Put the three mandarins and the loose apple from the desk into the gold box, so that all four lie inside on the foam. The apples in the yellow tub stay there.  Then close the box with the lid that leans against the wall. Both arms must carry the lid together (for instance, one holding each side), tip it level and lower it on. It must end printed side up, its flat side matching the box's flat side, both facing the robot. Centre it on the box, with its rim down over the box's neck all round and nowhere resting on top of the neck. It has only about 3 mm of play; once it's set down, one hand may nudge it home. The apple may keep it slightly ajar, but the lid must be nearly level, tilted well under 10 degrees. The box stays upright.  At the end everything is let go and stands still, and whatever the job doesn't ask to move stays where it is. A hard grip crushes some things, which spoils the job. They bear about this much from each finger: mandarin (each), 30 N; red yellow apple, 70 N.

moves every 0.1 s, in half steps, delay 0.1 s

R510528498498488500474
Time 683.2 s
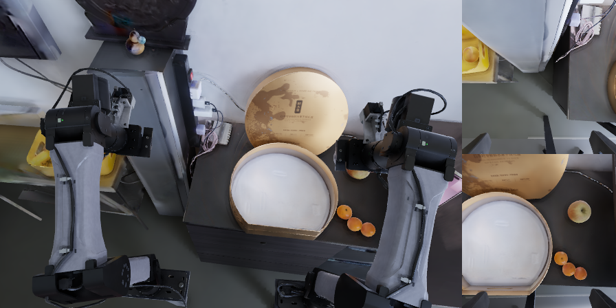C557 R580639338505588548600499492092 L441640347502588548600502493092

R519556495498478499474
R515552494498478500487
R512548499504468499500
R511542504512462497500
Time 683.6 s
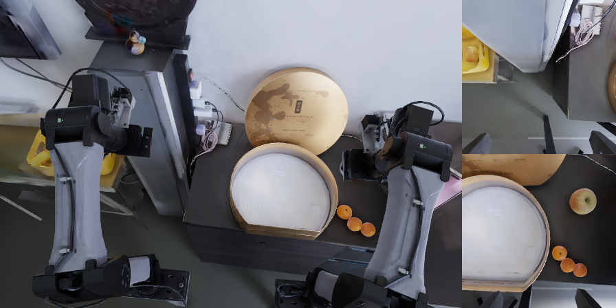C557 R584649336502591542600500496067 L441640347502588548600502493092

R515550501510462498500
R515558501508458498500
R514556505510454498500
R514556505510456498500
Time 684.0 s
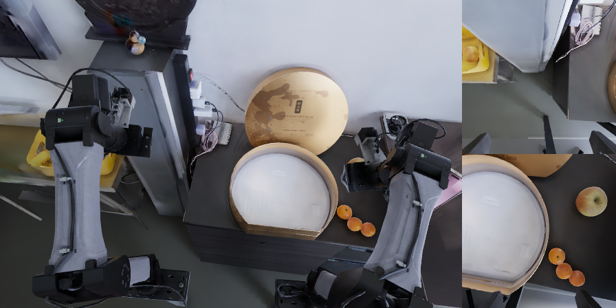C557 R587660334495591541599500511067 L441640347502588548600502493092

R514562505508454498500
R516568507506452501500
R514568507504456501500
R514572505504456501500
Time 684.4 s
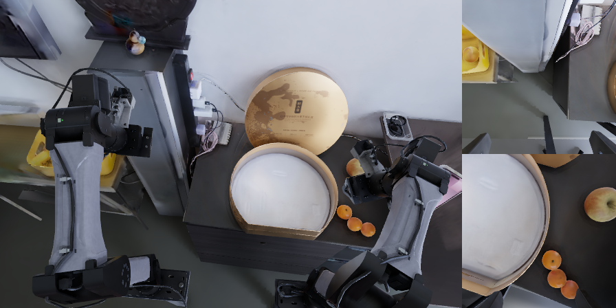C557 R591671333488591539596500528067 L441640347502588548600502493092

R513572503506454501500
R513568501507458503500
R513572501505458503500
R509570502505458503500
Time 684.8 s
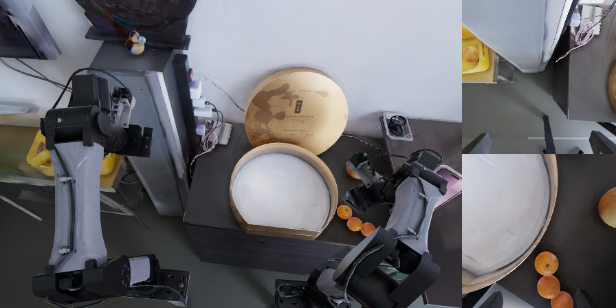C557 R595682332482592536590501543067 L441640347502588548600502493092

R506568501505460503500
R500546500505470503500
R498538499505474503500
R496532499503476505500
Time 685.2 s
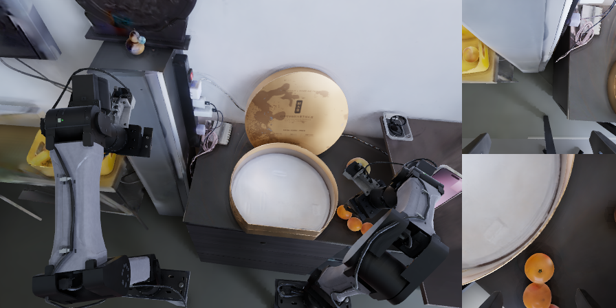C557 R598693333478592532581499558067 L441640347502588548600502493092

R493538497502480508500
R491536496500482510500
R488528494500484508500
R486522495500486508500
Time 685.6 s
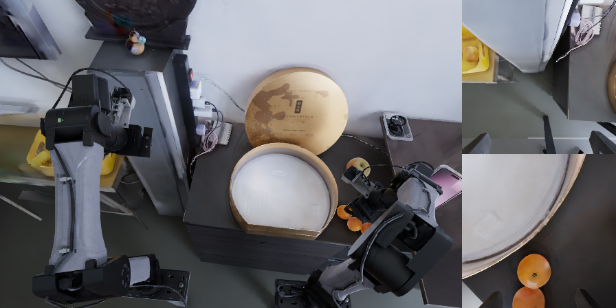C557 R599698333476592530576498565067 L441640347502588548600502493092

R486522495500488510500
R486524493500490510500
R486524491498490511500
R484520491498492511500
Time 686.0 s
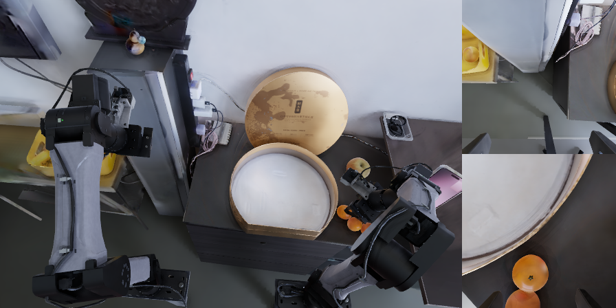C557 R600701333475592530572497569067 L441640347502588548600502493092

R484512491498494511500
R484508491498496511500
R481506490498496511500
R481506490498498511500
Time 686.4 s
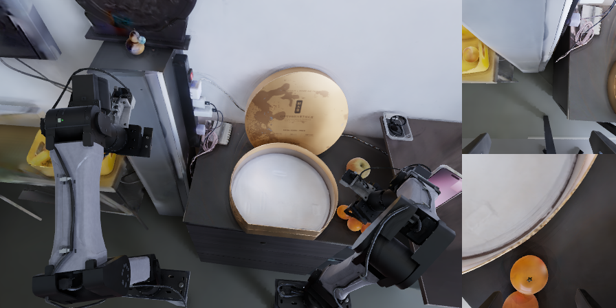C557 R600702333475592529571497571067 L441640347502588548600502493092

R481506490498498511500
R484506491498498511500
R486502493498498509500
R488502494498500509500
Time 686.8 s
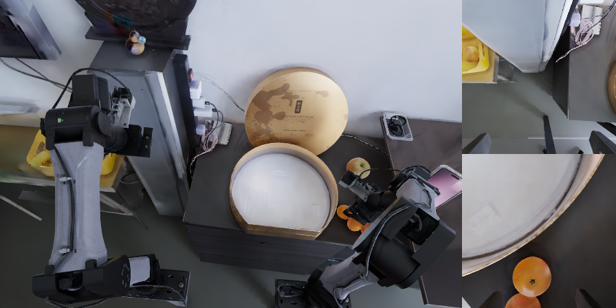C557 R600703333473592529570498571067 L441640347502588548600502493092

R490500494497500507500
R492500494
R495498495
R497498497
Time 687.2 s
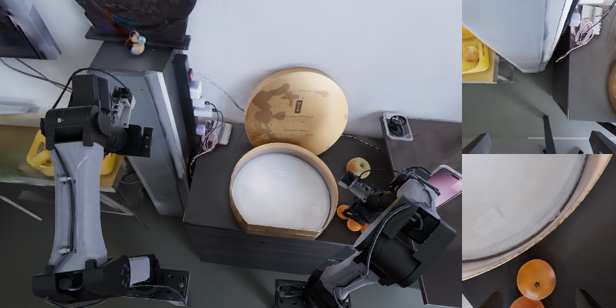C557 R598703332470591529570500571067 L441640347502588548600502493092

hold
hold
hold
hold
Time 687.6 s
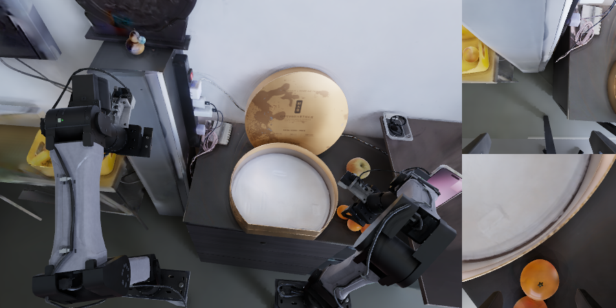C557 R598703332469591528570502571067 L441640347502588548600502493092

R500518502
R500534502
R500546502
R506536507
R511530512504500493500
R514526515506500492500
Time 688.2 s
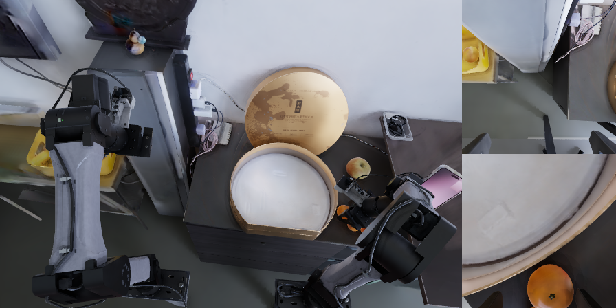C557 R596708330467591526570505571067 L441640347502588548600502493092

R511528514504500493500
R509528512505500495500
R511524512504500493500
R509524512504500493500
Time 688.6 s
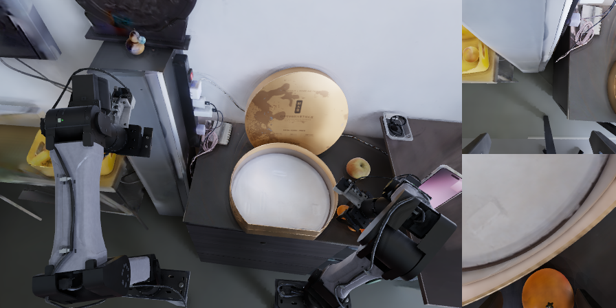C557 R596712331467591526570505571067 L441640347502588548600502493092

R509524512504500493500
R509522510505500495500
R511516510505500495495
R511510510505500495495
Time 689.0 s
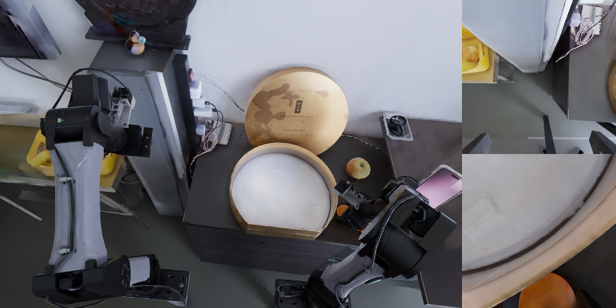C557 R597714331468591527570504571066 L441640347502588548600502493092

R509506510505500495494
R508506508503500495494
R506506509503500495494
R506506509503500495494
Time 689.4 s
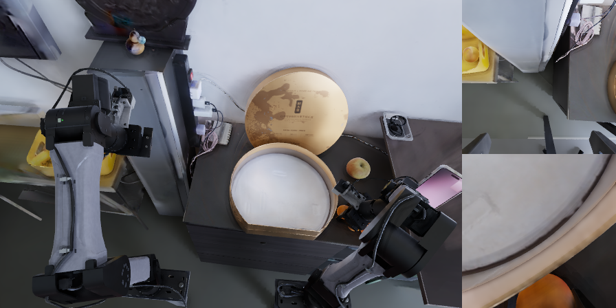C557 R597715331468591527570503571057 L441640347502588548600502493092

R506506507503500495494
R505504505501500498494
R503502503500500498494
R502502501500500498494
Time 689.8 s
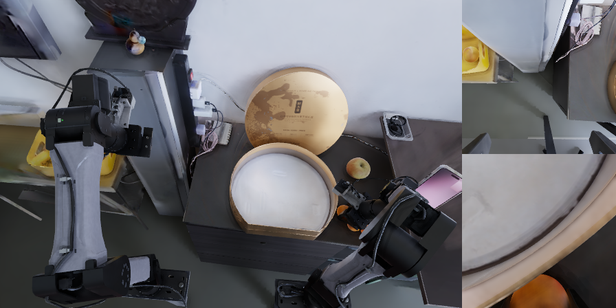C557 R598715332469591528570501571049 L441640347502588548600502493092

R502500500500500500494
R502500500500502500494
R502500500500500500494
R500500500500500500494
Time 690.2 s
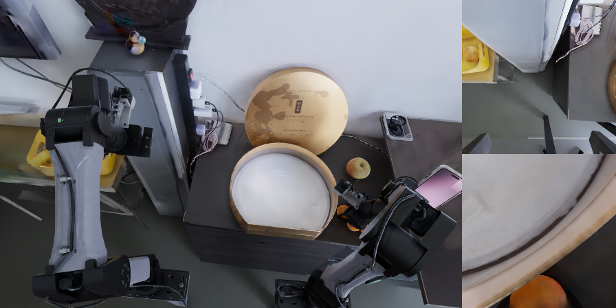C557 R598716332469591529570501571042 L441640347502588548600502493092

R500500500500500500494
R500500500500500500495
R500498500500500500495
R500498500500500500507
hold
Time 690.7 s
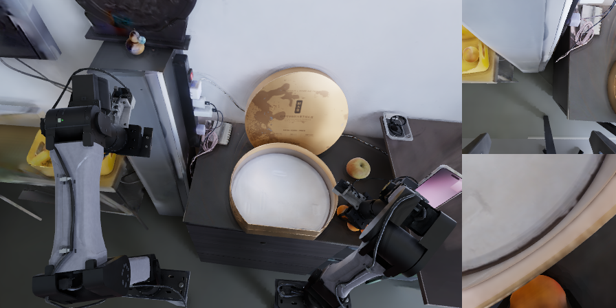C557 R598716332469591529570501571041 L441640347502588548600502493092

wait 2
R504462499
R508424498
R505378497
R502342500
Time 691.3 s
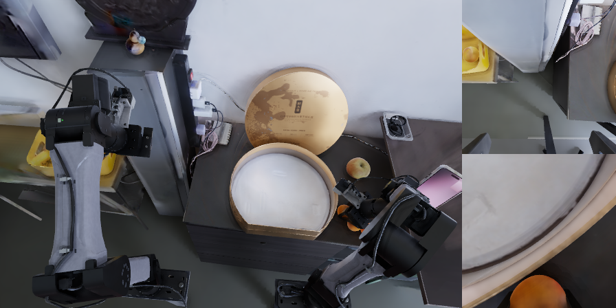C557 R598712332469591528570502571041 L441640347502588548600502493092

R472334496
R440346489
R409400486491500506500
R393442492490502509500
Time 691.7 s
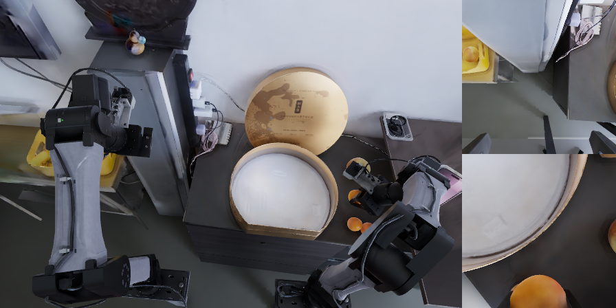C557 R597690335472591532569496572041 L441640347502588548600502493092

R394472496491506506500
R428490490491508506500
R439510494495510503500
R445526503498510499500
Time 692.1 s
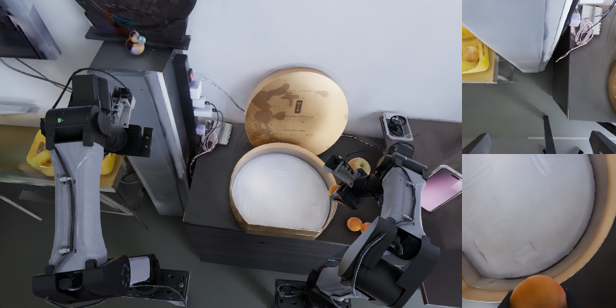C557 R582685336468591528567500574041 L441640347502588548600502493092

R434538509500508498500
R454522515505506495500
R468526522508510492500
R471536525510510491500
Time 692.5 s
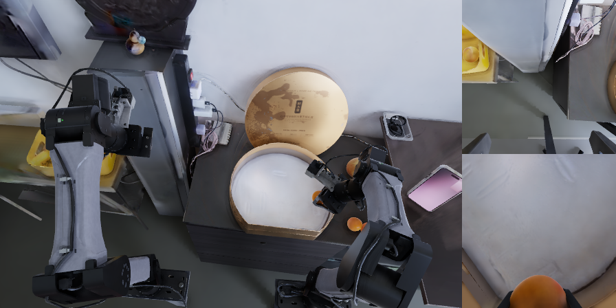C557 R571693334466591523567507574041 L441640347502588548600502493092

R463548525510508491500
R473536525510508491500
R488530529512508491500
R499526531512508491500
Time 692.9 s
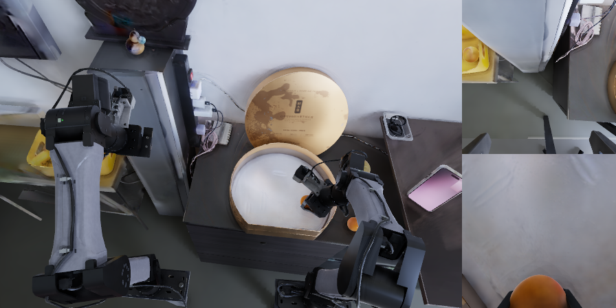C557 R564701334466591522568507573041 L441640347502588548600502493092

R500530525511506493500
R499530521509506494500
R500526518507504494500
R500520518507504494500
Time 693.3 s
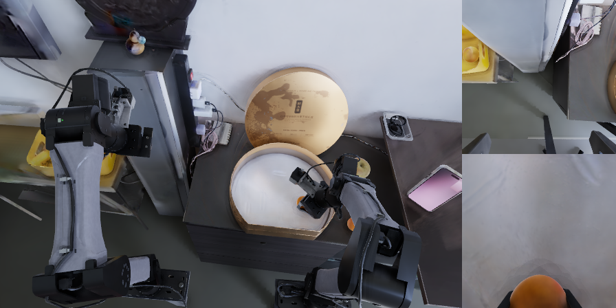C557 R562706336467591525569505572041 L441640347502588548600502493092

R502516518507504494500
R499516515507502494500
R499518515505502495500
R499518513505502495500
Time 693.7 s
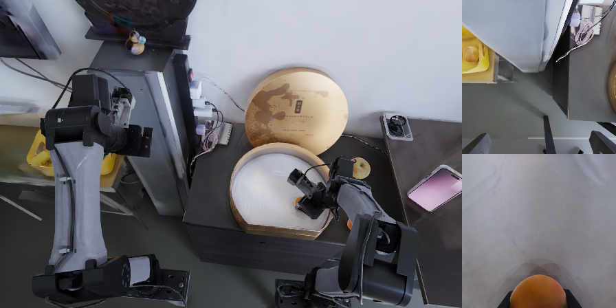C557 R561709337468591526570504572041 L441640347502588548600502493092

R503512512505502495500
R505506511505504495500
R505500513505504495500
R505500511503502495526
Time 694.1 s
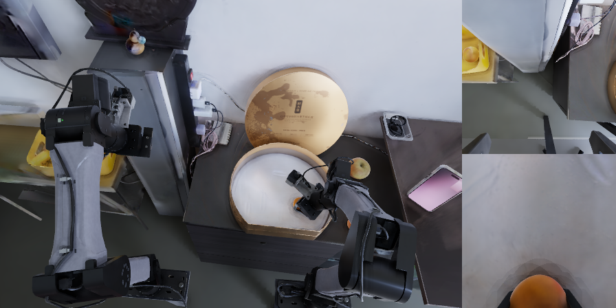C557 R561711337468591526570504572041 L441640347502588548600502493092

R504500509503502495526
R504500507503502495515
R504500507
R505500505
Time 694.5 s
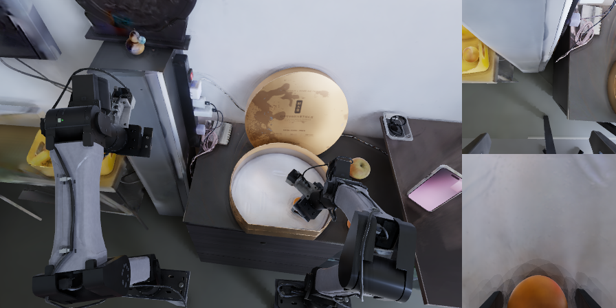C557 R561711338469591527570503571066 L441640347502588548600502493092

hold
hold
hold
hold
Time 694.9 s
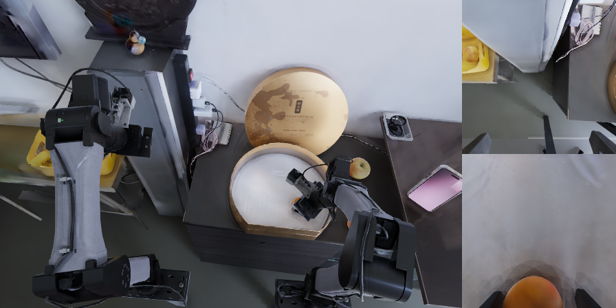C557 R562711338470591528570501571066 L441640347502588548600502493092

hold
R503468497
R505438497498500499500
R523402493
R541374490501500496500
R565380472497498497500
R577400451491496496500
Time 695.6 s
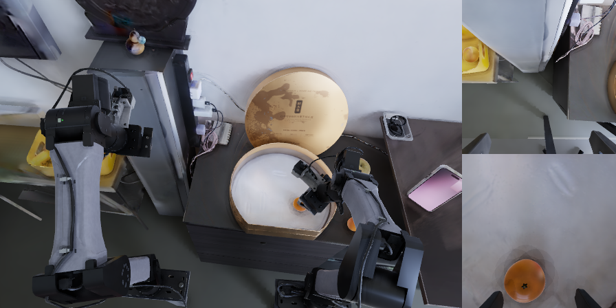C557 R566698340473591531572498569066 L441640347502588548600502493092

R578434439487492499500
R569456437488488501500
R559470443490486502500
R558486449492484502500
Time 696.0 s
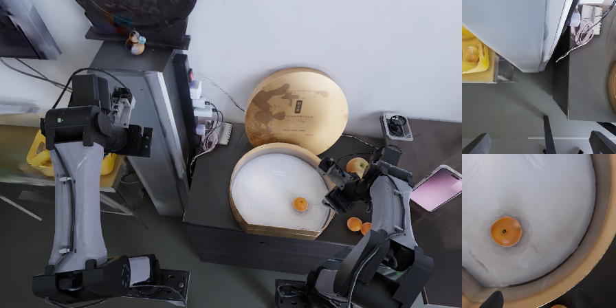C557 R580689335476592530575498566066 L441640347502588548600502493092

R561496455494484501500
R560502459495486503500
R559512464496486501500
R556520468498486500500
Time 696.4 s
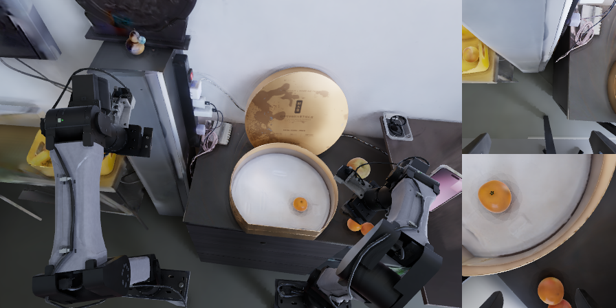C557 R593690328476594526574500567066 L441640347502588548600502493092

R551524472498488500500
R537516481498488500500
R528520489500488498500
R521520495501490498500
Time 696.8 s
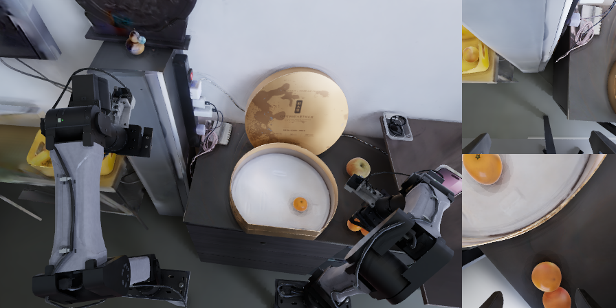C557 R600695323474594523573503569066 L441640347502588548600502493092

R521524495501492498500
R517526492
R510526489
R506524490
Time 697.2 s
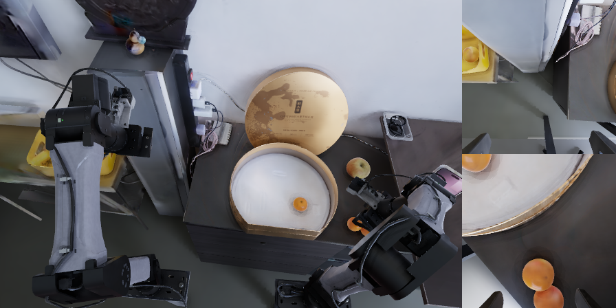C557 R603698323476594524571500570066 L441640347502588548600502493092

R506522490
R504522491498496500500
R504522489
R502518489
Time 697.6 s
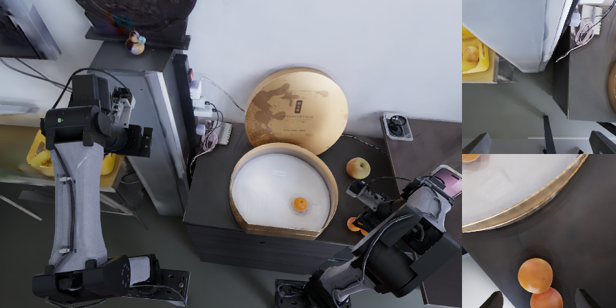C557 R604701323477594524571500570066 L441640347502588548600502493092

R502514489
R500508490
R498506490
R496506491497498505500
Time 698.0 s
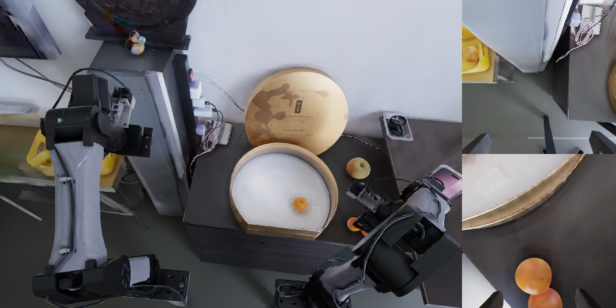C557 R605702323478594524571499571066 L441640347502588548600502493092

R496506491497498505500
R496504491
R494502493
R492500494
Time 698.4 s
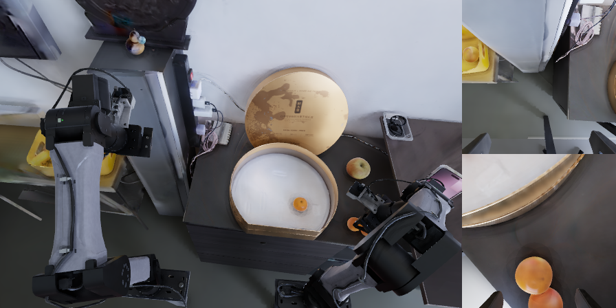C557 R605703323477594524571499571066 L441640347502588548600502493092

R493500496
R493500496
R493500496
R495500495
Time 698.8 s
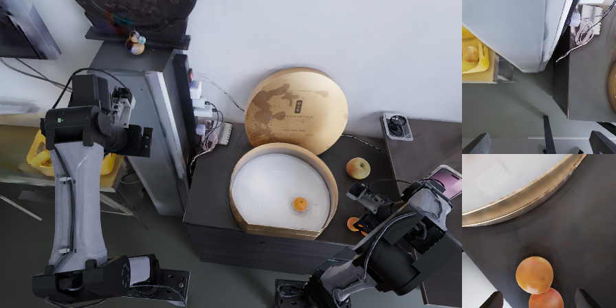C557 R605703322477594523570500571066 L441640347502588548600502493092

R495500497
hold
hold
hold
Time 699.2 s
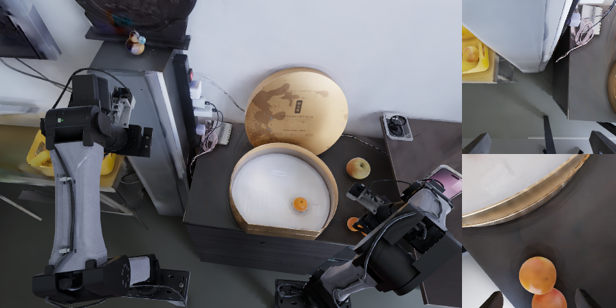C557 R604703322476594523570501571066 L441640347502588548600502493092

hold
R498520500500500500495
R498536500500500500495
R500544502
R511530512505500495500
R519522518508500490500
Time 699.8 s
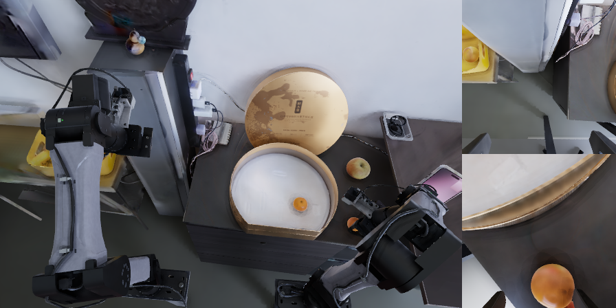C557 R601708319472594520570506571062 L441640347502588548600502493092

R521520520508500490500
R518524516506500492500
R516524515506500492500
R515522513506500492500
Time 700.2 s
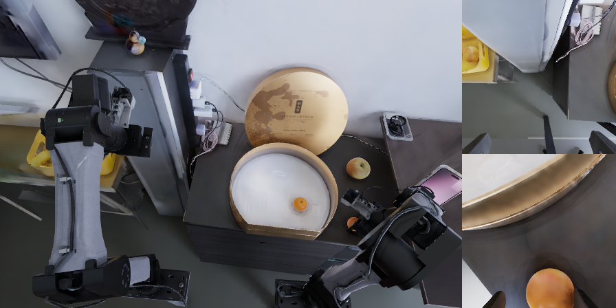C557 R602711320473594520570505571062 L441640347502588548600502493092

R513522511505500495500
R513520513505500495500
R515516513506500492500
R515510513506500492495
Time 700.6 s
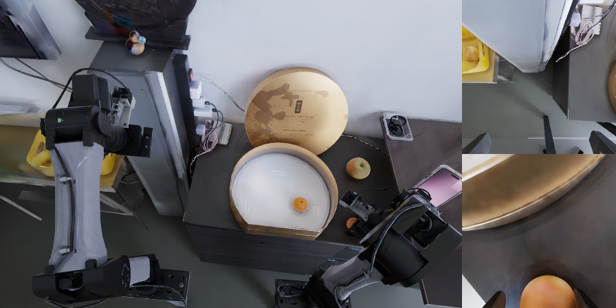C557 R602715320472594520570505571062 L441640347502588548600502493092

R516504515506500492495
R515502513506500492494
R513502513505500495494
R513502511505500495494
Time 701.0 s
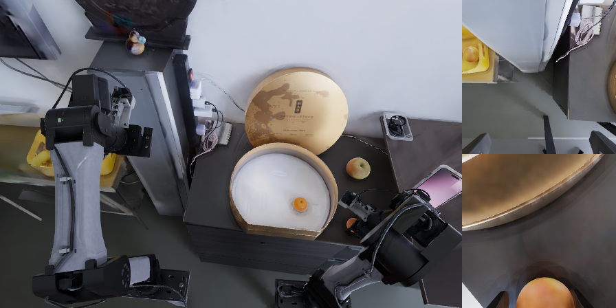C557 R602715320473594521570504571054 L441640347502588548600502493092

R511502510505500495494
R508500508503500497494
R506500507501500498494
R503500503502500500494
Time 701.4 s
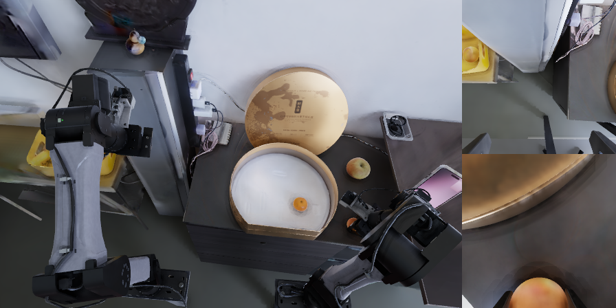C557 R603716321475594522570502571046 L441640347502588548600502493092

R503498503502500500494
R503498503502500500494
R501498504502500500494
R500498502502500500494
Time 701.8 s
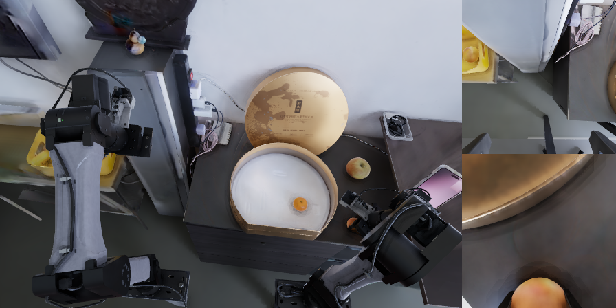C557 R603716321475594522570502571040 L441640347502588548600502493092

R500498502500500500495
R500498502500500500495
R500498502500500500507
hold
hold
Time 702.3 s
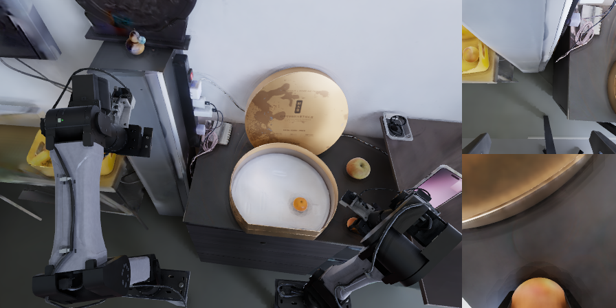C557 R604716321475594522570501571040 L441640347502588548600502493092

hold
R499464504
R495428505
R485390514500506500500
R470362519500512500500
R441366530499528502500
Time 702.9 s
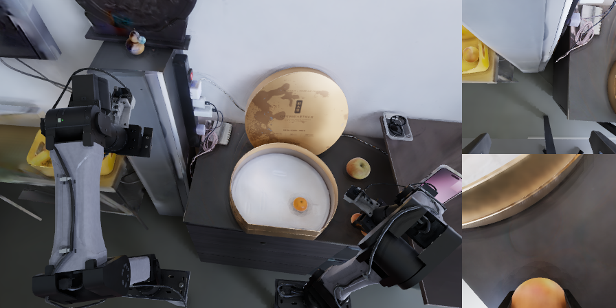C557 R605707324478594524570498571039 L441640347502588548600502493092

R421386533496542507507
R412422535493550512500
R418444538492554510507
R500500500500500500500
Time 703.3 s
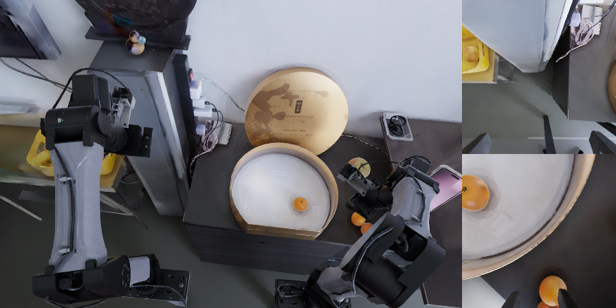C557 R596692331481594528577497564035 L441640347502588548600502493092

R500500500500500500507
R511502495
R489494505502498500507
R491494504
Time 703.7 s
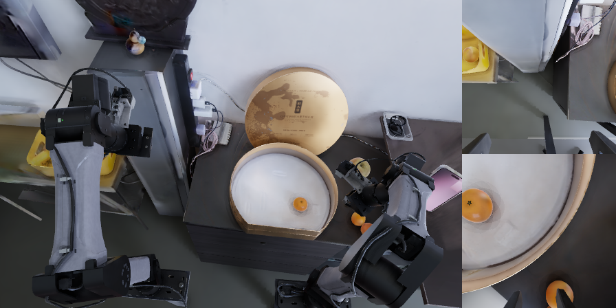C557 R593692332480594528580500559032 L441640347502588548600502493092

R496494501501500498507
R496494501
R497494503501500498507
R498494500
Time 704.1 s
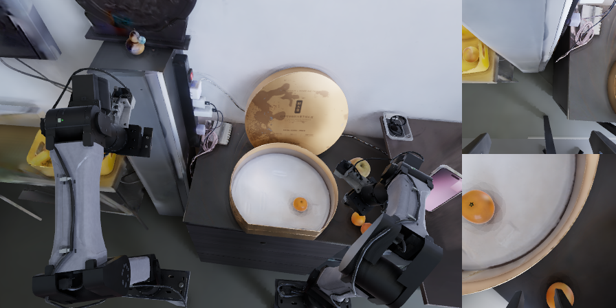C557 R592692333480594527580500561029 L441640347502588548600502493092

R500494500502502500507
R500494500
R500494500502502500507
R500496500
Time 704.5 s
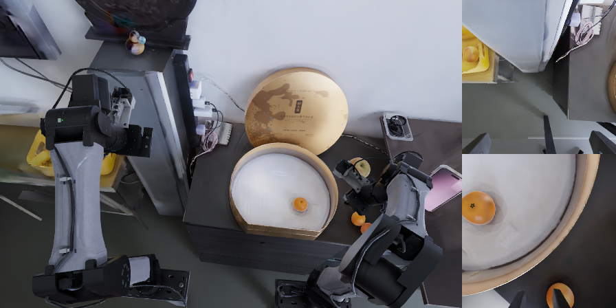C557 R592692333480594528580499560025 L441640347502588548600502493092

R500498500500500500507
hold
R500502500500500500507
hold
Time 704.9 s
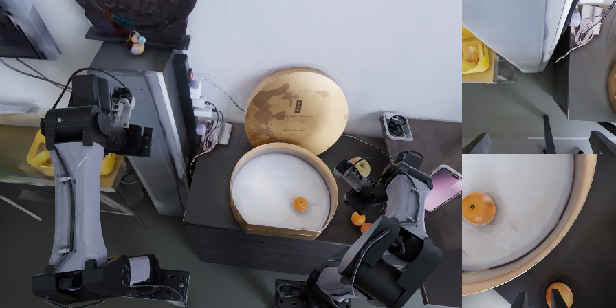C557 R592691333480594528580499560022 L441640347502588548600502493092

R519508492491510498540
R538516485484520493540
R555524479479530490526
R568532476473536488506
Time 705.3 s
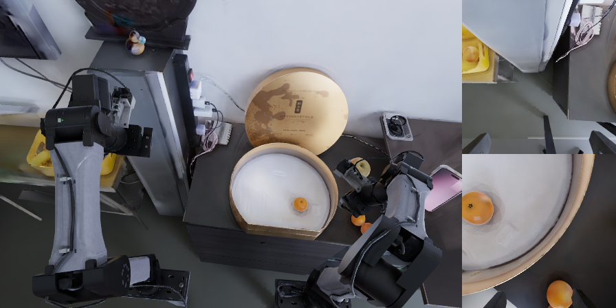C557 R593691333481594528581499558060 L441640347502588548600502493092

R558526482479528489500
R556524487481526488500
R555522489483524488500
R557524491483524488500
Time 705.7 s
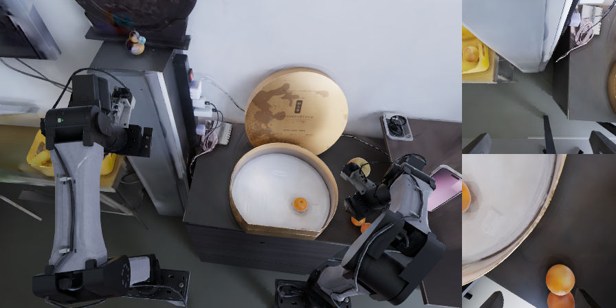C557 R599695329487597519589502546066 L441640347502588548600502493092

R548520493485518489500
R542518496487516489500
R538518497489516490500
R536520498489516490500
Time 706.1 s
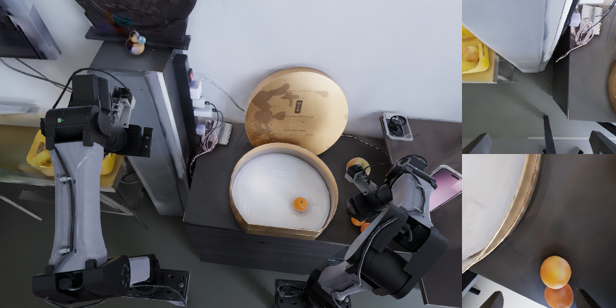C557 R602698328491599514592503538066 L441640347502588548600502493092

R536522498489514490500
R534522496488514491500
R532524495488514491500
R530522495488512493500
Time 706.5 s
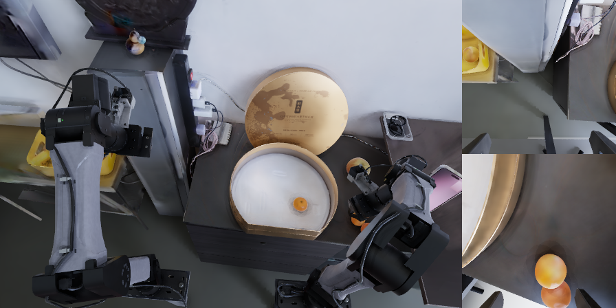C557 R604700327494599511595502532066 L441640347502588548600502493092

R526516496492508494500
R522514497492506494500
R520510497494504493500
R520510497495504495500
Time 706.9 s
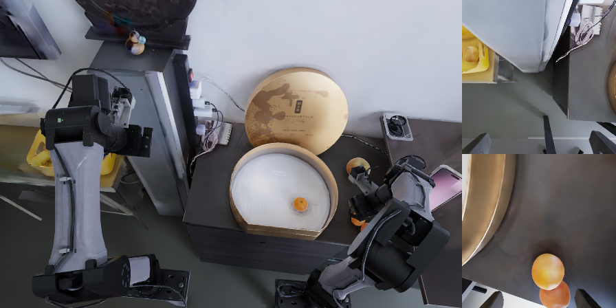C557 R605701327495599510596502529066 L441640347502588548600502493092

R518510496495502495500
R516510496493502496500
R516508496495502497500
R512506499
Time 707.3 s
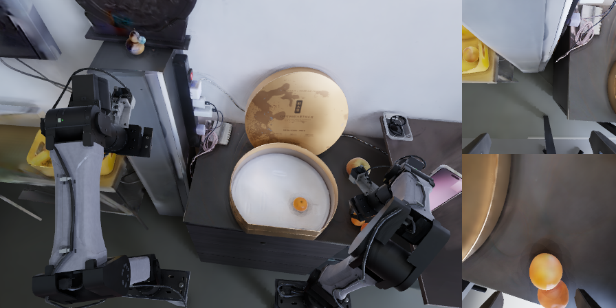C557 R606702327496600509596501529066 L441640347502588548600502493092

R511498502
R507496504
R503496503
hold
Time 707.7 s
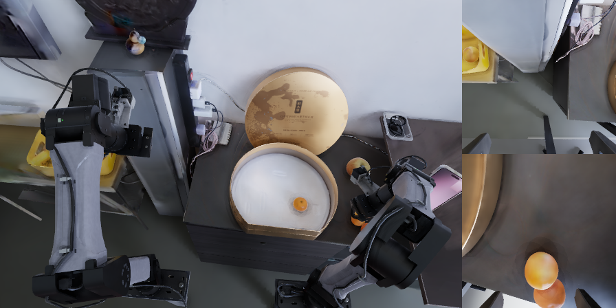C557 R608702327497600508596500528066 L441640347502588548600502493092

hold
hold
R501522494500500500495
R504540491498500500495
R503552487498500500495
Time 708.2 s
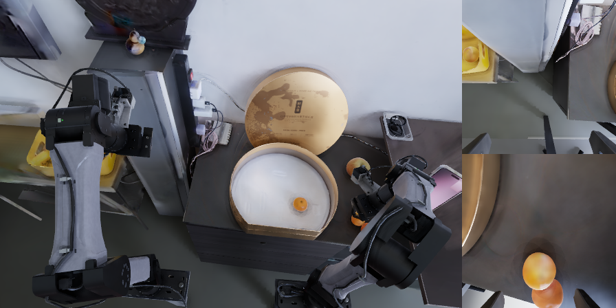C557 R609703327498600509596499528063 L441640347502588548600502493092

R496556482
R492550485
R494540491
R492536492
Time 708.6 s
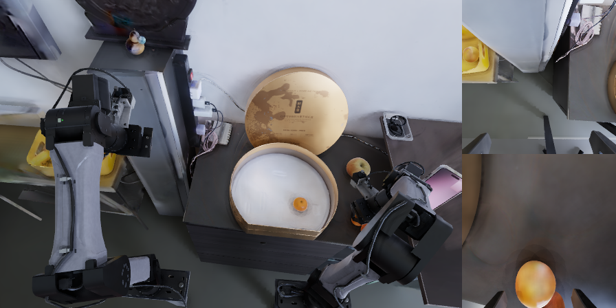C557 R609709326498600508597500526060 L441640347502588548600502493092

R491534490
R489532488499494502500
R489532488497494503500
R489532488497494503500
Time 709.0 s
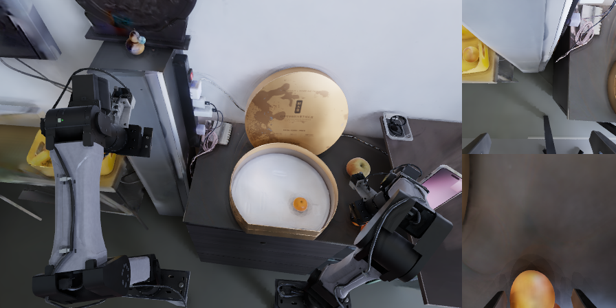C557 R610712327499600509597499526060 L441640347502588548600502493092

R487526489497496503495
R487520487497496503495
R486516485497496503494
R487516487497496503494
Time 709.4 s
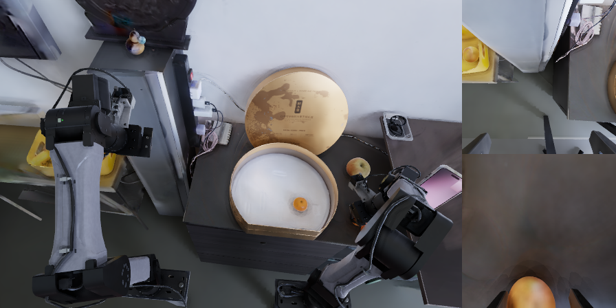C557 R610714327499600509597499526055 L441640347502588548600502493092

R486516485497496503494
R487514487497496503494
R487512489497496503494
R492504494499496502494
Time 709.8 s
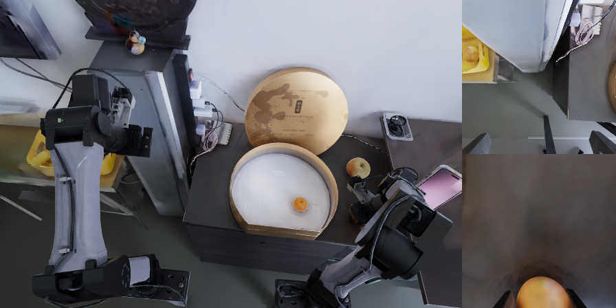C557 R609715326498600508596499527046 L441640347502588548600502493092

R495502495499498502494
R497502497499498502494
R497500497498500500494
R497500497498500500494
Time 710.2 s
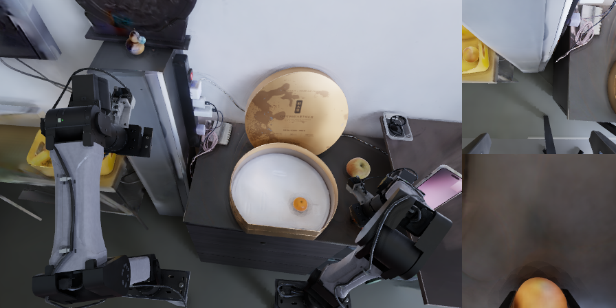C557 R609716326498600508596500528039 L441640347502588548600502493092

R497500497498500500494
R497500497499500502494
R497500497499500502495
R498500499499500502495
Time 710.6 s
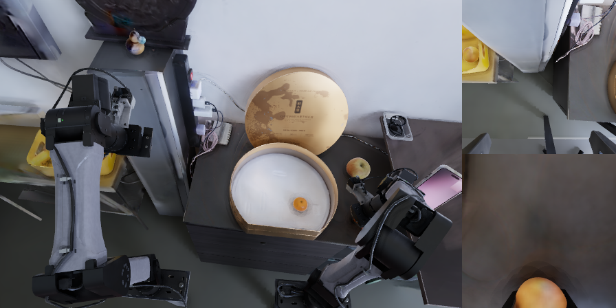C557 R609716326498600508596500528035 L441640347502588548600502493092

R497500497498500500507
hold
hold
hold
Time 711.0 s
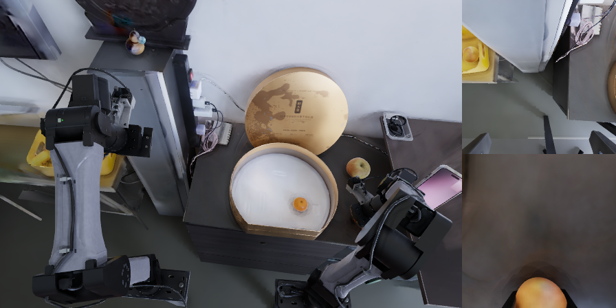C557 R609716326498600508596500528035 L441640347502588548600502493092

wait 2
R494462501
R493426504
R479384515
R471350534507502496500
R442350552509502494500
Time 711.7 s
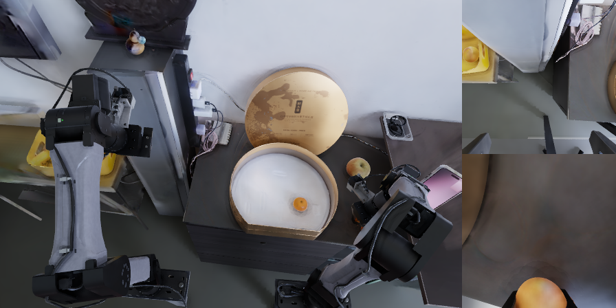C557 R607708325496600504596503529035 L441640347502588548600502493092

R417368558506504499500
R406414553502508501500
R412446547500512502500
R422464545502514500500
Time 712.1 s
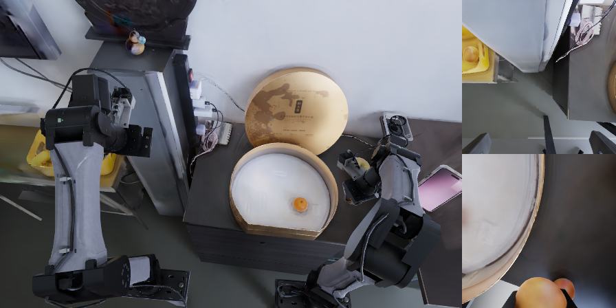C557 R597692334497600506594501533035 L441640347502588548600502493092

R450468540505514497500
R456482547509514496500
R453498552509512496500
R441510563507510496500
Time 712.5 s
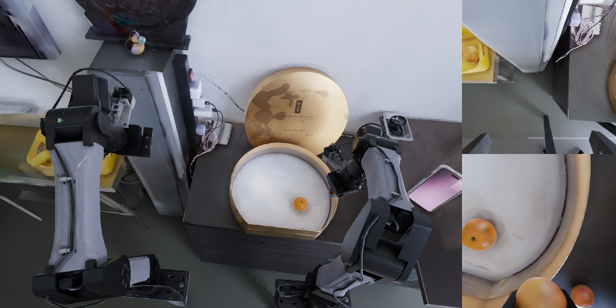C557 R584691338496600503595502531035 L441640347502588548600502493092

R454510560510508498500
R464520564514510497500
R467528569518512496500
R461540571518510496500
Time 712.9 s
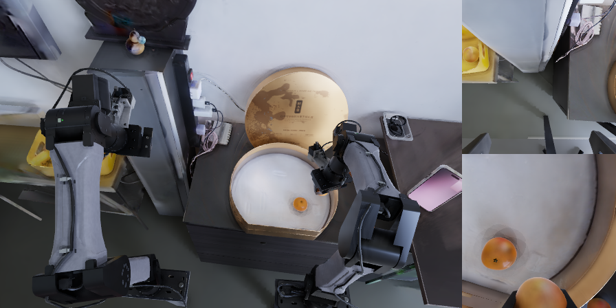C557 R575695342496600500595504531035 L441640347502588548600502493092

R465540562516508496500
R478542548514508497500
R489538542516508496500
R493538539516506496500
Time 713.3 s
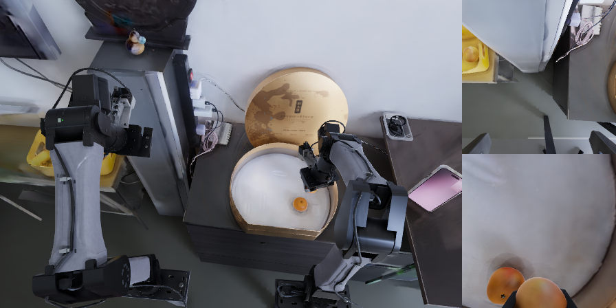C557 R570702347497600501595503530035 L441640347502588548600502493092

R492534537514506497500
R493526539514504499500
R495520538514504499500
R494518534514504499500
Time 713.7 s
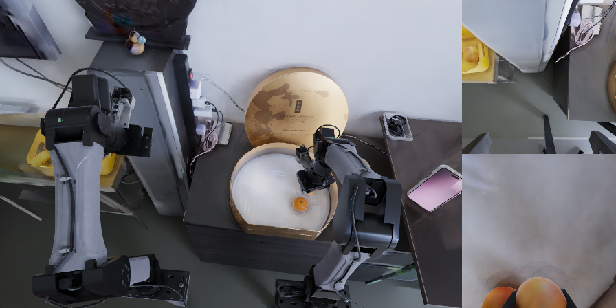C557 R569708348497600501596502529035 L441640347502588548600502493092

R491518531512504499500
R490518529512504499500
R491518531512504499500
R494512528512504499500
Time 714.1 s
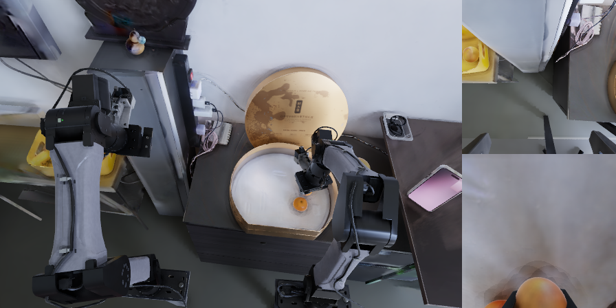C557 R568710349497600502596502529035 L441640347502588548600502493092

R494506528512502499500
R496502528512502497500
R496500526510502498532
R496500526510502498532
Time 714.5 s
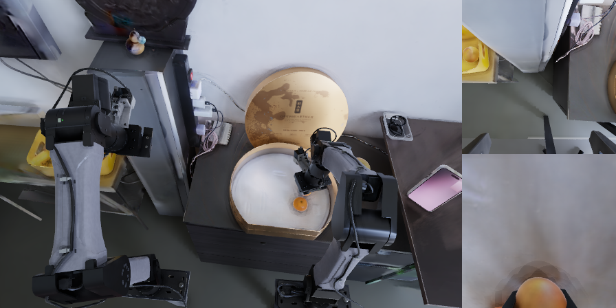C557 R568712349497600503596502528035 L441640347502588548600502493092

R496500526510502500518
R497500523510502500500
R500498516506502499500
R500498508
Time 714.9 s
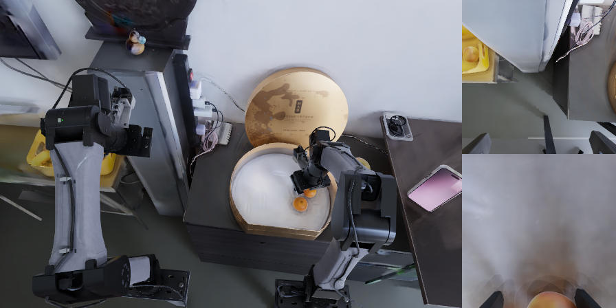C557 R568712351498600505596500528066 L441640347502588548600502493092

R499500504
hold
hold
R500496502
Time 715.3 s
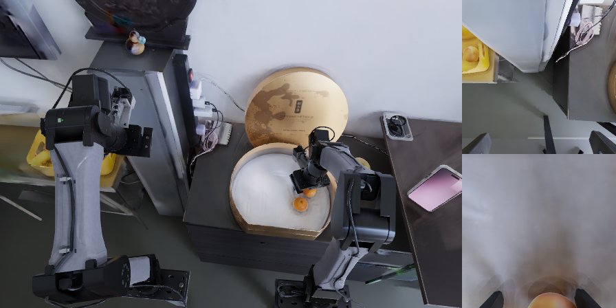C557 R568712352498600506596500528066 L441640347502588548600502493092

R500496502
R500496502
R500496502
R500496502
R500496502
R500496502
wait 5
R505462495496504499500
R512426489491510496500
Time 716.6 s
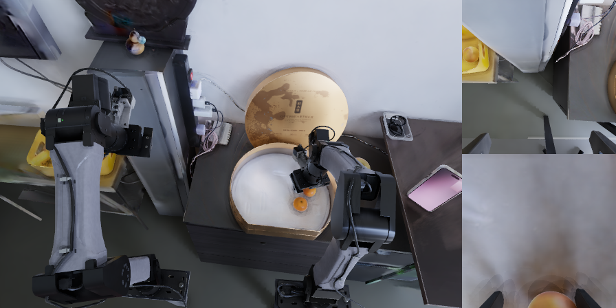C557 R568711352498600507596500528066 L441640347502588548600502493092

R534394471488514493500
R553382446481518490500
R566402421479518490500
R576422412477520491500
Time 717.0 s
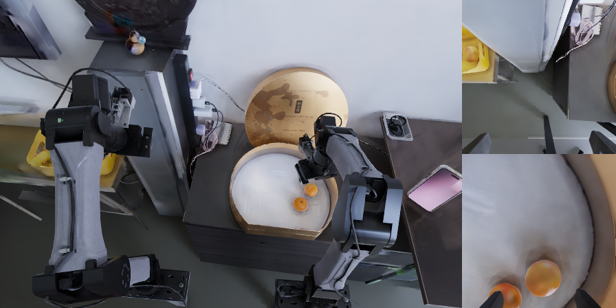C557 R570700354501600505597498525066 L441640347502588548600502493092

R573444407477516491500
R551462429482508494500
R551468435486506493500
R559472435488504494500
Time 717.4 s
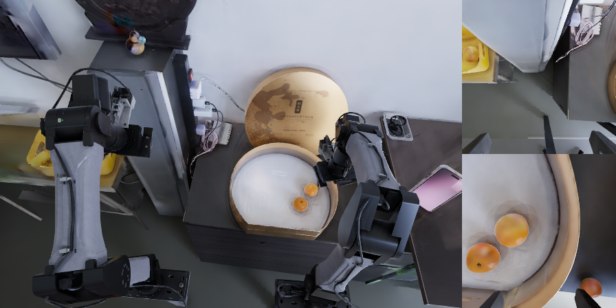C557 R582691343506600494599495513066 L441640347502588548600502493092

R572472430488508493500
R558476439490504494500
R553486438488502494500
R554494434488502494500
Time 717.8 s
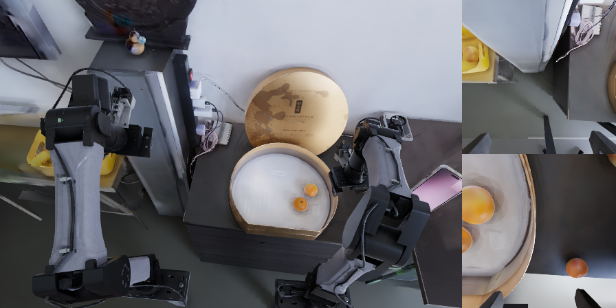C557 R593689336508599489599493507066 L441640347502588548600502493092

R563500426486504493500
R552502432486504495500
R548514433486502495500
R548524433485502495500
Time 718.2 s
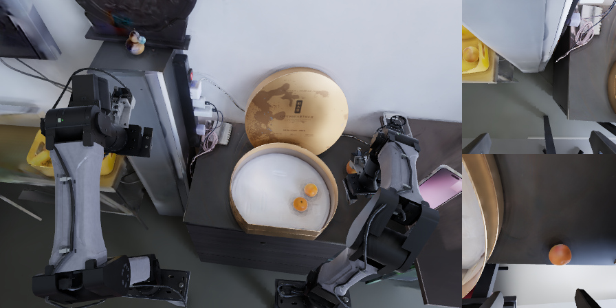C557 R602689329511598485599490503066 L441640347502588548600502493092

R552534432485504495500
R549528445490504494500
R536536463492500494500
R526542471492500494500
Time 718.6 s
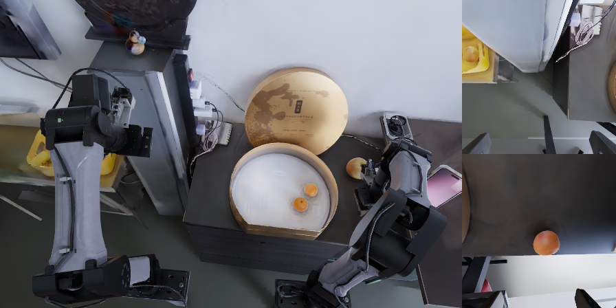C557 R610692321511597478599488499066 L441640347502588548600502493092

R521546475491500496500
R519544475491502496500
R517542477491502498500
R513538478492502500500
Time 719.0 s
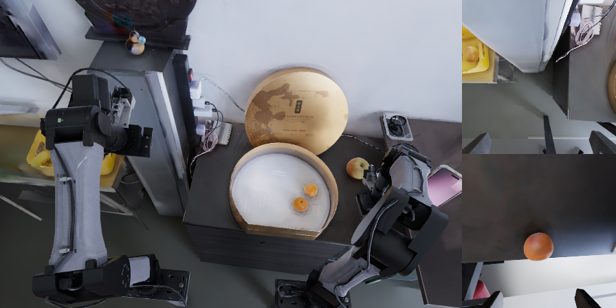C557 R612697319514596476599485498066 L441640347502588548600502493092

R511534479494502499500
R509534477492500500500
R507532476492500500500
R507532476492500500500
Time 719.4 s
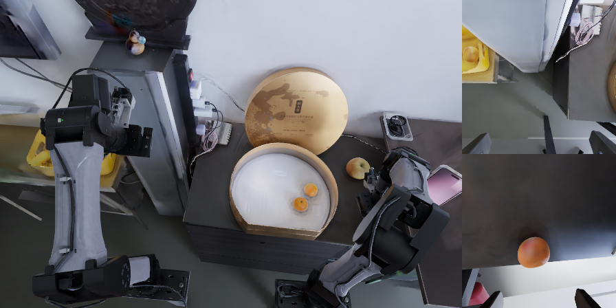C557 R614699319515596475599484497066 L441640347502588548600502493092

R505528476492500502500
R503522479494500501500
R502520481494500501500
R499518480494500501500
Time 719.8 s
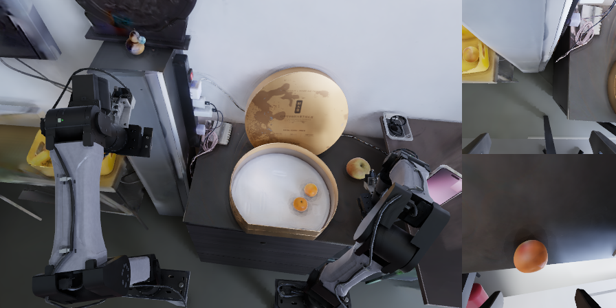C557 R615701318515596475599483496066 L441640347502588548600502493092

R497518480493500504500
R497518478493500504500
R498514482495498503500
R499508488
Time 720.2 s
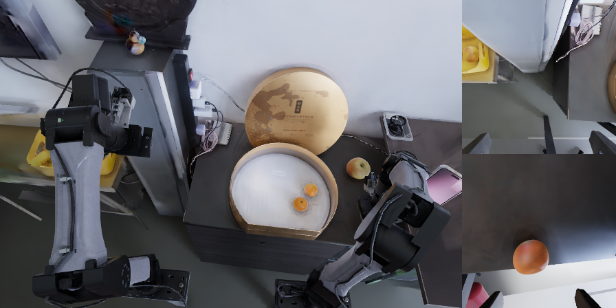C557 R615703317514595473599484496066 L441640347502588548600502493092

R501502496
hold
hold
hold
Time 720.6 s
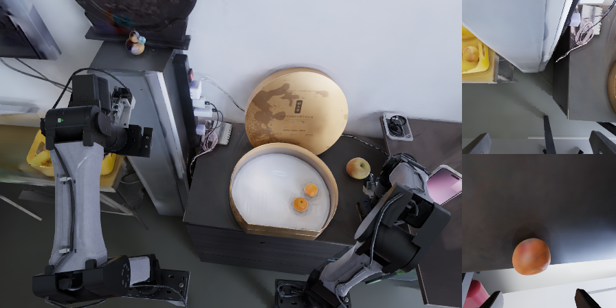C557 R615703316514595472599485498066 L441640347502588548600502493092

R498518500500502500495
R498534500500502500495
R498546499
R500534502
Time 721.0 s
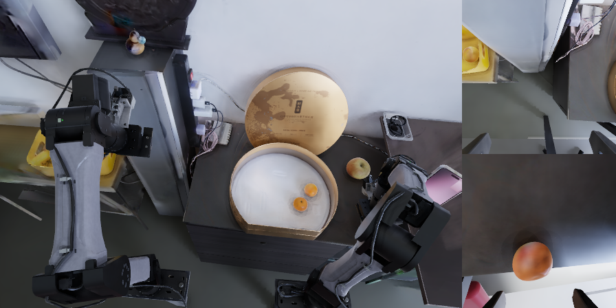C557 R615706315514595472599485498062 L441640347502588548600502493092

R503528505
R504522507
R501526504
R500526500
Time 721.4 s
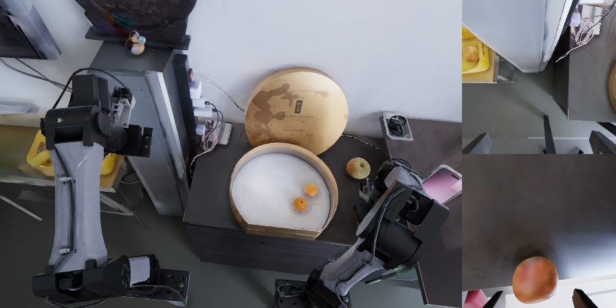C557 R615711315514595472599485498062 L441640347502588548600502493092

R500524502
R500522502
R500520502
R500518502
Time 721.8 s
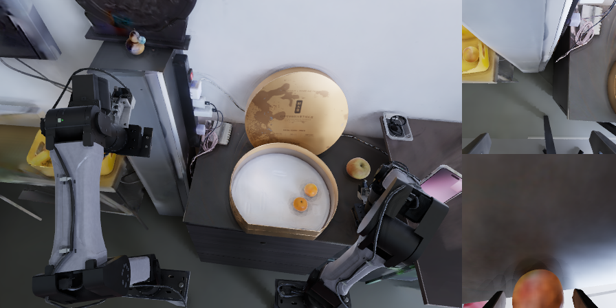C557 R615714315514595472599485498062 L441640347502588548600502493092

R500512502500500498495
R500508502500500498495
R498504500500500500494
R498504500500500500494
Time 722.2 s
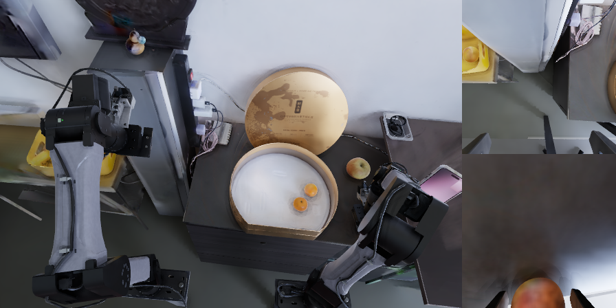C557 R615715315515595472599484498056 L441640347502588548600502493092

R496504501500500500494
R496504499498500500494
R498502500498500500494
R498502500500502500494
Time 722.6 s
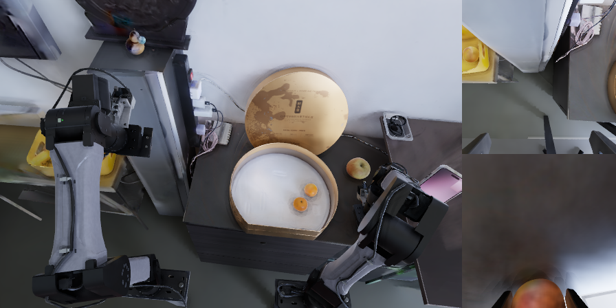C557 R615716315515595472599484498048 L441640347502588548600502493092

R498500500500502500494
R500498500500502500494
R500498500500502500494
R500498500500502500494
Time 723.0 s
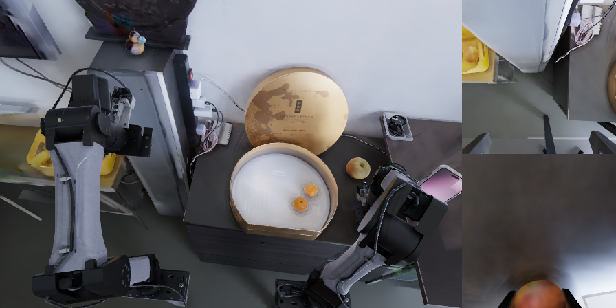C557 R615716315515595472599484498039 L441640347502588548600502493092

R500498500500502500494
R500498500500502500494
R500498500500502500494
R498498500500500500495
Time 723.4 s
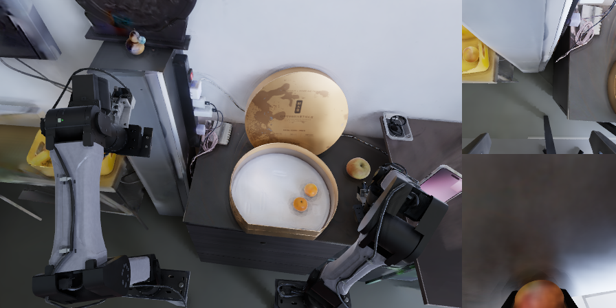C557 R615716315515595472599484497036 L441640347502588548600502493092

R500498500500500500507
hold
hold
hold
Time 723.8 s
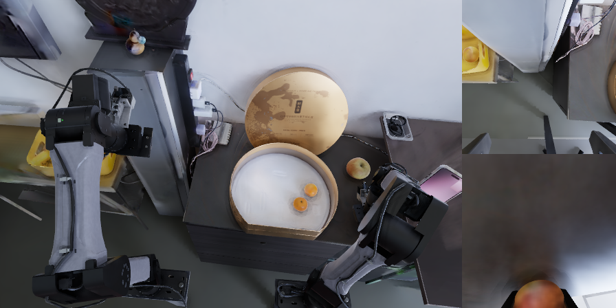C557 R615716315515595472599484497036 L441640347502588548600502493092

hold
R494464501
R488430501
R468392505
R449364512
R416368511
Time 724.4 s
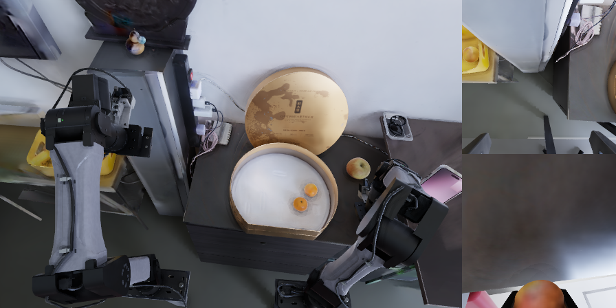C557 R613708316514595471599484497036 L441640347502588548600502493092

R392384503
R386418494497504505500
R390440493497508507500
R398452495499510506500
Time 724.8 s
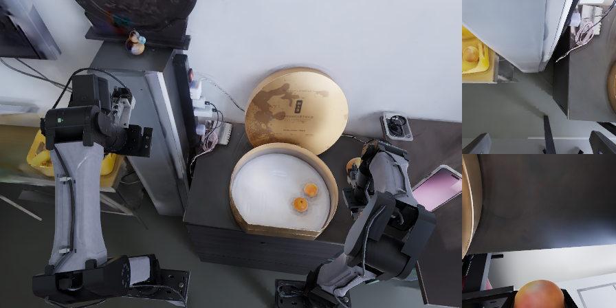C557 R599693319518594472598481501036 L441640347502588548600502493092

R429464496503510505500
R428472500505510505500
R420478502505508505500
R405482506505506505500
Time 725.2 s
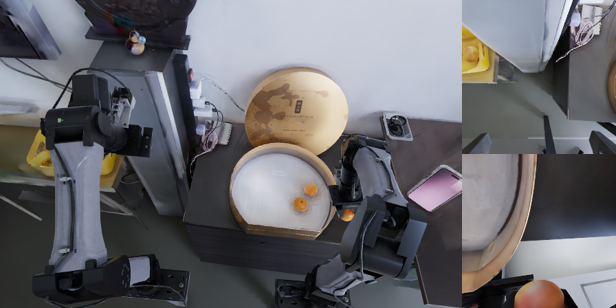C557 R588690320517594470598482500036 L441640347502588548600502493092

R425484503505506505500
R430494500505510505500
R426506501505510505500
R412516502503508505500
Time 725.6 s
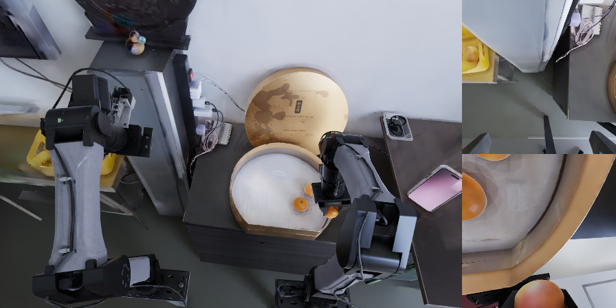C557 R577690322518594471598481500036 L441640347502588548600502493092

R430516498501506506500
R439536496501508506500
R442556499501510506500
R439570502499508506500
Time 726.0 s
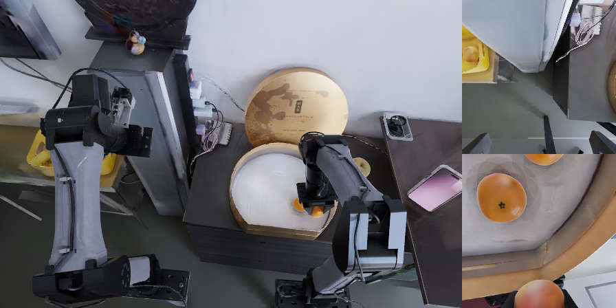C557 R567692322518594472598481500036 L441640347502588548600502493092

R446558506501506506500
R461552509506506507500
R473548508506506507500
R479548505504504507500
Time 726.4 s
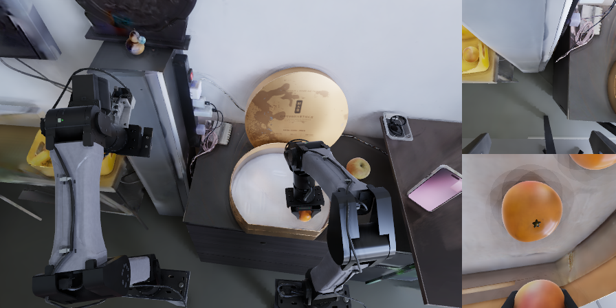C557 R561700322518594471598480499036 L441640347502588548600502493092

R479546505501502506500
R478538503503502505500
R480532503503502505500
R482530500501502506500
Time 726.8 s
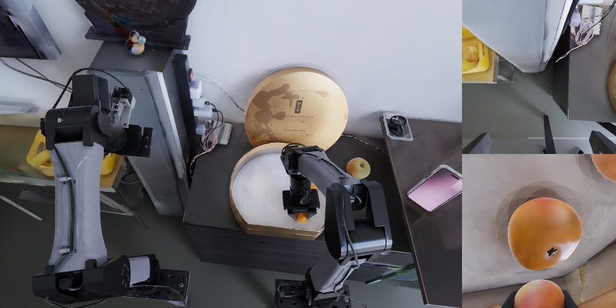C557 R560706323518594471598480498036 L441640347502588548600502493092

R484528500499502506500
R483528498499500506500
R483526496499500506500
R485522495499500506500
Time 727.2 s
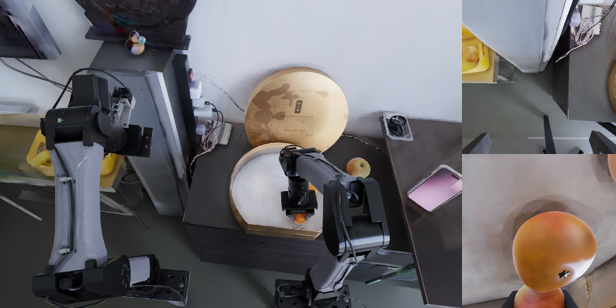C557 R559709323518594471598480497036 L441640347502588548600502493092

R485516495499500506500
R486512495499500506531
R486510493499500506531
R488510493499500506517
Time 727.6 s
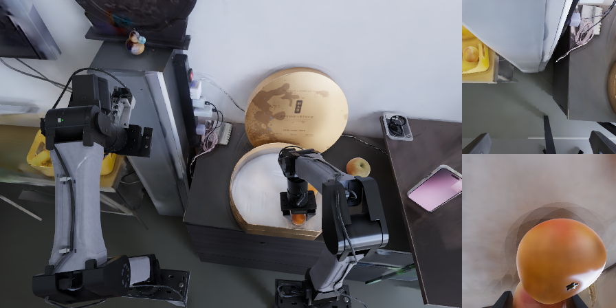C557 R559710324518594472598480497057 L441640347502588548600502493092

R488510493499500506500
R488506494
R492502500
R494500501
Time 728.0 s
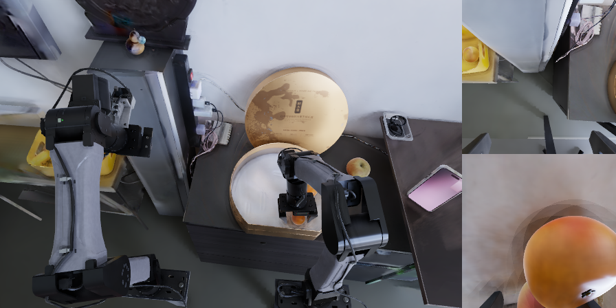C557 R558711322516594471598482497066 L441640347502588548600502493092

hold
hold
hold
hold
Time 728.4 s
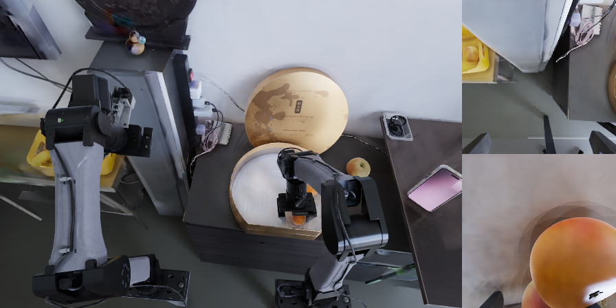C557 R557711323515595472599483497066 L441640347502588548600502493092

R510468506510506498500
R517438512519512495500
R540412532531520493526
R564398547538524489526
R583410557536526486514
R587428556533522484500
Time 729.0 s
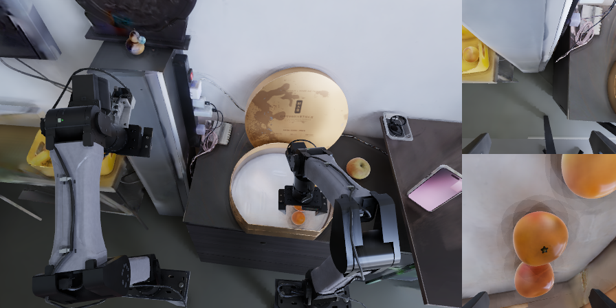C557 R560703326513598483598485488091 L441640347502588548600502493092

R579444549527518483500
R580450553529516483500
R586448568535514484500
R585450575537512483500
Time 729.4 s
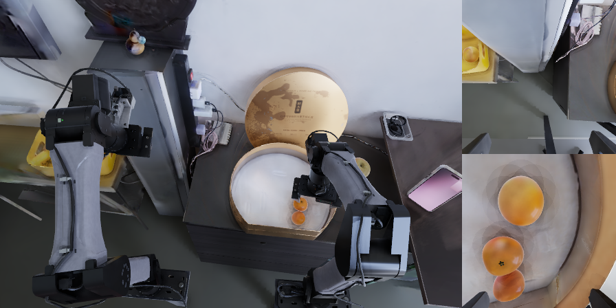C557 R571697333516598493594483471091 L441640347502588548600502493092

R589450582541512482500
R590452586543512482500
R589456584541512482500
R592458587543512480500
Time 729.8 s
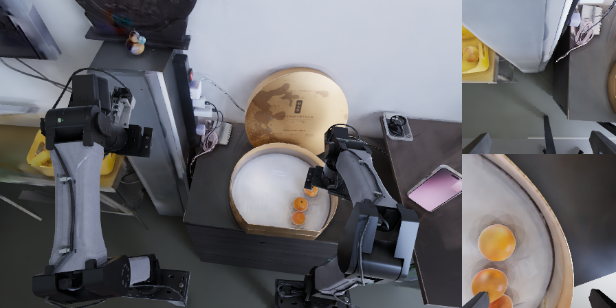C557 R582694340519598504590485460091 L441640347502588548600502493092

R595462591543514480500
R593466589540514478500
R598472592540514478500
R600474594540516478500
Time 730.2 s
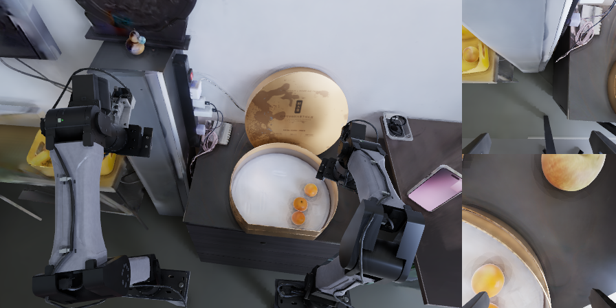C557 R591692347523596515587487451091 L441640347502588548600502493092

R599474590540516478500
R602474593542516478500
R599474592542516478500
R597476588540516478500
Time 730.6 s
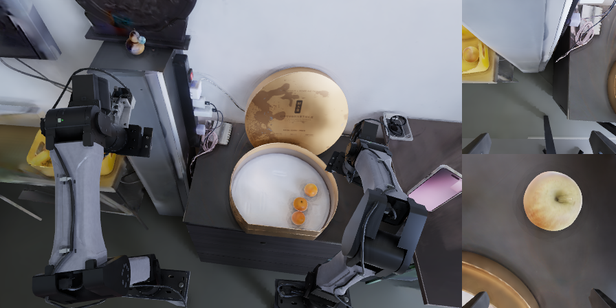C557 R602695356529592526581491442091 L441640347502588548600502493092

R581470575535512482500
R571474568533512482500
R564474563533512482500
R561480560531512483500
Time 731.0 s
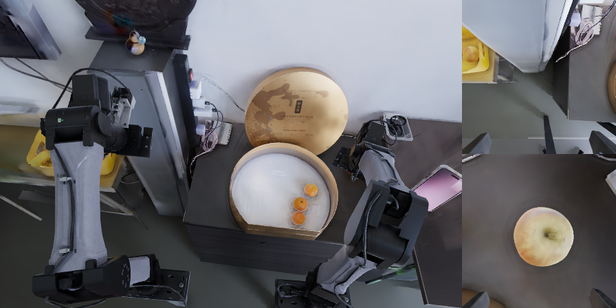C557 R610697362533588533578494438091 L441640347502588548600502493092

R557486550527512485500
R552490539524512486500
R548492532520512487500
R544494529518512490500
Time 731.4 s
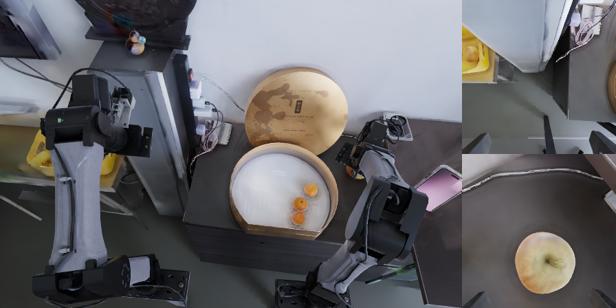C557 R614697367537584539576497435091 L441640347502588548600502493092

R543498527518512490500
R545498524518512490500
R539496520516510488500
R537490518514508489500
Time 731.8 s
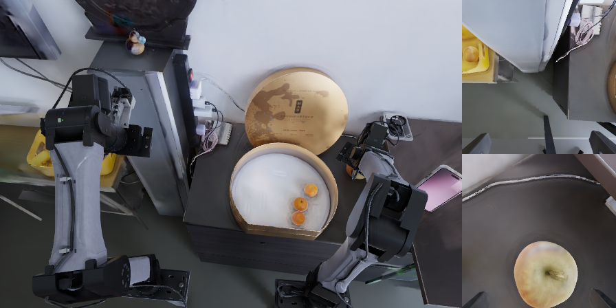C557 R616699369538583541574499433091 L441640347502588548600502493092

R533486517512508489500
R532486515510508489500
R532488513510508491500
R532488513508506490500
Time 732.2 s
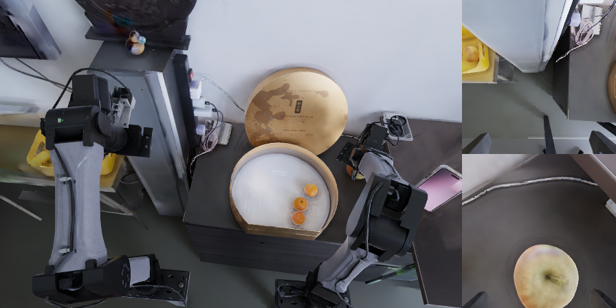C557 R616699369539582543574500433091 L441640347502588548600502493092

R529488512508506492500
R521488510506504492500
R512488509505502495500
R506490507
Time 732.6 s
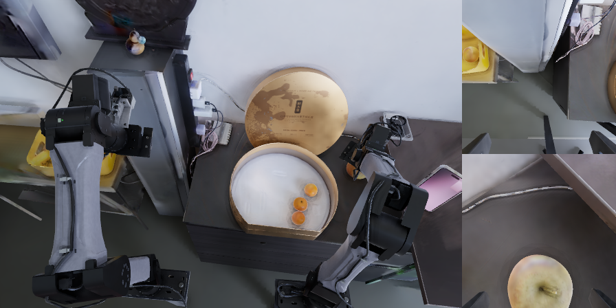C557 R619698370543579544572499431091 L441640347502588548600502493092

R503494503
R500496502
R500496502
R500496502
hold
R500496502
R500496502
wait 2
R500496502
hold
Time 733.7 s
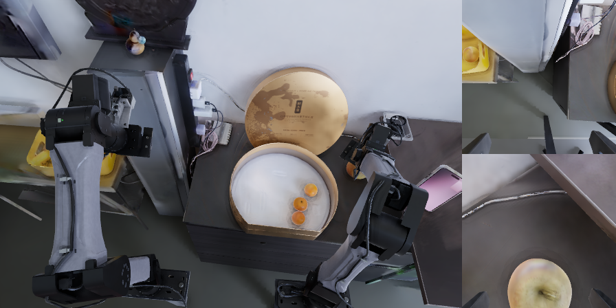C557 R620698371544578544572499430091 L441640347502588548600502493092

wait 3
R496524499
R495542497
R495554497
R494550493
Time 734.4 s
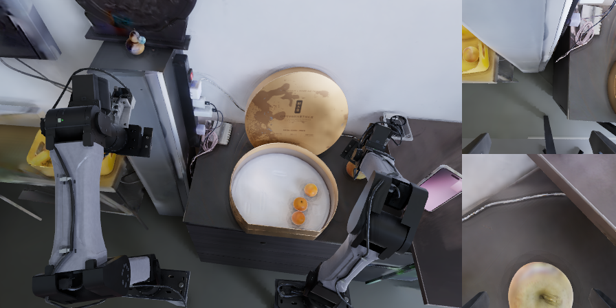C557 R620699372544578545572500430091 L441640347502588548600502493092

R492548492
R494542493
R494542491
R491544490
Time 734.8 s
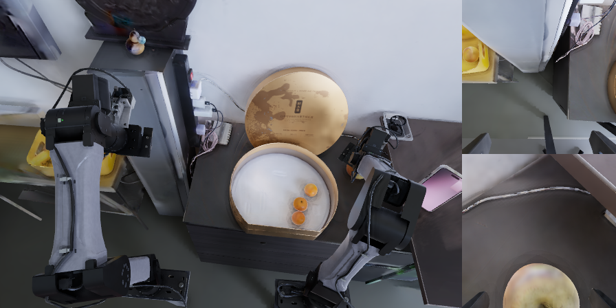C557 R621703372544578545572500430091 L441640347502588548600502493092

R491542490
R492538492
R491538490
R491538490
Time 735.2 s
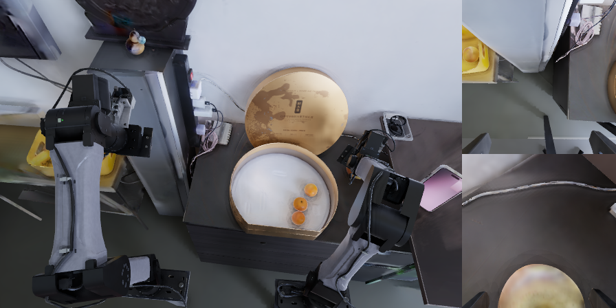C557 R621707372544578545571500430091 L441640347502588548600502493092

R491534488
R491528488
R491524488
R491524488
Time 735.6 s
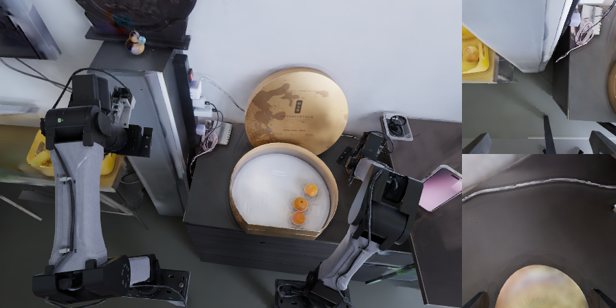C557 R621708372544577545571500430091 L441640347502588548600502493092

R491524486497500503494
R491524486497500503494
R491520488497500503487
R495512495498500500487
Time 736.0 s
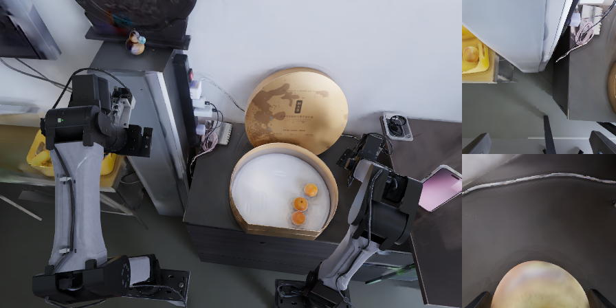C557 R620710371544578545571500430086 L441640347502588548600502493092

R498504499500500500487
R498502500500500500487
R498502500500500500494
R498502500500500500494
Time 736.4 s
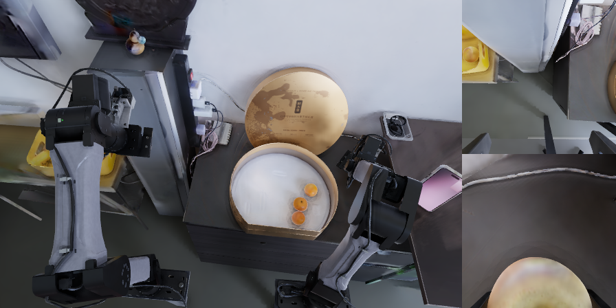C557 R620711370544578544571499430078 L441640347502588548600502493092

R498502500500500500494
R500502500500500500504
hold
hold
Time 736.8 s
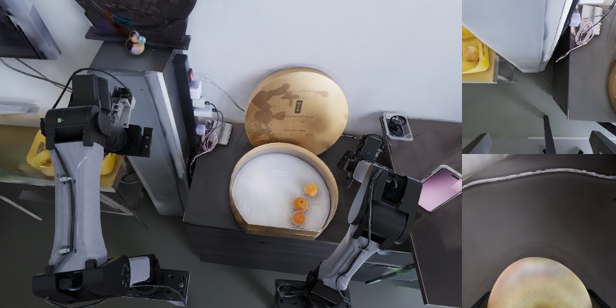C557 R620711370544578544571499430078 L441640347502588548600502493092

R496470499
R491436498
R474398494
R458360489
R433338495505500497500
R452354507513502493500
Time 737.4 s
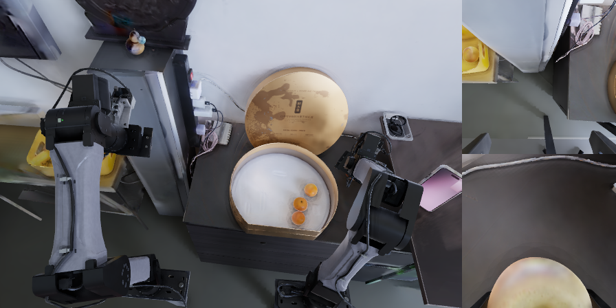C557 R615706367541582540572498431078 L441640347502588548600502493092

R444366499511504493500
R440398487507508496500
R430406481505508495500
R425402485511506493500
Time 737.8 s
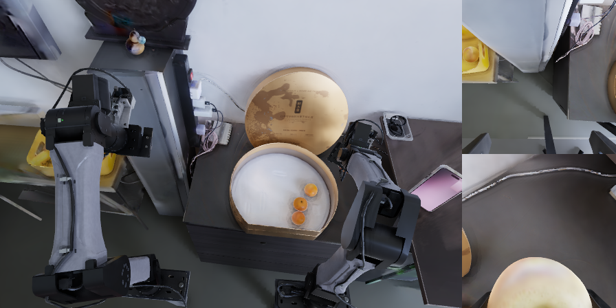C557 R604695367541582541574497432078 L441640347502588548600502493092

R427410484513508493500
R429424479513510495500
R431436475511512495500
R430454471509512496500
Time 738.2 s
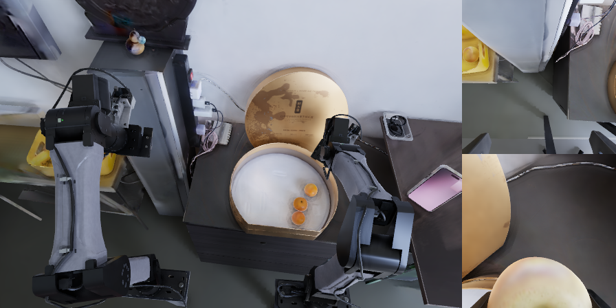C557 R589689367540581543575498434078 L441640347502588548600502493092

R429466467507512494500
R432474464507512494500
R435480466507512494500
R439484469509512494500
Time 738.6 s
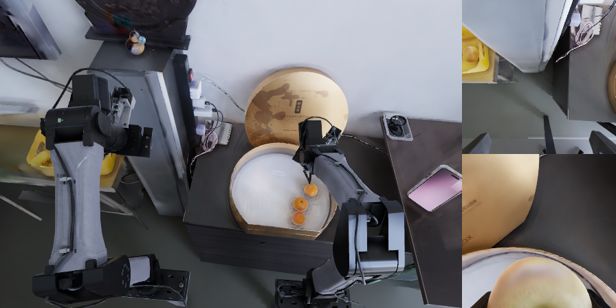C557 R576690365540581543575498434078 L441640347502588548600502493092

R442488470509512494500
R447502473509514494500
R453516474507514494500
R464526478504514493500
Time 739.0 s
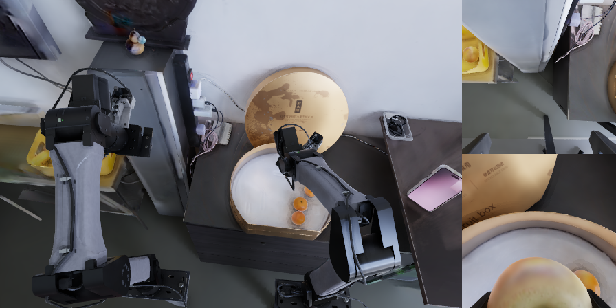C557 R562693361540580545575499434078 L441640347502588548600502493092

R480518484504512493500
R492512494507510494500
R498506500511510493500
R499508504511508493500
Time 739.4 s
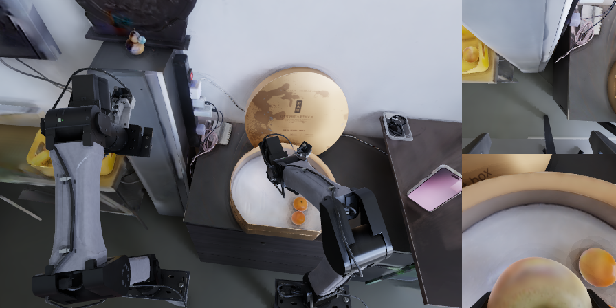C557 R556700358541581542574497433078 L441640347502588548600502493092

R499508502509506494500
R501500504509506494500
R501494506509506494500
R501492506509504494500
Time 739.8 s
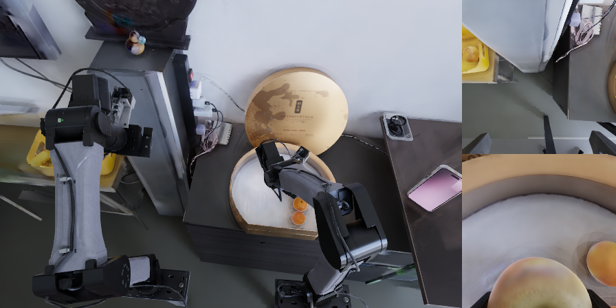C557 R555705357542581541573498431078 L441640347502588548600502493092

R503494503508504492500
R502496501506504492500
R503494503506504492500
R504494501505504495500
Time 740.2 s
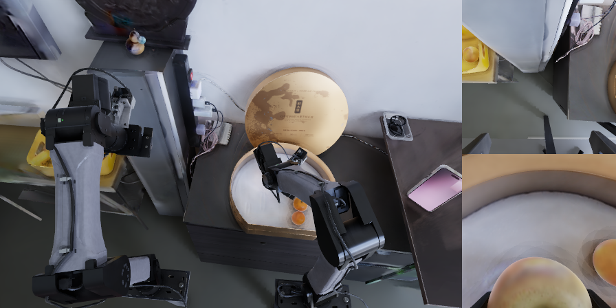C557 R554707358543580543572498431078 L441640347502588548600502493092

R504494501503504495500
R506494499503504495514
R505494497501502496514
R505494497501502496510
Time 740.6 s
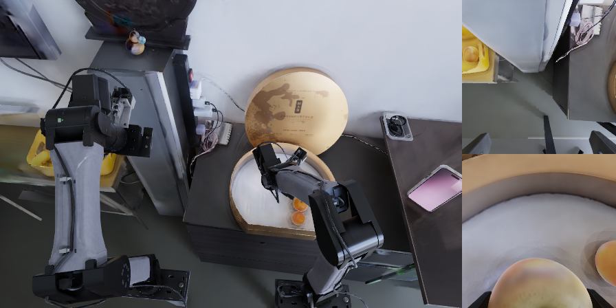C557 R554707358543579544572500431087 L441640347502588548600502493092

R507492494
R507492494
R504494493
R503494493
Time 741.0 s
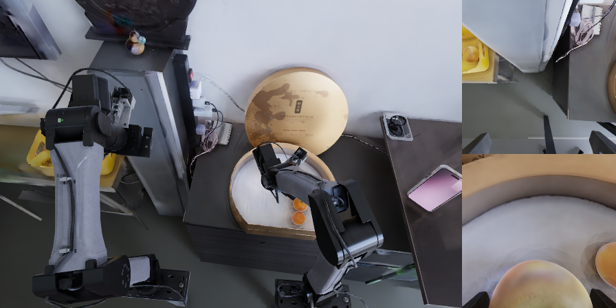C557 R554707359544578545572500430091 L441640347502588548600502493092

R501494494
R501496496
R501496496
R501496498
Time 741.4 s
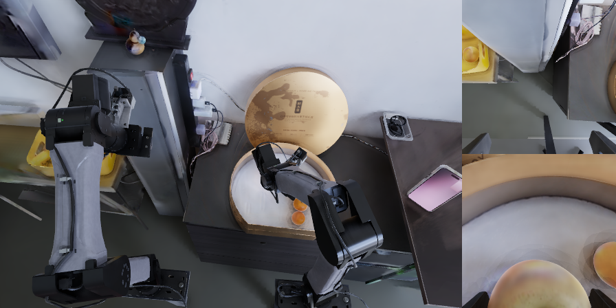C557 R555706358545578544571499430091 L441640347502588548600502493092

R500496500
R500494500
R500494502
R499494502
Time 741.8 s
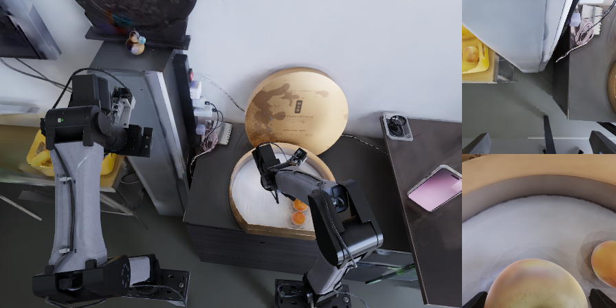C557 R555707358545578544571498430091 L441640347502588548600502493092

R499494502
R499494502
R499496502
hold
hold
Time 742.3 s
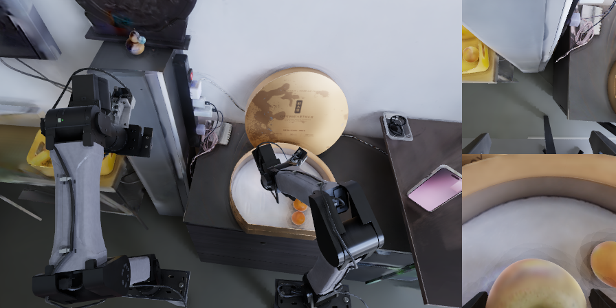C557 R555706358545578544571498430091 L441640347502588548600502493092

hold
R503476505506498509500 L528508506508512506500
R506450507512496518500 L558516509515522513500
R503452505513496520500 L554514510515520513500
R512456507509494522500 L550506519524520517500
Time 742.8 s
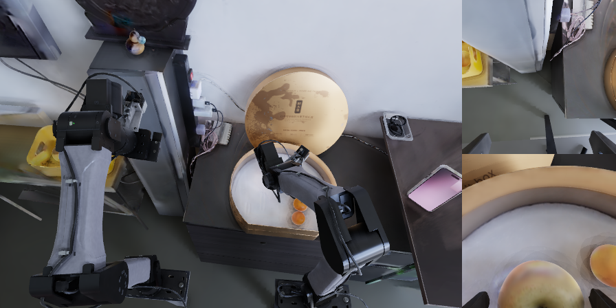C557 R555700359542576549571506430091 L448643347505588547598503483092

R516468509506490525500 L549504534531518517500
R516482507501490522500 L542508531528516516500
R518474514506488525500 L548506540530518516500
R518472523511484528500 L548506548535520519500
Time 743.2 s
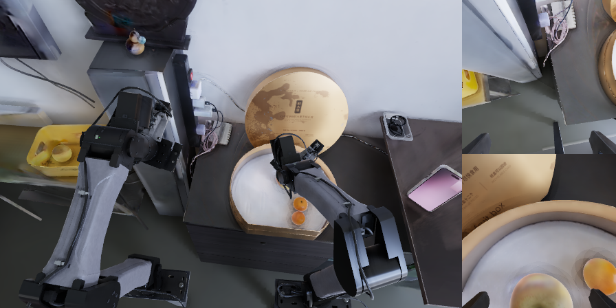C557 R559693360536577553569516430091 L457647347507585552595511470092

R516478523510486524500 L543504543532516515500
R516470533515484527500 L546504549535520517500
R516468541517482529500 L548502555537522518500
R512470542519482526500 L544500547535520517500
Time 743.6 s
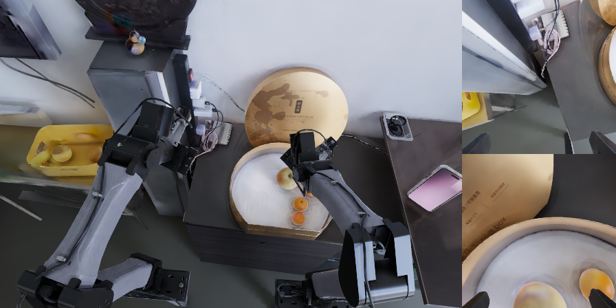C557 R565688362526579556567527431091 L466652352508580560589522459092

R520460551523482528500 L547502553535524517500
R518450559530480530500 L551504560539526518500
R516450558529482528500 L545502553534522515500
R520440567533482527500 L551508558535524517500
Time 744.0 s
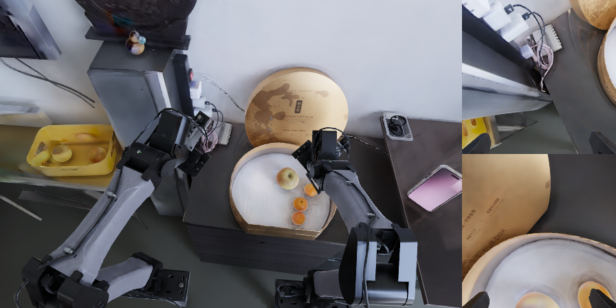C557 R572687364516579559564537433091 L474657357511574567580533450092

R522434575535480529500 L554510565535526517500
R519440572533480525500 L549512558530524516500
R527450572533482527500 L551516562533526517500
R525460572532478530500 L556512565537528516500
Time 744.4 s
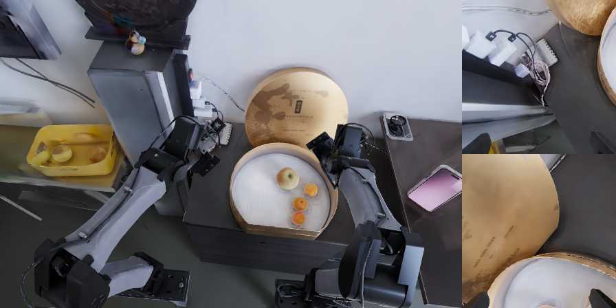C557 R579681369507574567558551437091 L482662363516568572569544443092

R522466567528480524500 L551508558532526513500
R529458571533480525500 L553512561532528515500
R529452573535478527500 L558510564536530514500
R524456568534480523500 L554508555531528511500
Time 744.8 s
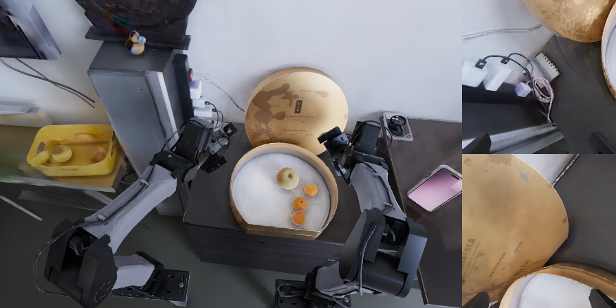C557 R584680373498571571553561441091 L488667369520563575559554440092

R534456568534482523500 L558516556532532513500
R533456570536480524500 L563512559534536513500
R528458567534482523500 L557510552531532509500
R538460565535484525500 L560516554531534511500
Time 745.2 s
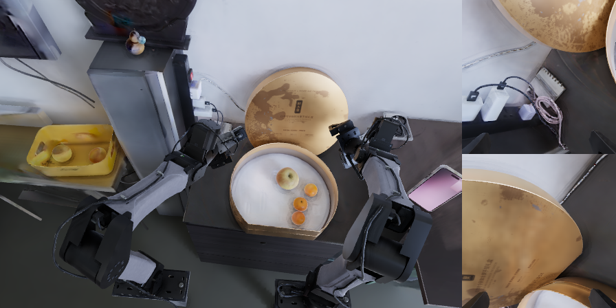C557 R592678381487562577545573449091 L495673378526556579543566439092

R538460567535484527500 L561514558534536513500
R533460562532484523500 L555508551529532510500
R537464561533484525500 L552510554529534510500
R532464558533484525500 L552498556532534507500
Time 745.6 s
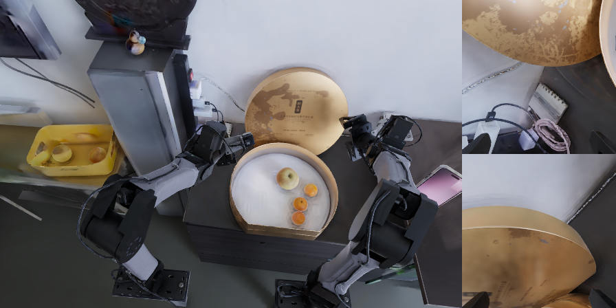C557 R598676386481554582538581455091 L502680383532553578529573438092

R534466558532484523500 L551494560532532507500
R523472544528486516500 L539482551530524503500
R515472540526486514500 L533472546527522500500
R511474538526486513500 L529468545527520500500
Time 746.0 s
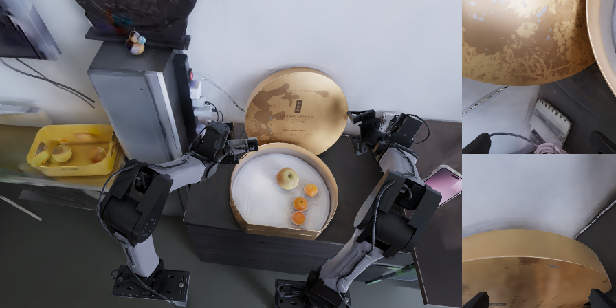C557 R604675392474545585528588462091 L508687389541550576514579441092

R516476541526486513500 L527474547524518498500
R516482535523488511500 L522484540520516499500
R516484531523488509500 L520486534518514500500
R513482528522488507500 L518482533518514500500
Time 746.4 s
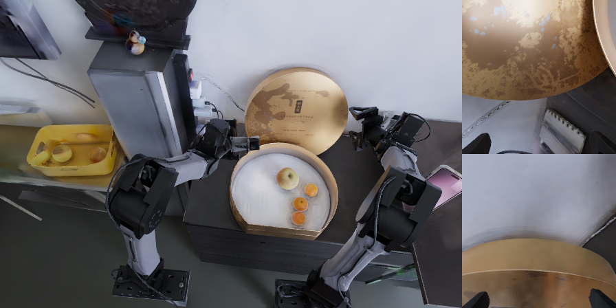C557 R605675396470539587523591466091 L510687393545546576509583445092

R513482530522488505500 L518480533518512498500
R515482527520488506500 L518482533516512498500
R514484525519488504500 L515484529514510499500
R511486520517488504500 L514484524514508497500
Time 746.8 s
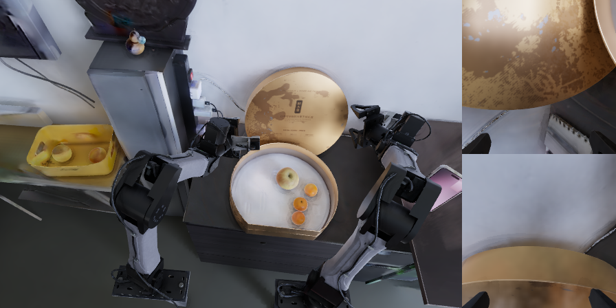C557 R607674399469536588520593469091 L512688396548545576504585447092

R508488515517488502500 L511482520511506495500
R505488513515490501500 L508480519511506495500
R505488513514490499500 L508482517509504496500
R505490513514490499500 L506482517509504496500
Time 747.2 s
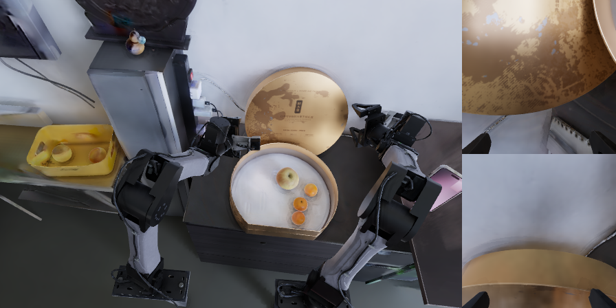C557 R607674399468534588519594471091 L512688396549544575503585448092

R505490511512490499500 L508482517509504494500
R501492506510492500500 L506484515507502496500
R499490502508494498500 L504488509505502497500
R496492501506496499500 L503494503
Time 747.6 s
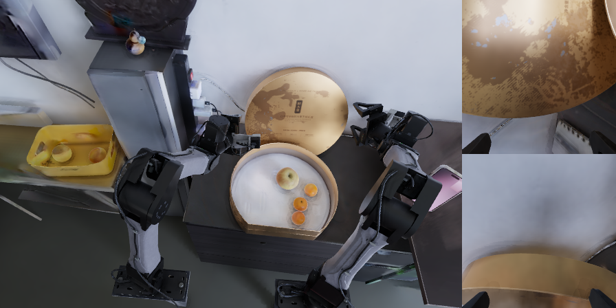C557 R608673401465530589520595476091 L513686398550541576504587451092

R498496500
hold
L498504500
R500504500 L498504500
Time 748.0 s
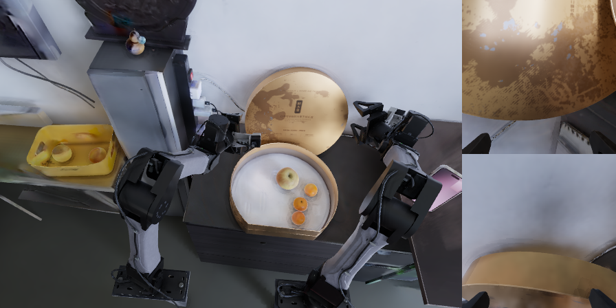C557 R608672401463528589521595479091 L513685398551539576504588452092

R500504500
R500504500
R500504500
R500504500
R500504500
R500504500
R500504500
R500504500
R500504500
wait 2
R500504500
R503508514 L499502513
R505512530 L499500529
R499518541 L507504539
R488516544 L515514538
R462510531498498500500 L533514517496504501500
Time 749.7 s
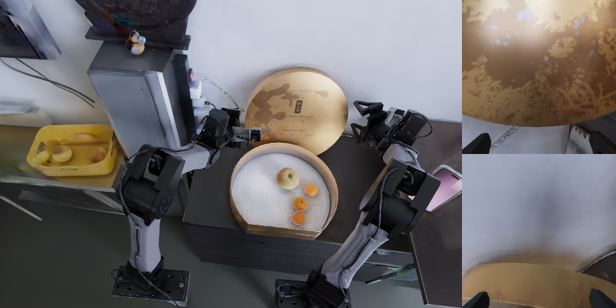C557 R609675404464529589520595477091 L514683404551537578506589454092

R453500519500494502500 L540512497496506501500
R463492511 L534508488496506501500
R479490505 L529504485496506501500
R478492503 L528502487496504499500
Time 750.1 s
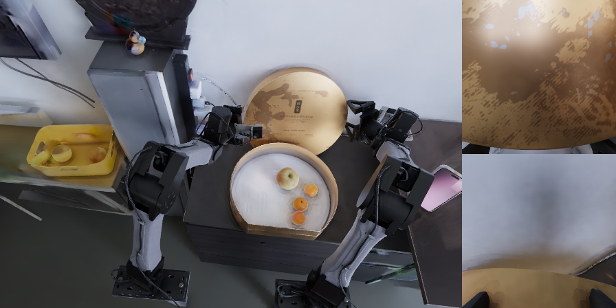C557 R605677407463530588519595476091 L515684407551537578505588454092

R478492503 L527504485
R478492503 L527502485
R480492503 L527502485
R480494501 L527502485
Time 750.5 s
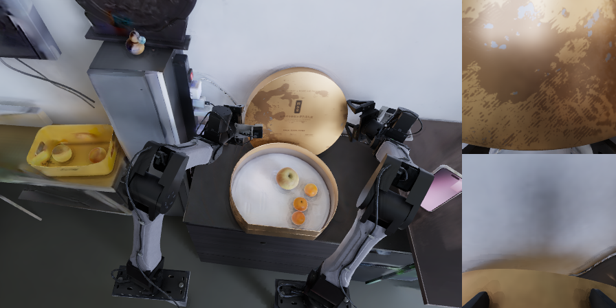C557 R605677407463530588519595476091 L515684407551538577505588453092

R480494501 L525502486
R477496499502494500500 L522500489500506498500
R477496497502494500500 L521498491499506496500
R477496497500494500500 L519500492499506496500
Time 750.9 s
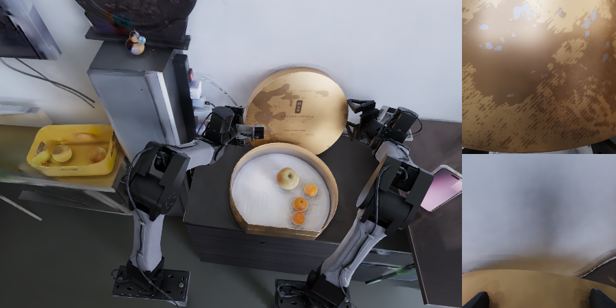C557 R606677408465529589519595476091 L516685407550539578505588453092

R477498497500494500500 L519498492499506496500
R479498497499494502500 L519498492499506496500
R468500495497490505500 L528494487501510496500
R460500495497486505500 L535490484501514494500
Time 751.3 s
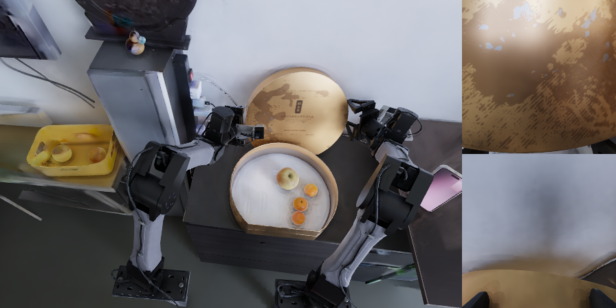C557 R606677408465529589520595477091 L516685407550539578505588453092

R454502494496484507500 L541486482503514493500
R449502493496482507500 L544484479502516491500
R443504493496480507500 L548480478504518491500
R439504492496478509500 L554478475504520491500
R432506491494476510500 L558474474504522489500
R428506492494474512500 L561472471506524488500
R428506492494476512500 L561472471506524488500
R428506492494476510500 L562474473506524488500
R430506492494476510500 L562472473506524488500
R430506492494476510500 L562472473506524488500
R430506492494476510500 L562472473506524488500
R430506492494476510500 L561472471506524488500
R430506492494476510500 L562472473506524488500
R430506492494476510500 L561472471506524488500
R430492492500476508500 L562458475509524488500
R433478493504476507500 L561442478514522489500
R433464495507476504500 L561426480518522488500
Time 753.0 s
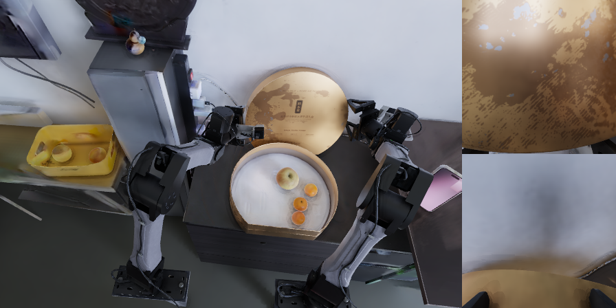C557 R606677408465528589519596477091 L516685407549539578505588453092

R436450497511476502500 L560412484522522487500
R438428498516476500500 L558392486527522485500
R442408499522476499500 L555370489533520484500
R448388498526478498500 L551352490536518487500
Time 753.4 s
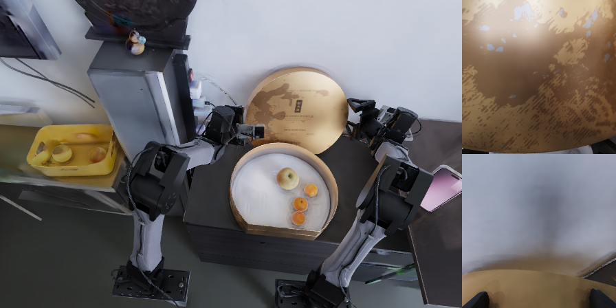C557 R605676408465528589518596477091 L516685407549539578505588453092

R452402497522478497500 L551356488536520487500
R456390496522480499500 L544346486537518489500
R456406496518480500500 L544358479532520488500
R456414498516480500500 L544364477530520489500
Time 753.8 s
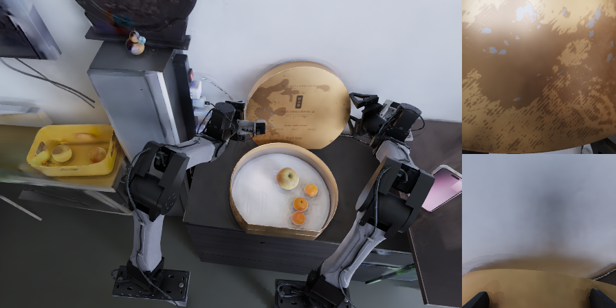C557 R605669408465523591519597483092 L516680409548536580505590456092

R461400493515482503500 L540342476532518488500
R461408493513482503500 L540350476532518488500
R461412493513480501500 L540358476530518489500
R466402485509482504500 L533340476532516488500
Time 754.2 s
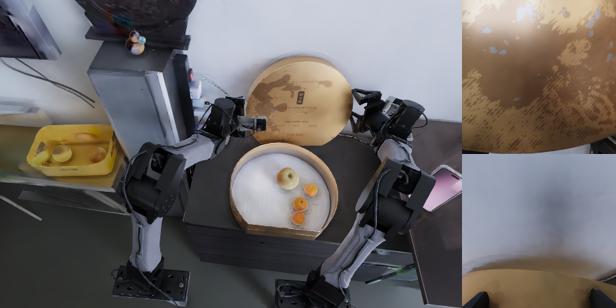C557 R605665408466521591519597484092 L516676409548535581505591458092

R466416485507482504500 L533354476530516489500
R471400474503486503500 L527332467526516488500
R472410476503486503500 L527344467526516488500
R472424478503486503500 L530358468526516488500
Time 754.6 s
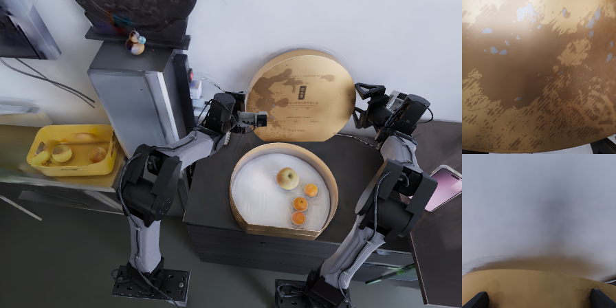C557 R605659408466520592519597486092 L516670409548534581505591459092

R481416470500490502500 L525344465524514486500
R481434474499488502500 L527360467522514487500
R483420455486494503500 L526344443511518485500
R482426459488492501500 L525354447513518485500
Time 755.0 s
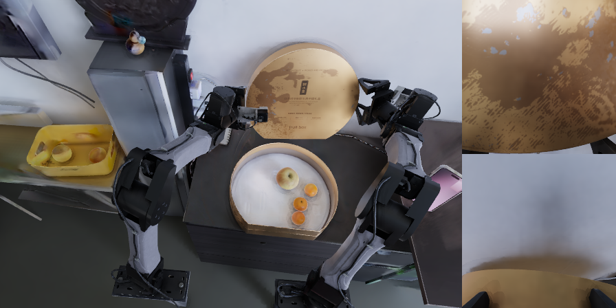C557 R605652406466522591518597484092 L516662408548535581504591458092

R483438463492492502500 L524368453515518484500
R486436450484496502500 L525364441506520482500
R481456428468498503500 L520378419490520482500
R483458434472498502500 L522380425494520481500
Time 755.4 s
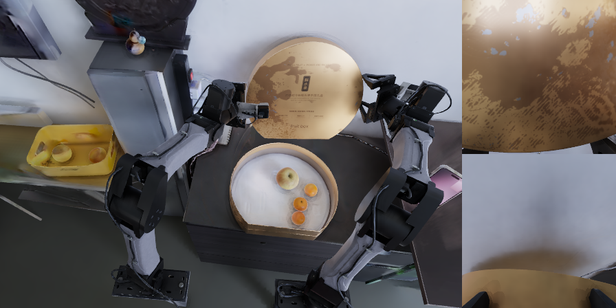C557 R604646403466528590518596477092 L515656404548540578503588453092

R475456418466498504500 L514380412487520480500
R468474405458496506500 L511398405479518480500
R464496391448496508500 L510412393471518480500
R466500405459494508500 L514418410481518480500
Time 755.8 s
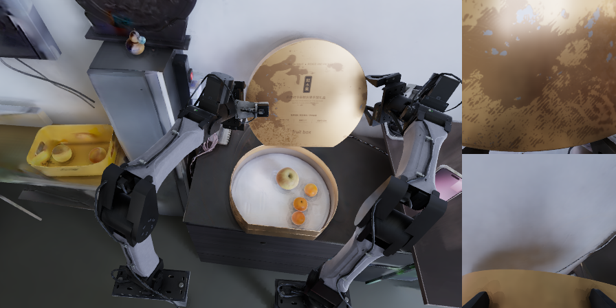C557 R603642394468542585517591461092 L514651394549552570502580440092

R462510400457494508500 L514428412480518478500
R457516395453494511500 L514434412479516478500
R459508405461494509500 L517430422484516477500
R456510397460494511500 L518426420486516475500
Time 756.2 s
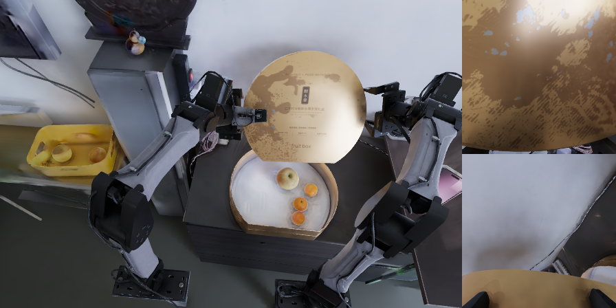C557 R601646385468558575514581444092 L512654384549565558500566425092

R452512390458492514500 L520428419485516473500
R454508400464492513500 L525426431491516471500
R449514395460492515500 L527438430489516472500
R444520390459492520500 L526452428485516471500
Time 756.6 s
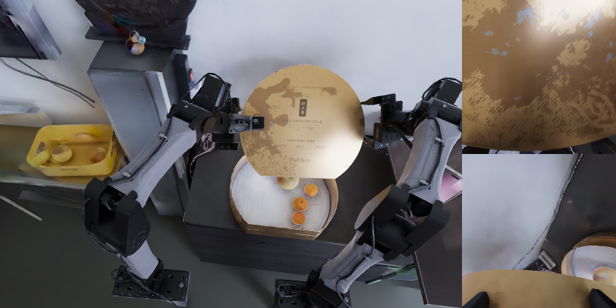C557 R599651376467568565512571431092 L510656374548574546498554416092

R444516402465492518500 L530448442491514471500
R438522391460492522500 L530454435489514470500
R431528382454490525500 L531462429484514469500
R433524388458490524500 L533460437486514468500
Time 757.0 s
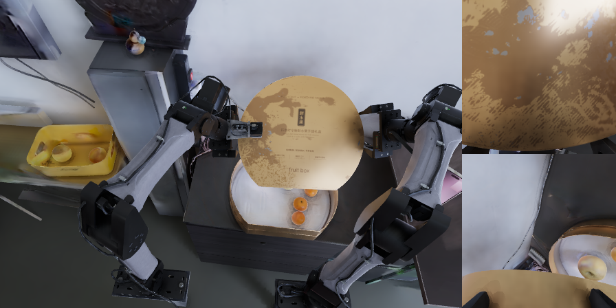C557 R598654368467575557511563423092 L508659367548580537497544410092

R429528379455490527500 L534464433486514466500
R425530372453492527500 L533470431484514467500
R426524378455490529500 L535468440488512466500
R426524378455492529500 L536470442486512466500
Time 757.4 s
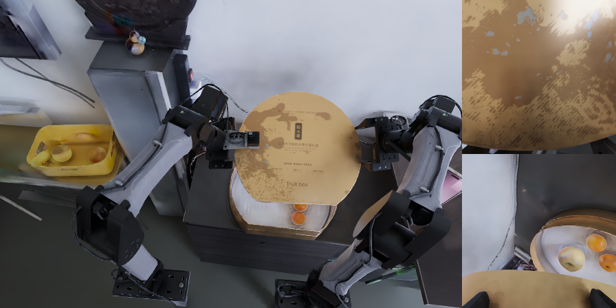C557 R596660360467581548509554416092 L506662359548584527496533406092

R427522380456492531500 L537472448488510466500
R424524378456492531500 L535476449488510466500
R428510394462492529500 L536466463494508464500
R430506403466492529500 L541464474498508464500
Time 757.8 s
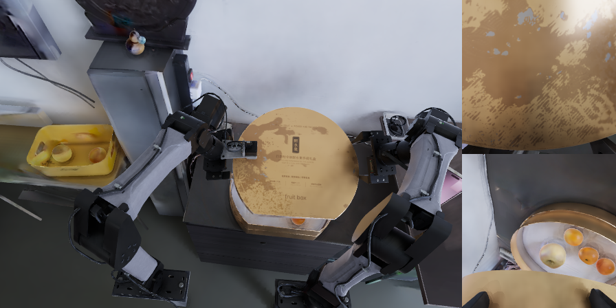C557 R594667351466586537508542410092 L505668350547587515494520402092

R434506411469492528500 L543464482502506463500
R434508411470492530500 L543466484504506462500
R435506417472492529500 L545464490505506462500
R439500424476492528500 L549456497507506461500
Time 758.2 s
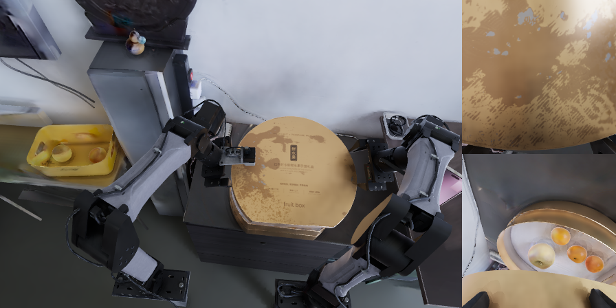C557 R593671347465588532508536407092 L503671346546588510494514401092

R440496428477494526500 L550454503511506460500
R440494430477494526500 L550454505511506460500
R440496430477494526500 L550456505511506460500
R441494434479494525500 L551452509513506460500
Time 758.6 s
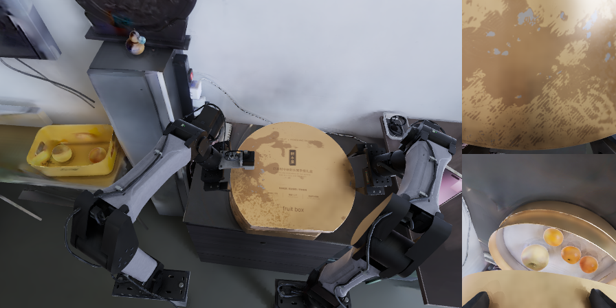C557 R593674345465589529507534406092 L503674344546589507494511401092

R442488436482494527500 L552448511515504459500
R442482437482494527500 L553442514515504459500
R445480439482494527500 L553440514517506459500
R443480439482494527500 L553438516517506459500
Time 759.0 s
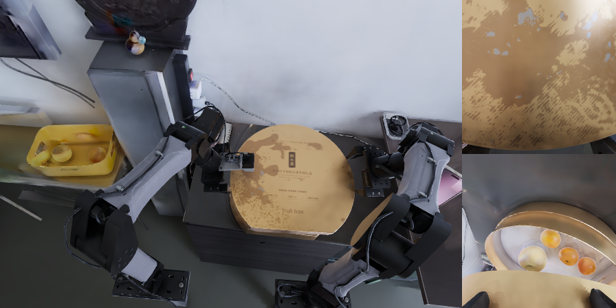C557 R593676345465589528507533406092 L503675343546589506494509401092

R443480439482494527500 L553440516517506459500
R442480437482494527500 L553440516517506459500
R442480437482494527500 L551440517515506459500
R442480437482494527500 L551440515515506459500
R439486442478496528500 L550454521514506462500
R438494445476498530500 L548470528510508463500
R435506451472498531500 L546480530508510463500
R434520456468500532500 L545490533506512464500
R433530460469502534500 L546500530505516462500
R434542462467504536500 L547502526505518462500
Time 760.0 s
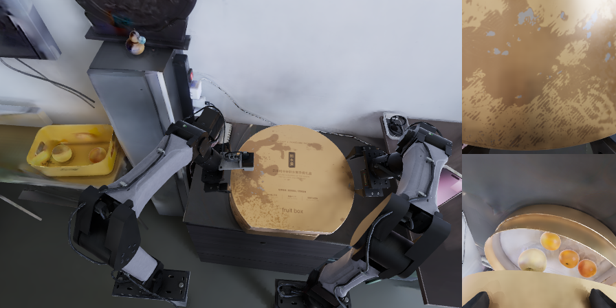C557 R593677345467590528507532406092 L503677344547588504494508401092

R435548460467504536500 L550506519505518460500
R435548460469504536500 L553508514507516461500
R438544465471504535500 L554502518507516461500
R440542471471504534500 L557496526507516459500
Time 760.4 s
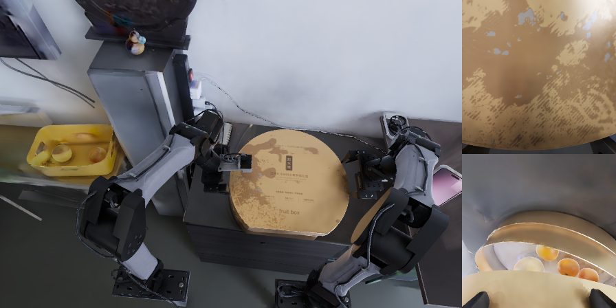C557 R592685346467591525506529404092 L503684346547588500493504400092

R444534480471504534500 L560488535509516459500
R445528486470502532500 L560482537507514459500
R444532480467502532500 L559484531505514460500
R444532478467502532500 L559484531503514458500
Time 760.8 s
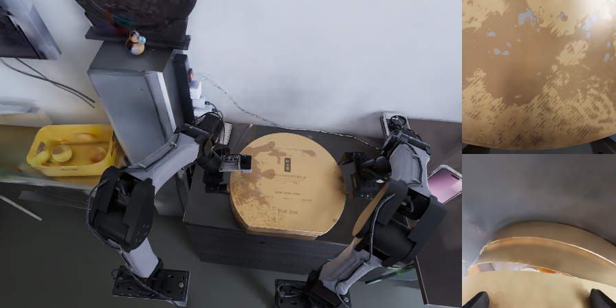C557 R593692348467592521506524403092 L503691348547588497492500400092

R445516474471504534500 L560470529506514457500
R444514472473504533500 L560470527506512457500
R444510472473504533500 L559468525507512459500
R442512472471504534500 L557470524505512460500
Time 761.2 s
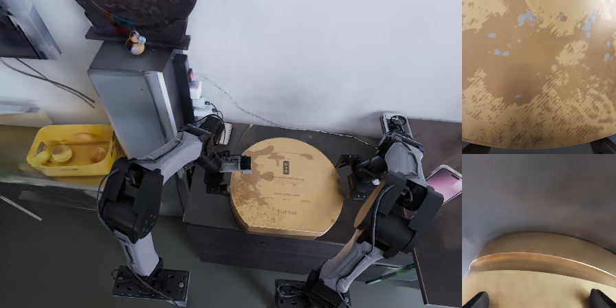C557 R593698349466593516505519402092 L503696349547588492492495400092

R442506472473504533500 L554466522505510460500
R442502470473504533500 L554464520505510460500
R442500470475504533500 L554462518505510460500
R442502470473504533500 L554466518503510460500
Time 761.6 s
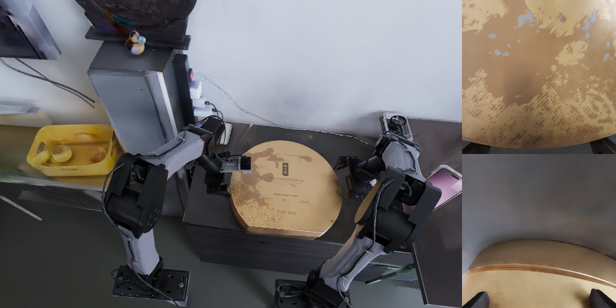C557 R593701349466593513505515401092 L503699350547588489492492401092

R442504470473504533500 L553468516501510461500
R441504469473504533500 L553470514499508461500
R441504469473504533500 L552468512502508463500
R441502467473504533500 L551464509502508463500
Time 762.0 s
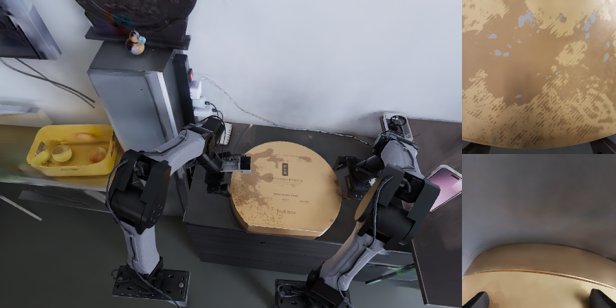C557 R593702350466593510505513401092 L504701351547587487491490401092

R441500467475504533500 L551462509502508463500
R441500467475504533500 L551460509502508463500
R441498467475504533500 L551460509502508463500
R440500465475504533500 L551460509504508462500
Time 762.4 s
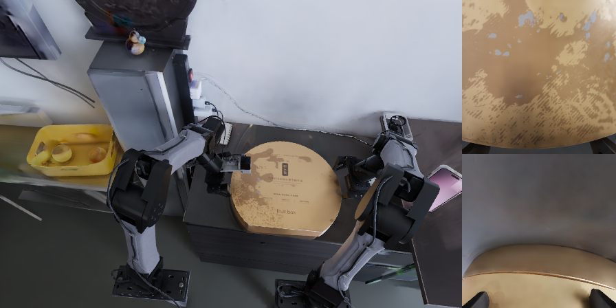C557 R593703350466594509505512401092 L504701351547587487491489401092

R440498465477504532500 L551460507504508462500
R440498465477504532500 L551460507504508462500
R440498465477504532500 L551460507504508462500
R465502465477504524500 L529470501499504471500
R487506464479504515500 L509480496495502481500
R514508464481504506500 L487488487493500489500
R540510462481502496500 L466496479489498498500
R548494460481504498500 L459472483491498498500
R553474461481504498500 L458450485497500497500
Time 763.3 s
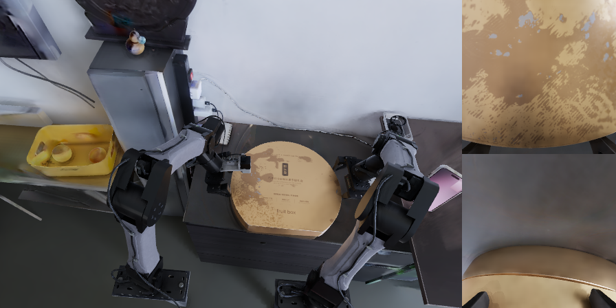C557 R594703350466594509506512401092 L504701351548587486491489401092

R543446463485504497500 L459432485
R530430462485504499500 L465418481
R508426463486502503500 L477414479
R497418470491502504500 L484418475494500499500
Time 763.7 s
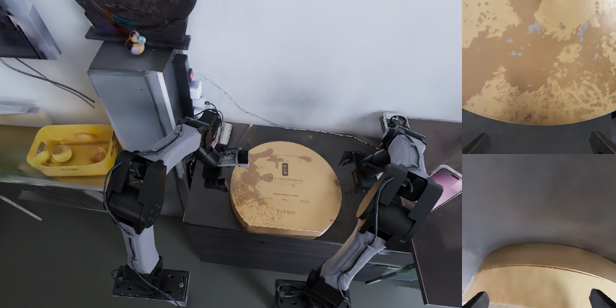C557 R598697352468594511506513401092 L502694353549587489491492401092

R486412476493502506500 L488420476492500502500
R481404482496502507500 L488420476491500504500
R483422479494502508500 L485440471491500504500
R489444470491504506500 L477468464487498505500
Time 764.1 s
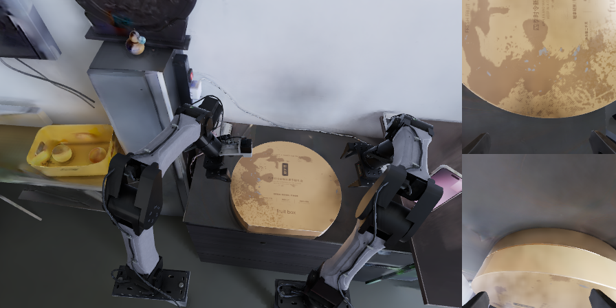C557 R597689354468594512508515401092 L504684356550586491490496401092

R497466460487506507500 L468494460483496508500
R501474461487508505500 L467496465485496506500
R504474464491508504500 L470494468487496505500
R504474466491508504500 L470494470489496505500
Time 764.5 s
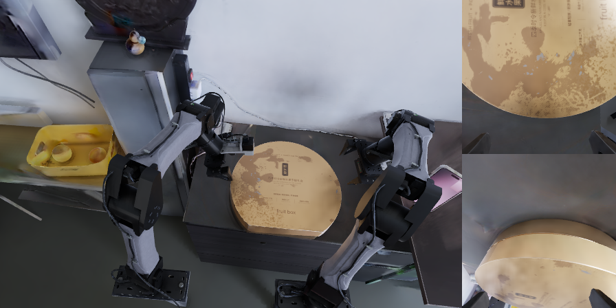C557 R595685355467594512509516402092 L505681355550586491489495401092

R505474470493508504500 L475494473491498504500
R504480474493506504500 L479496478493498504500
R504488481493504504500 L484498485495498503500
R499498486494502501500 L488502493
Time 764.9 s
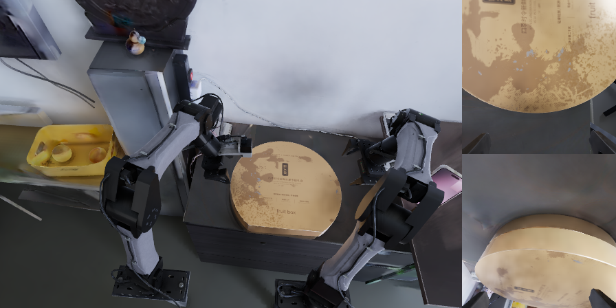C557 R595682352466593511507514401092 L503679352548587488490491401092

R496502493 L495504497
R499506496
R500506498
R500506498
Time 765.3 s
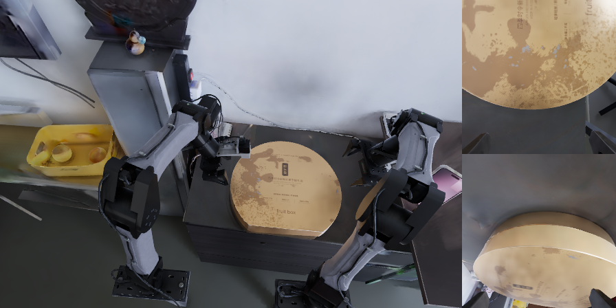C557 R595681351465593510506513401092 L502680351548587486491489401092

R500506498
R500506498
R500504498
R500504498
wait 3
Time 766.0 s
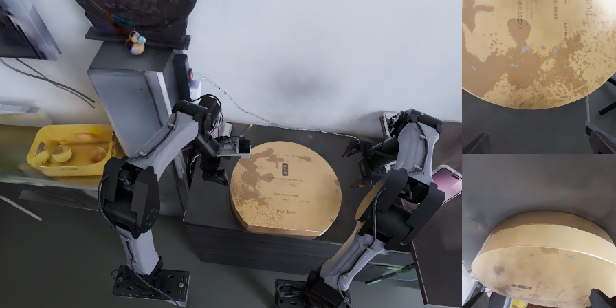C557 R595682350465593509506512401092 L502680351548587486491489401092

R503502503
hold
hold
hold
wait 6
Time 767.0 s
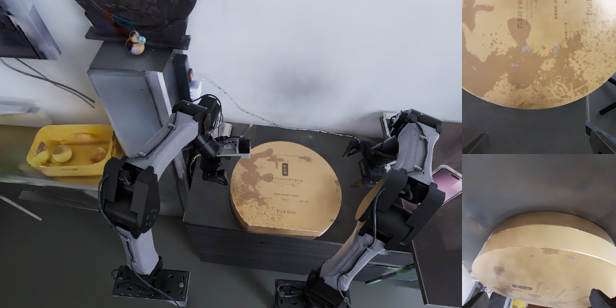C557 R595682351465593509506512401092 L502680351548587486491489401092

hold
hold
hold
hold
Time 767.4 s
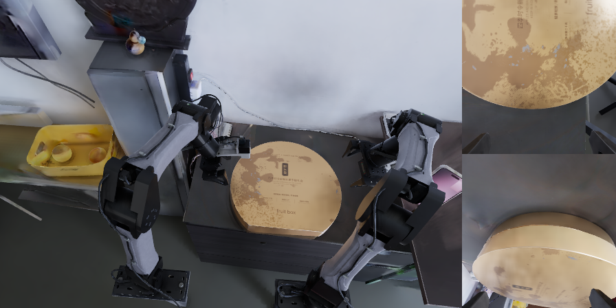C557 R595682351465593510506512401092 L502680351548587486491489401092

done
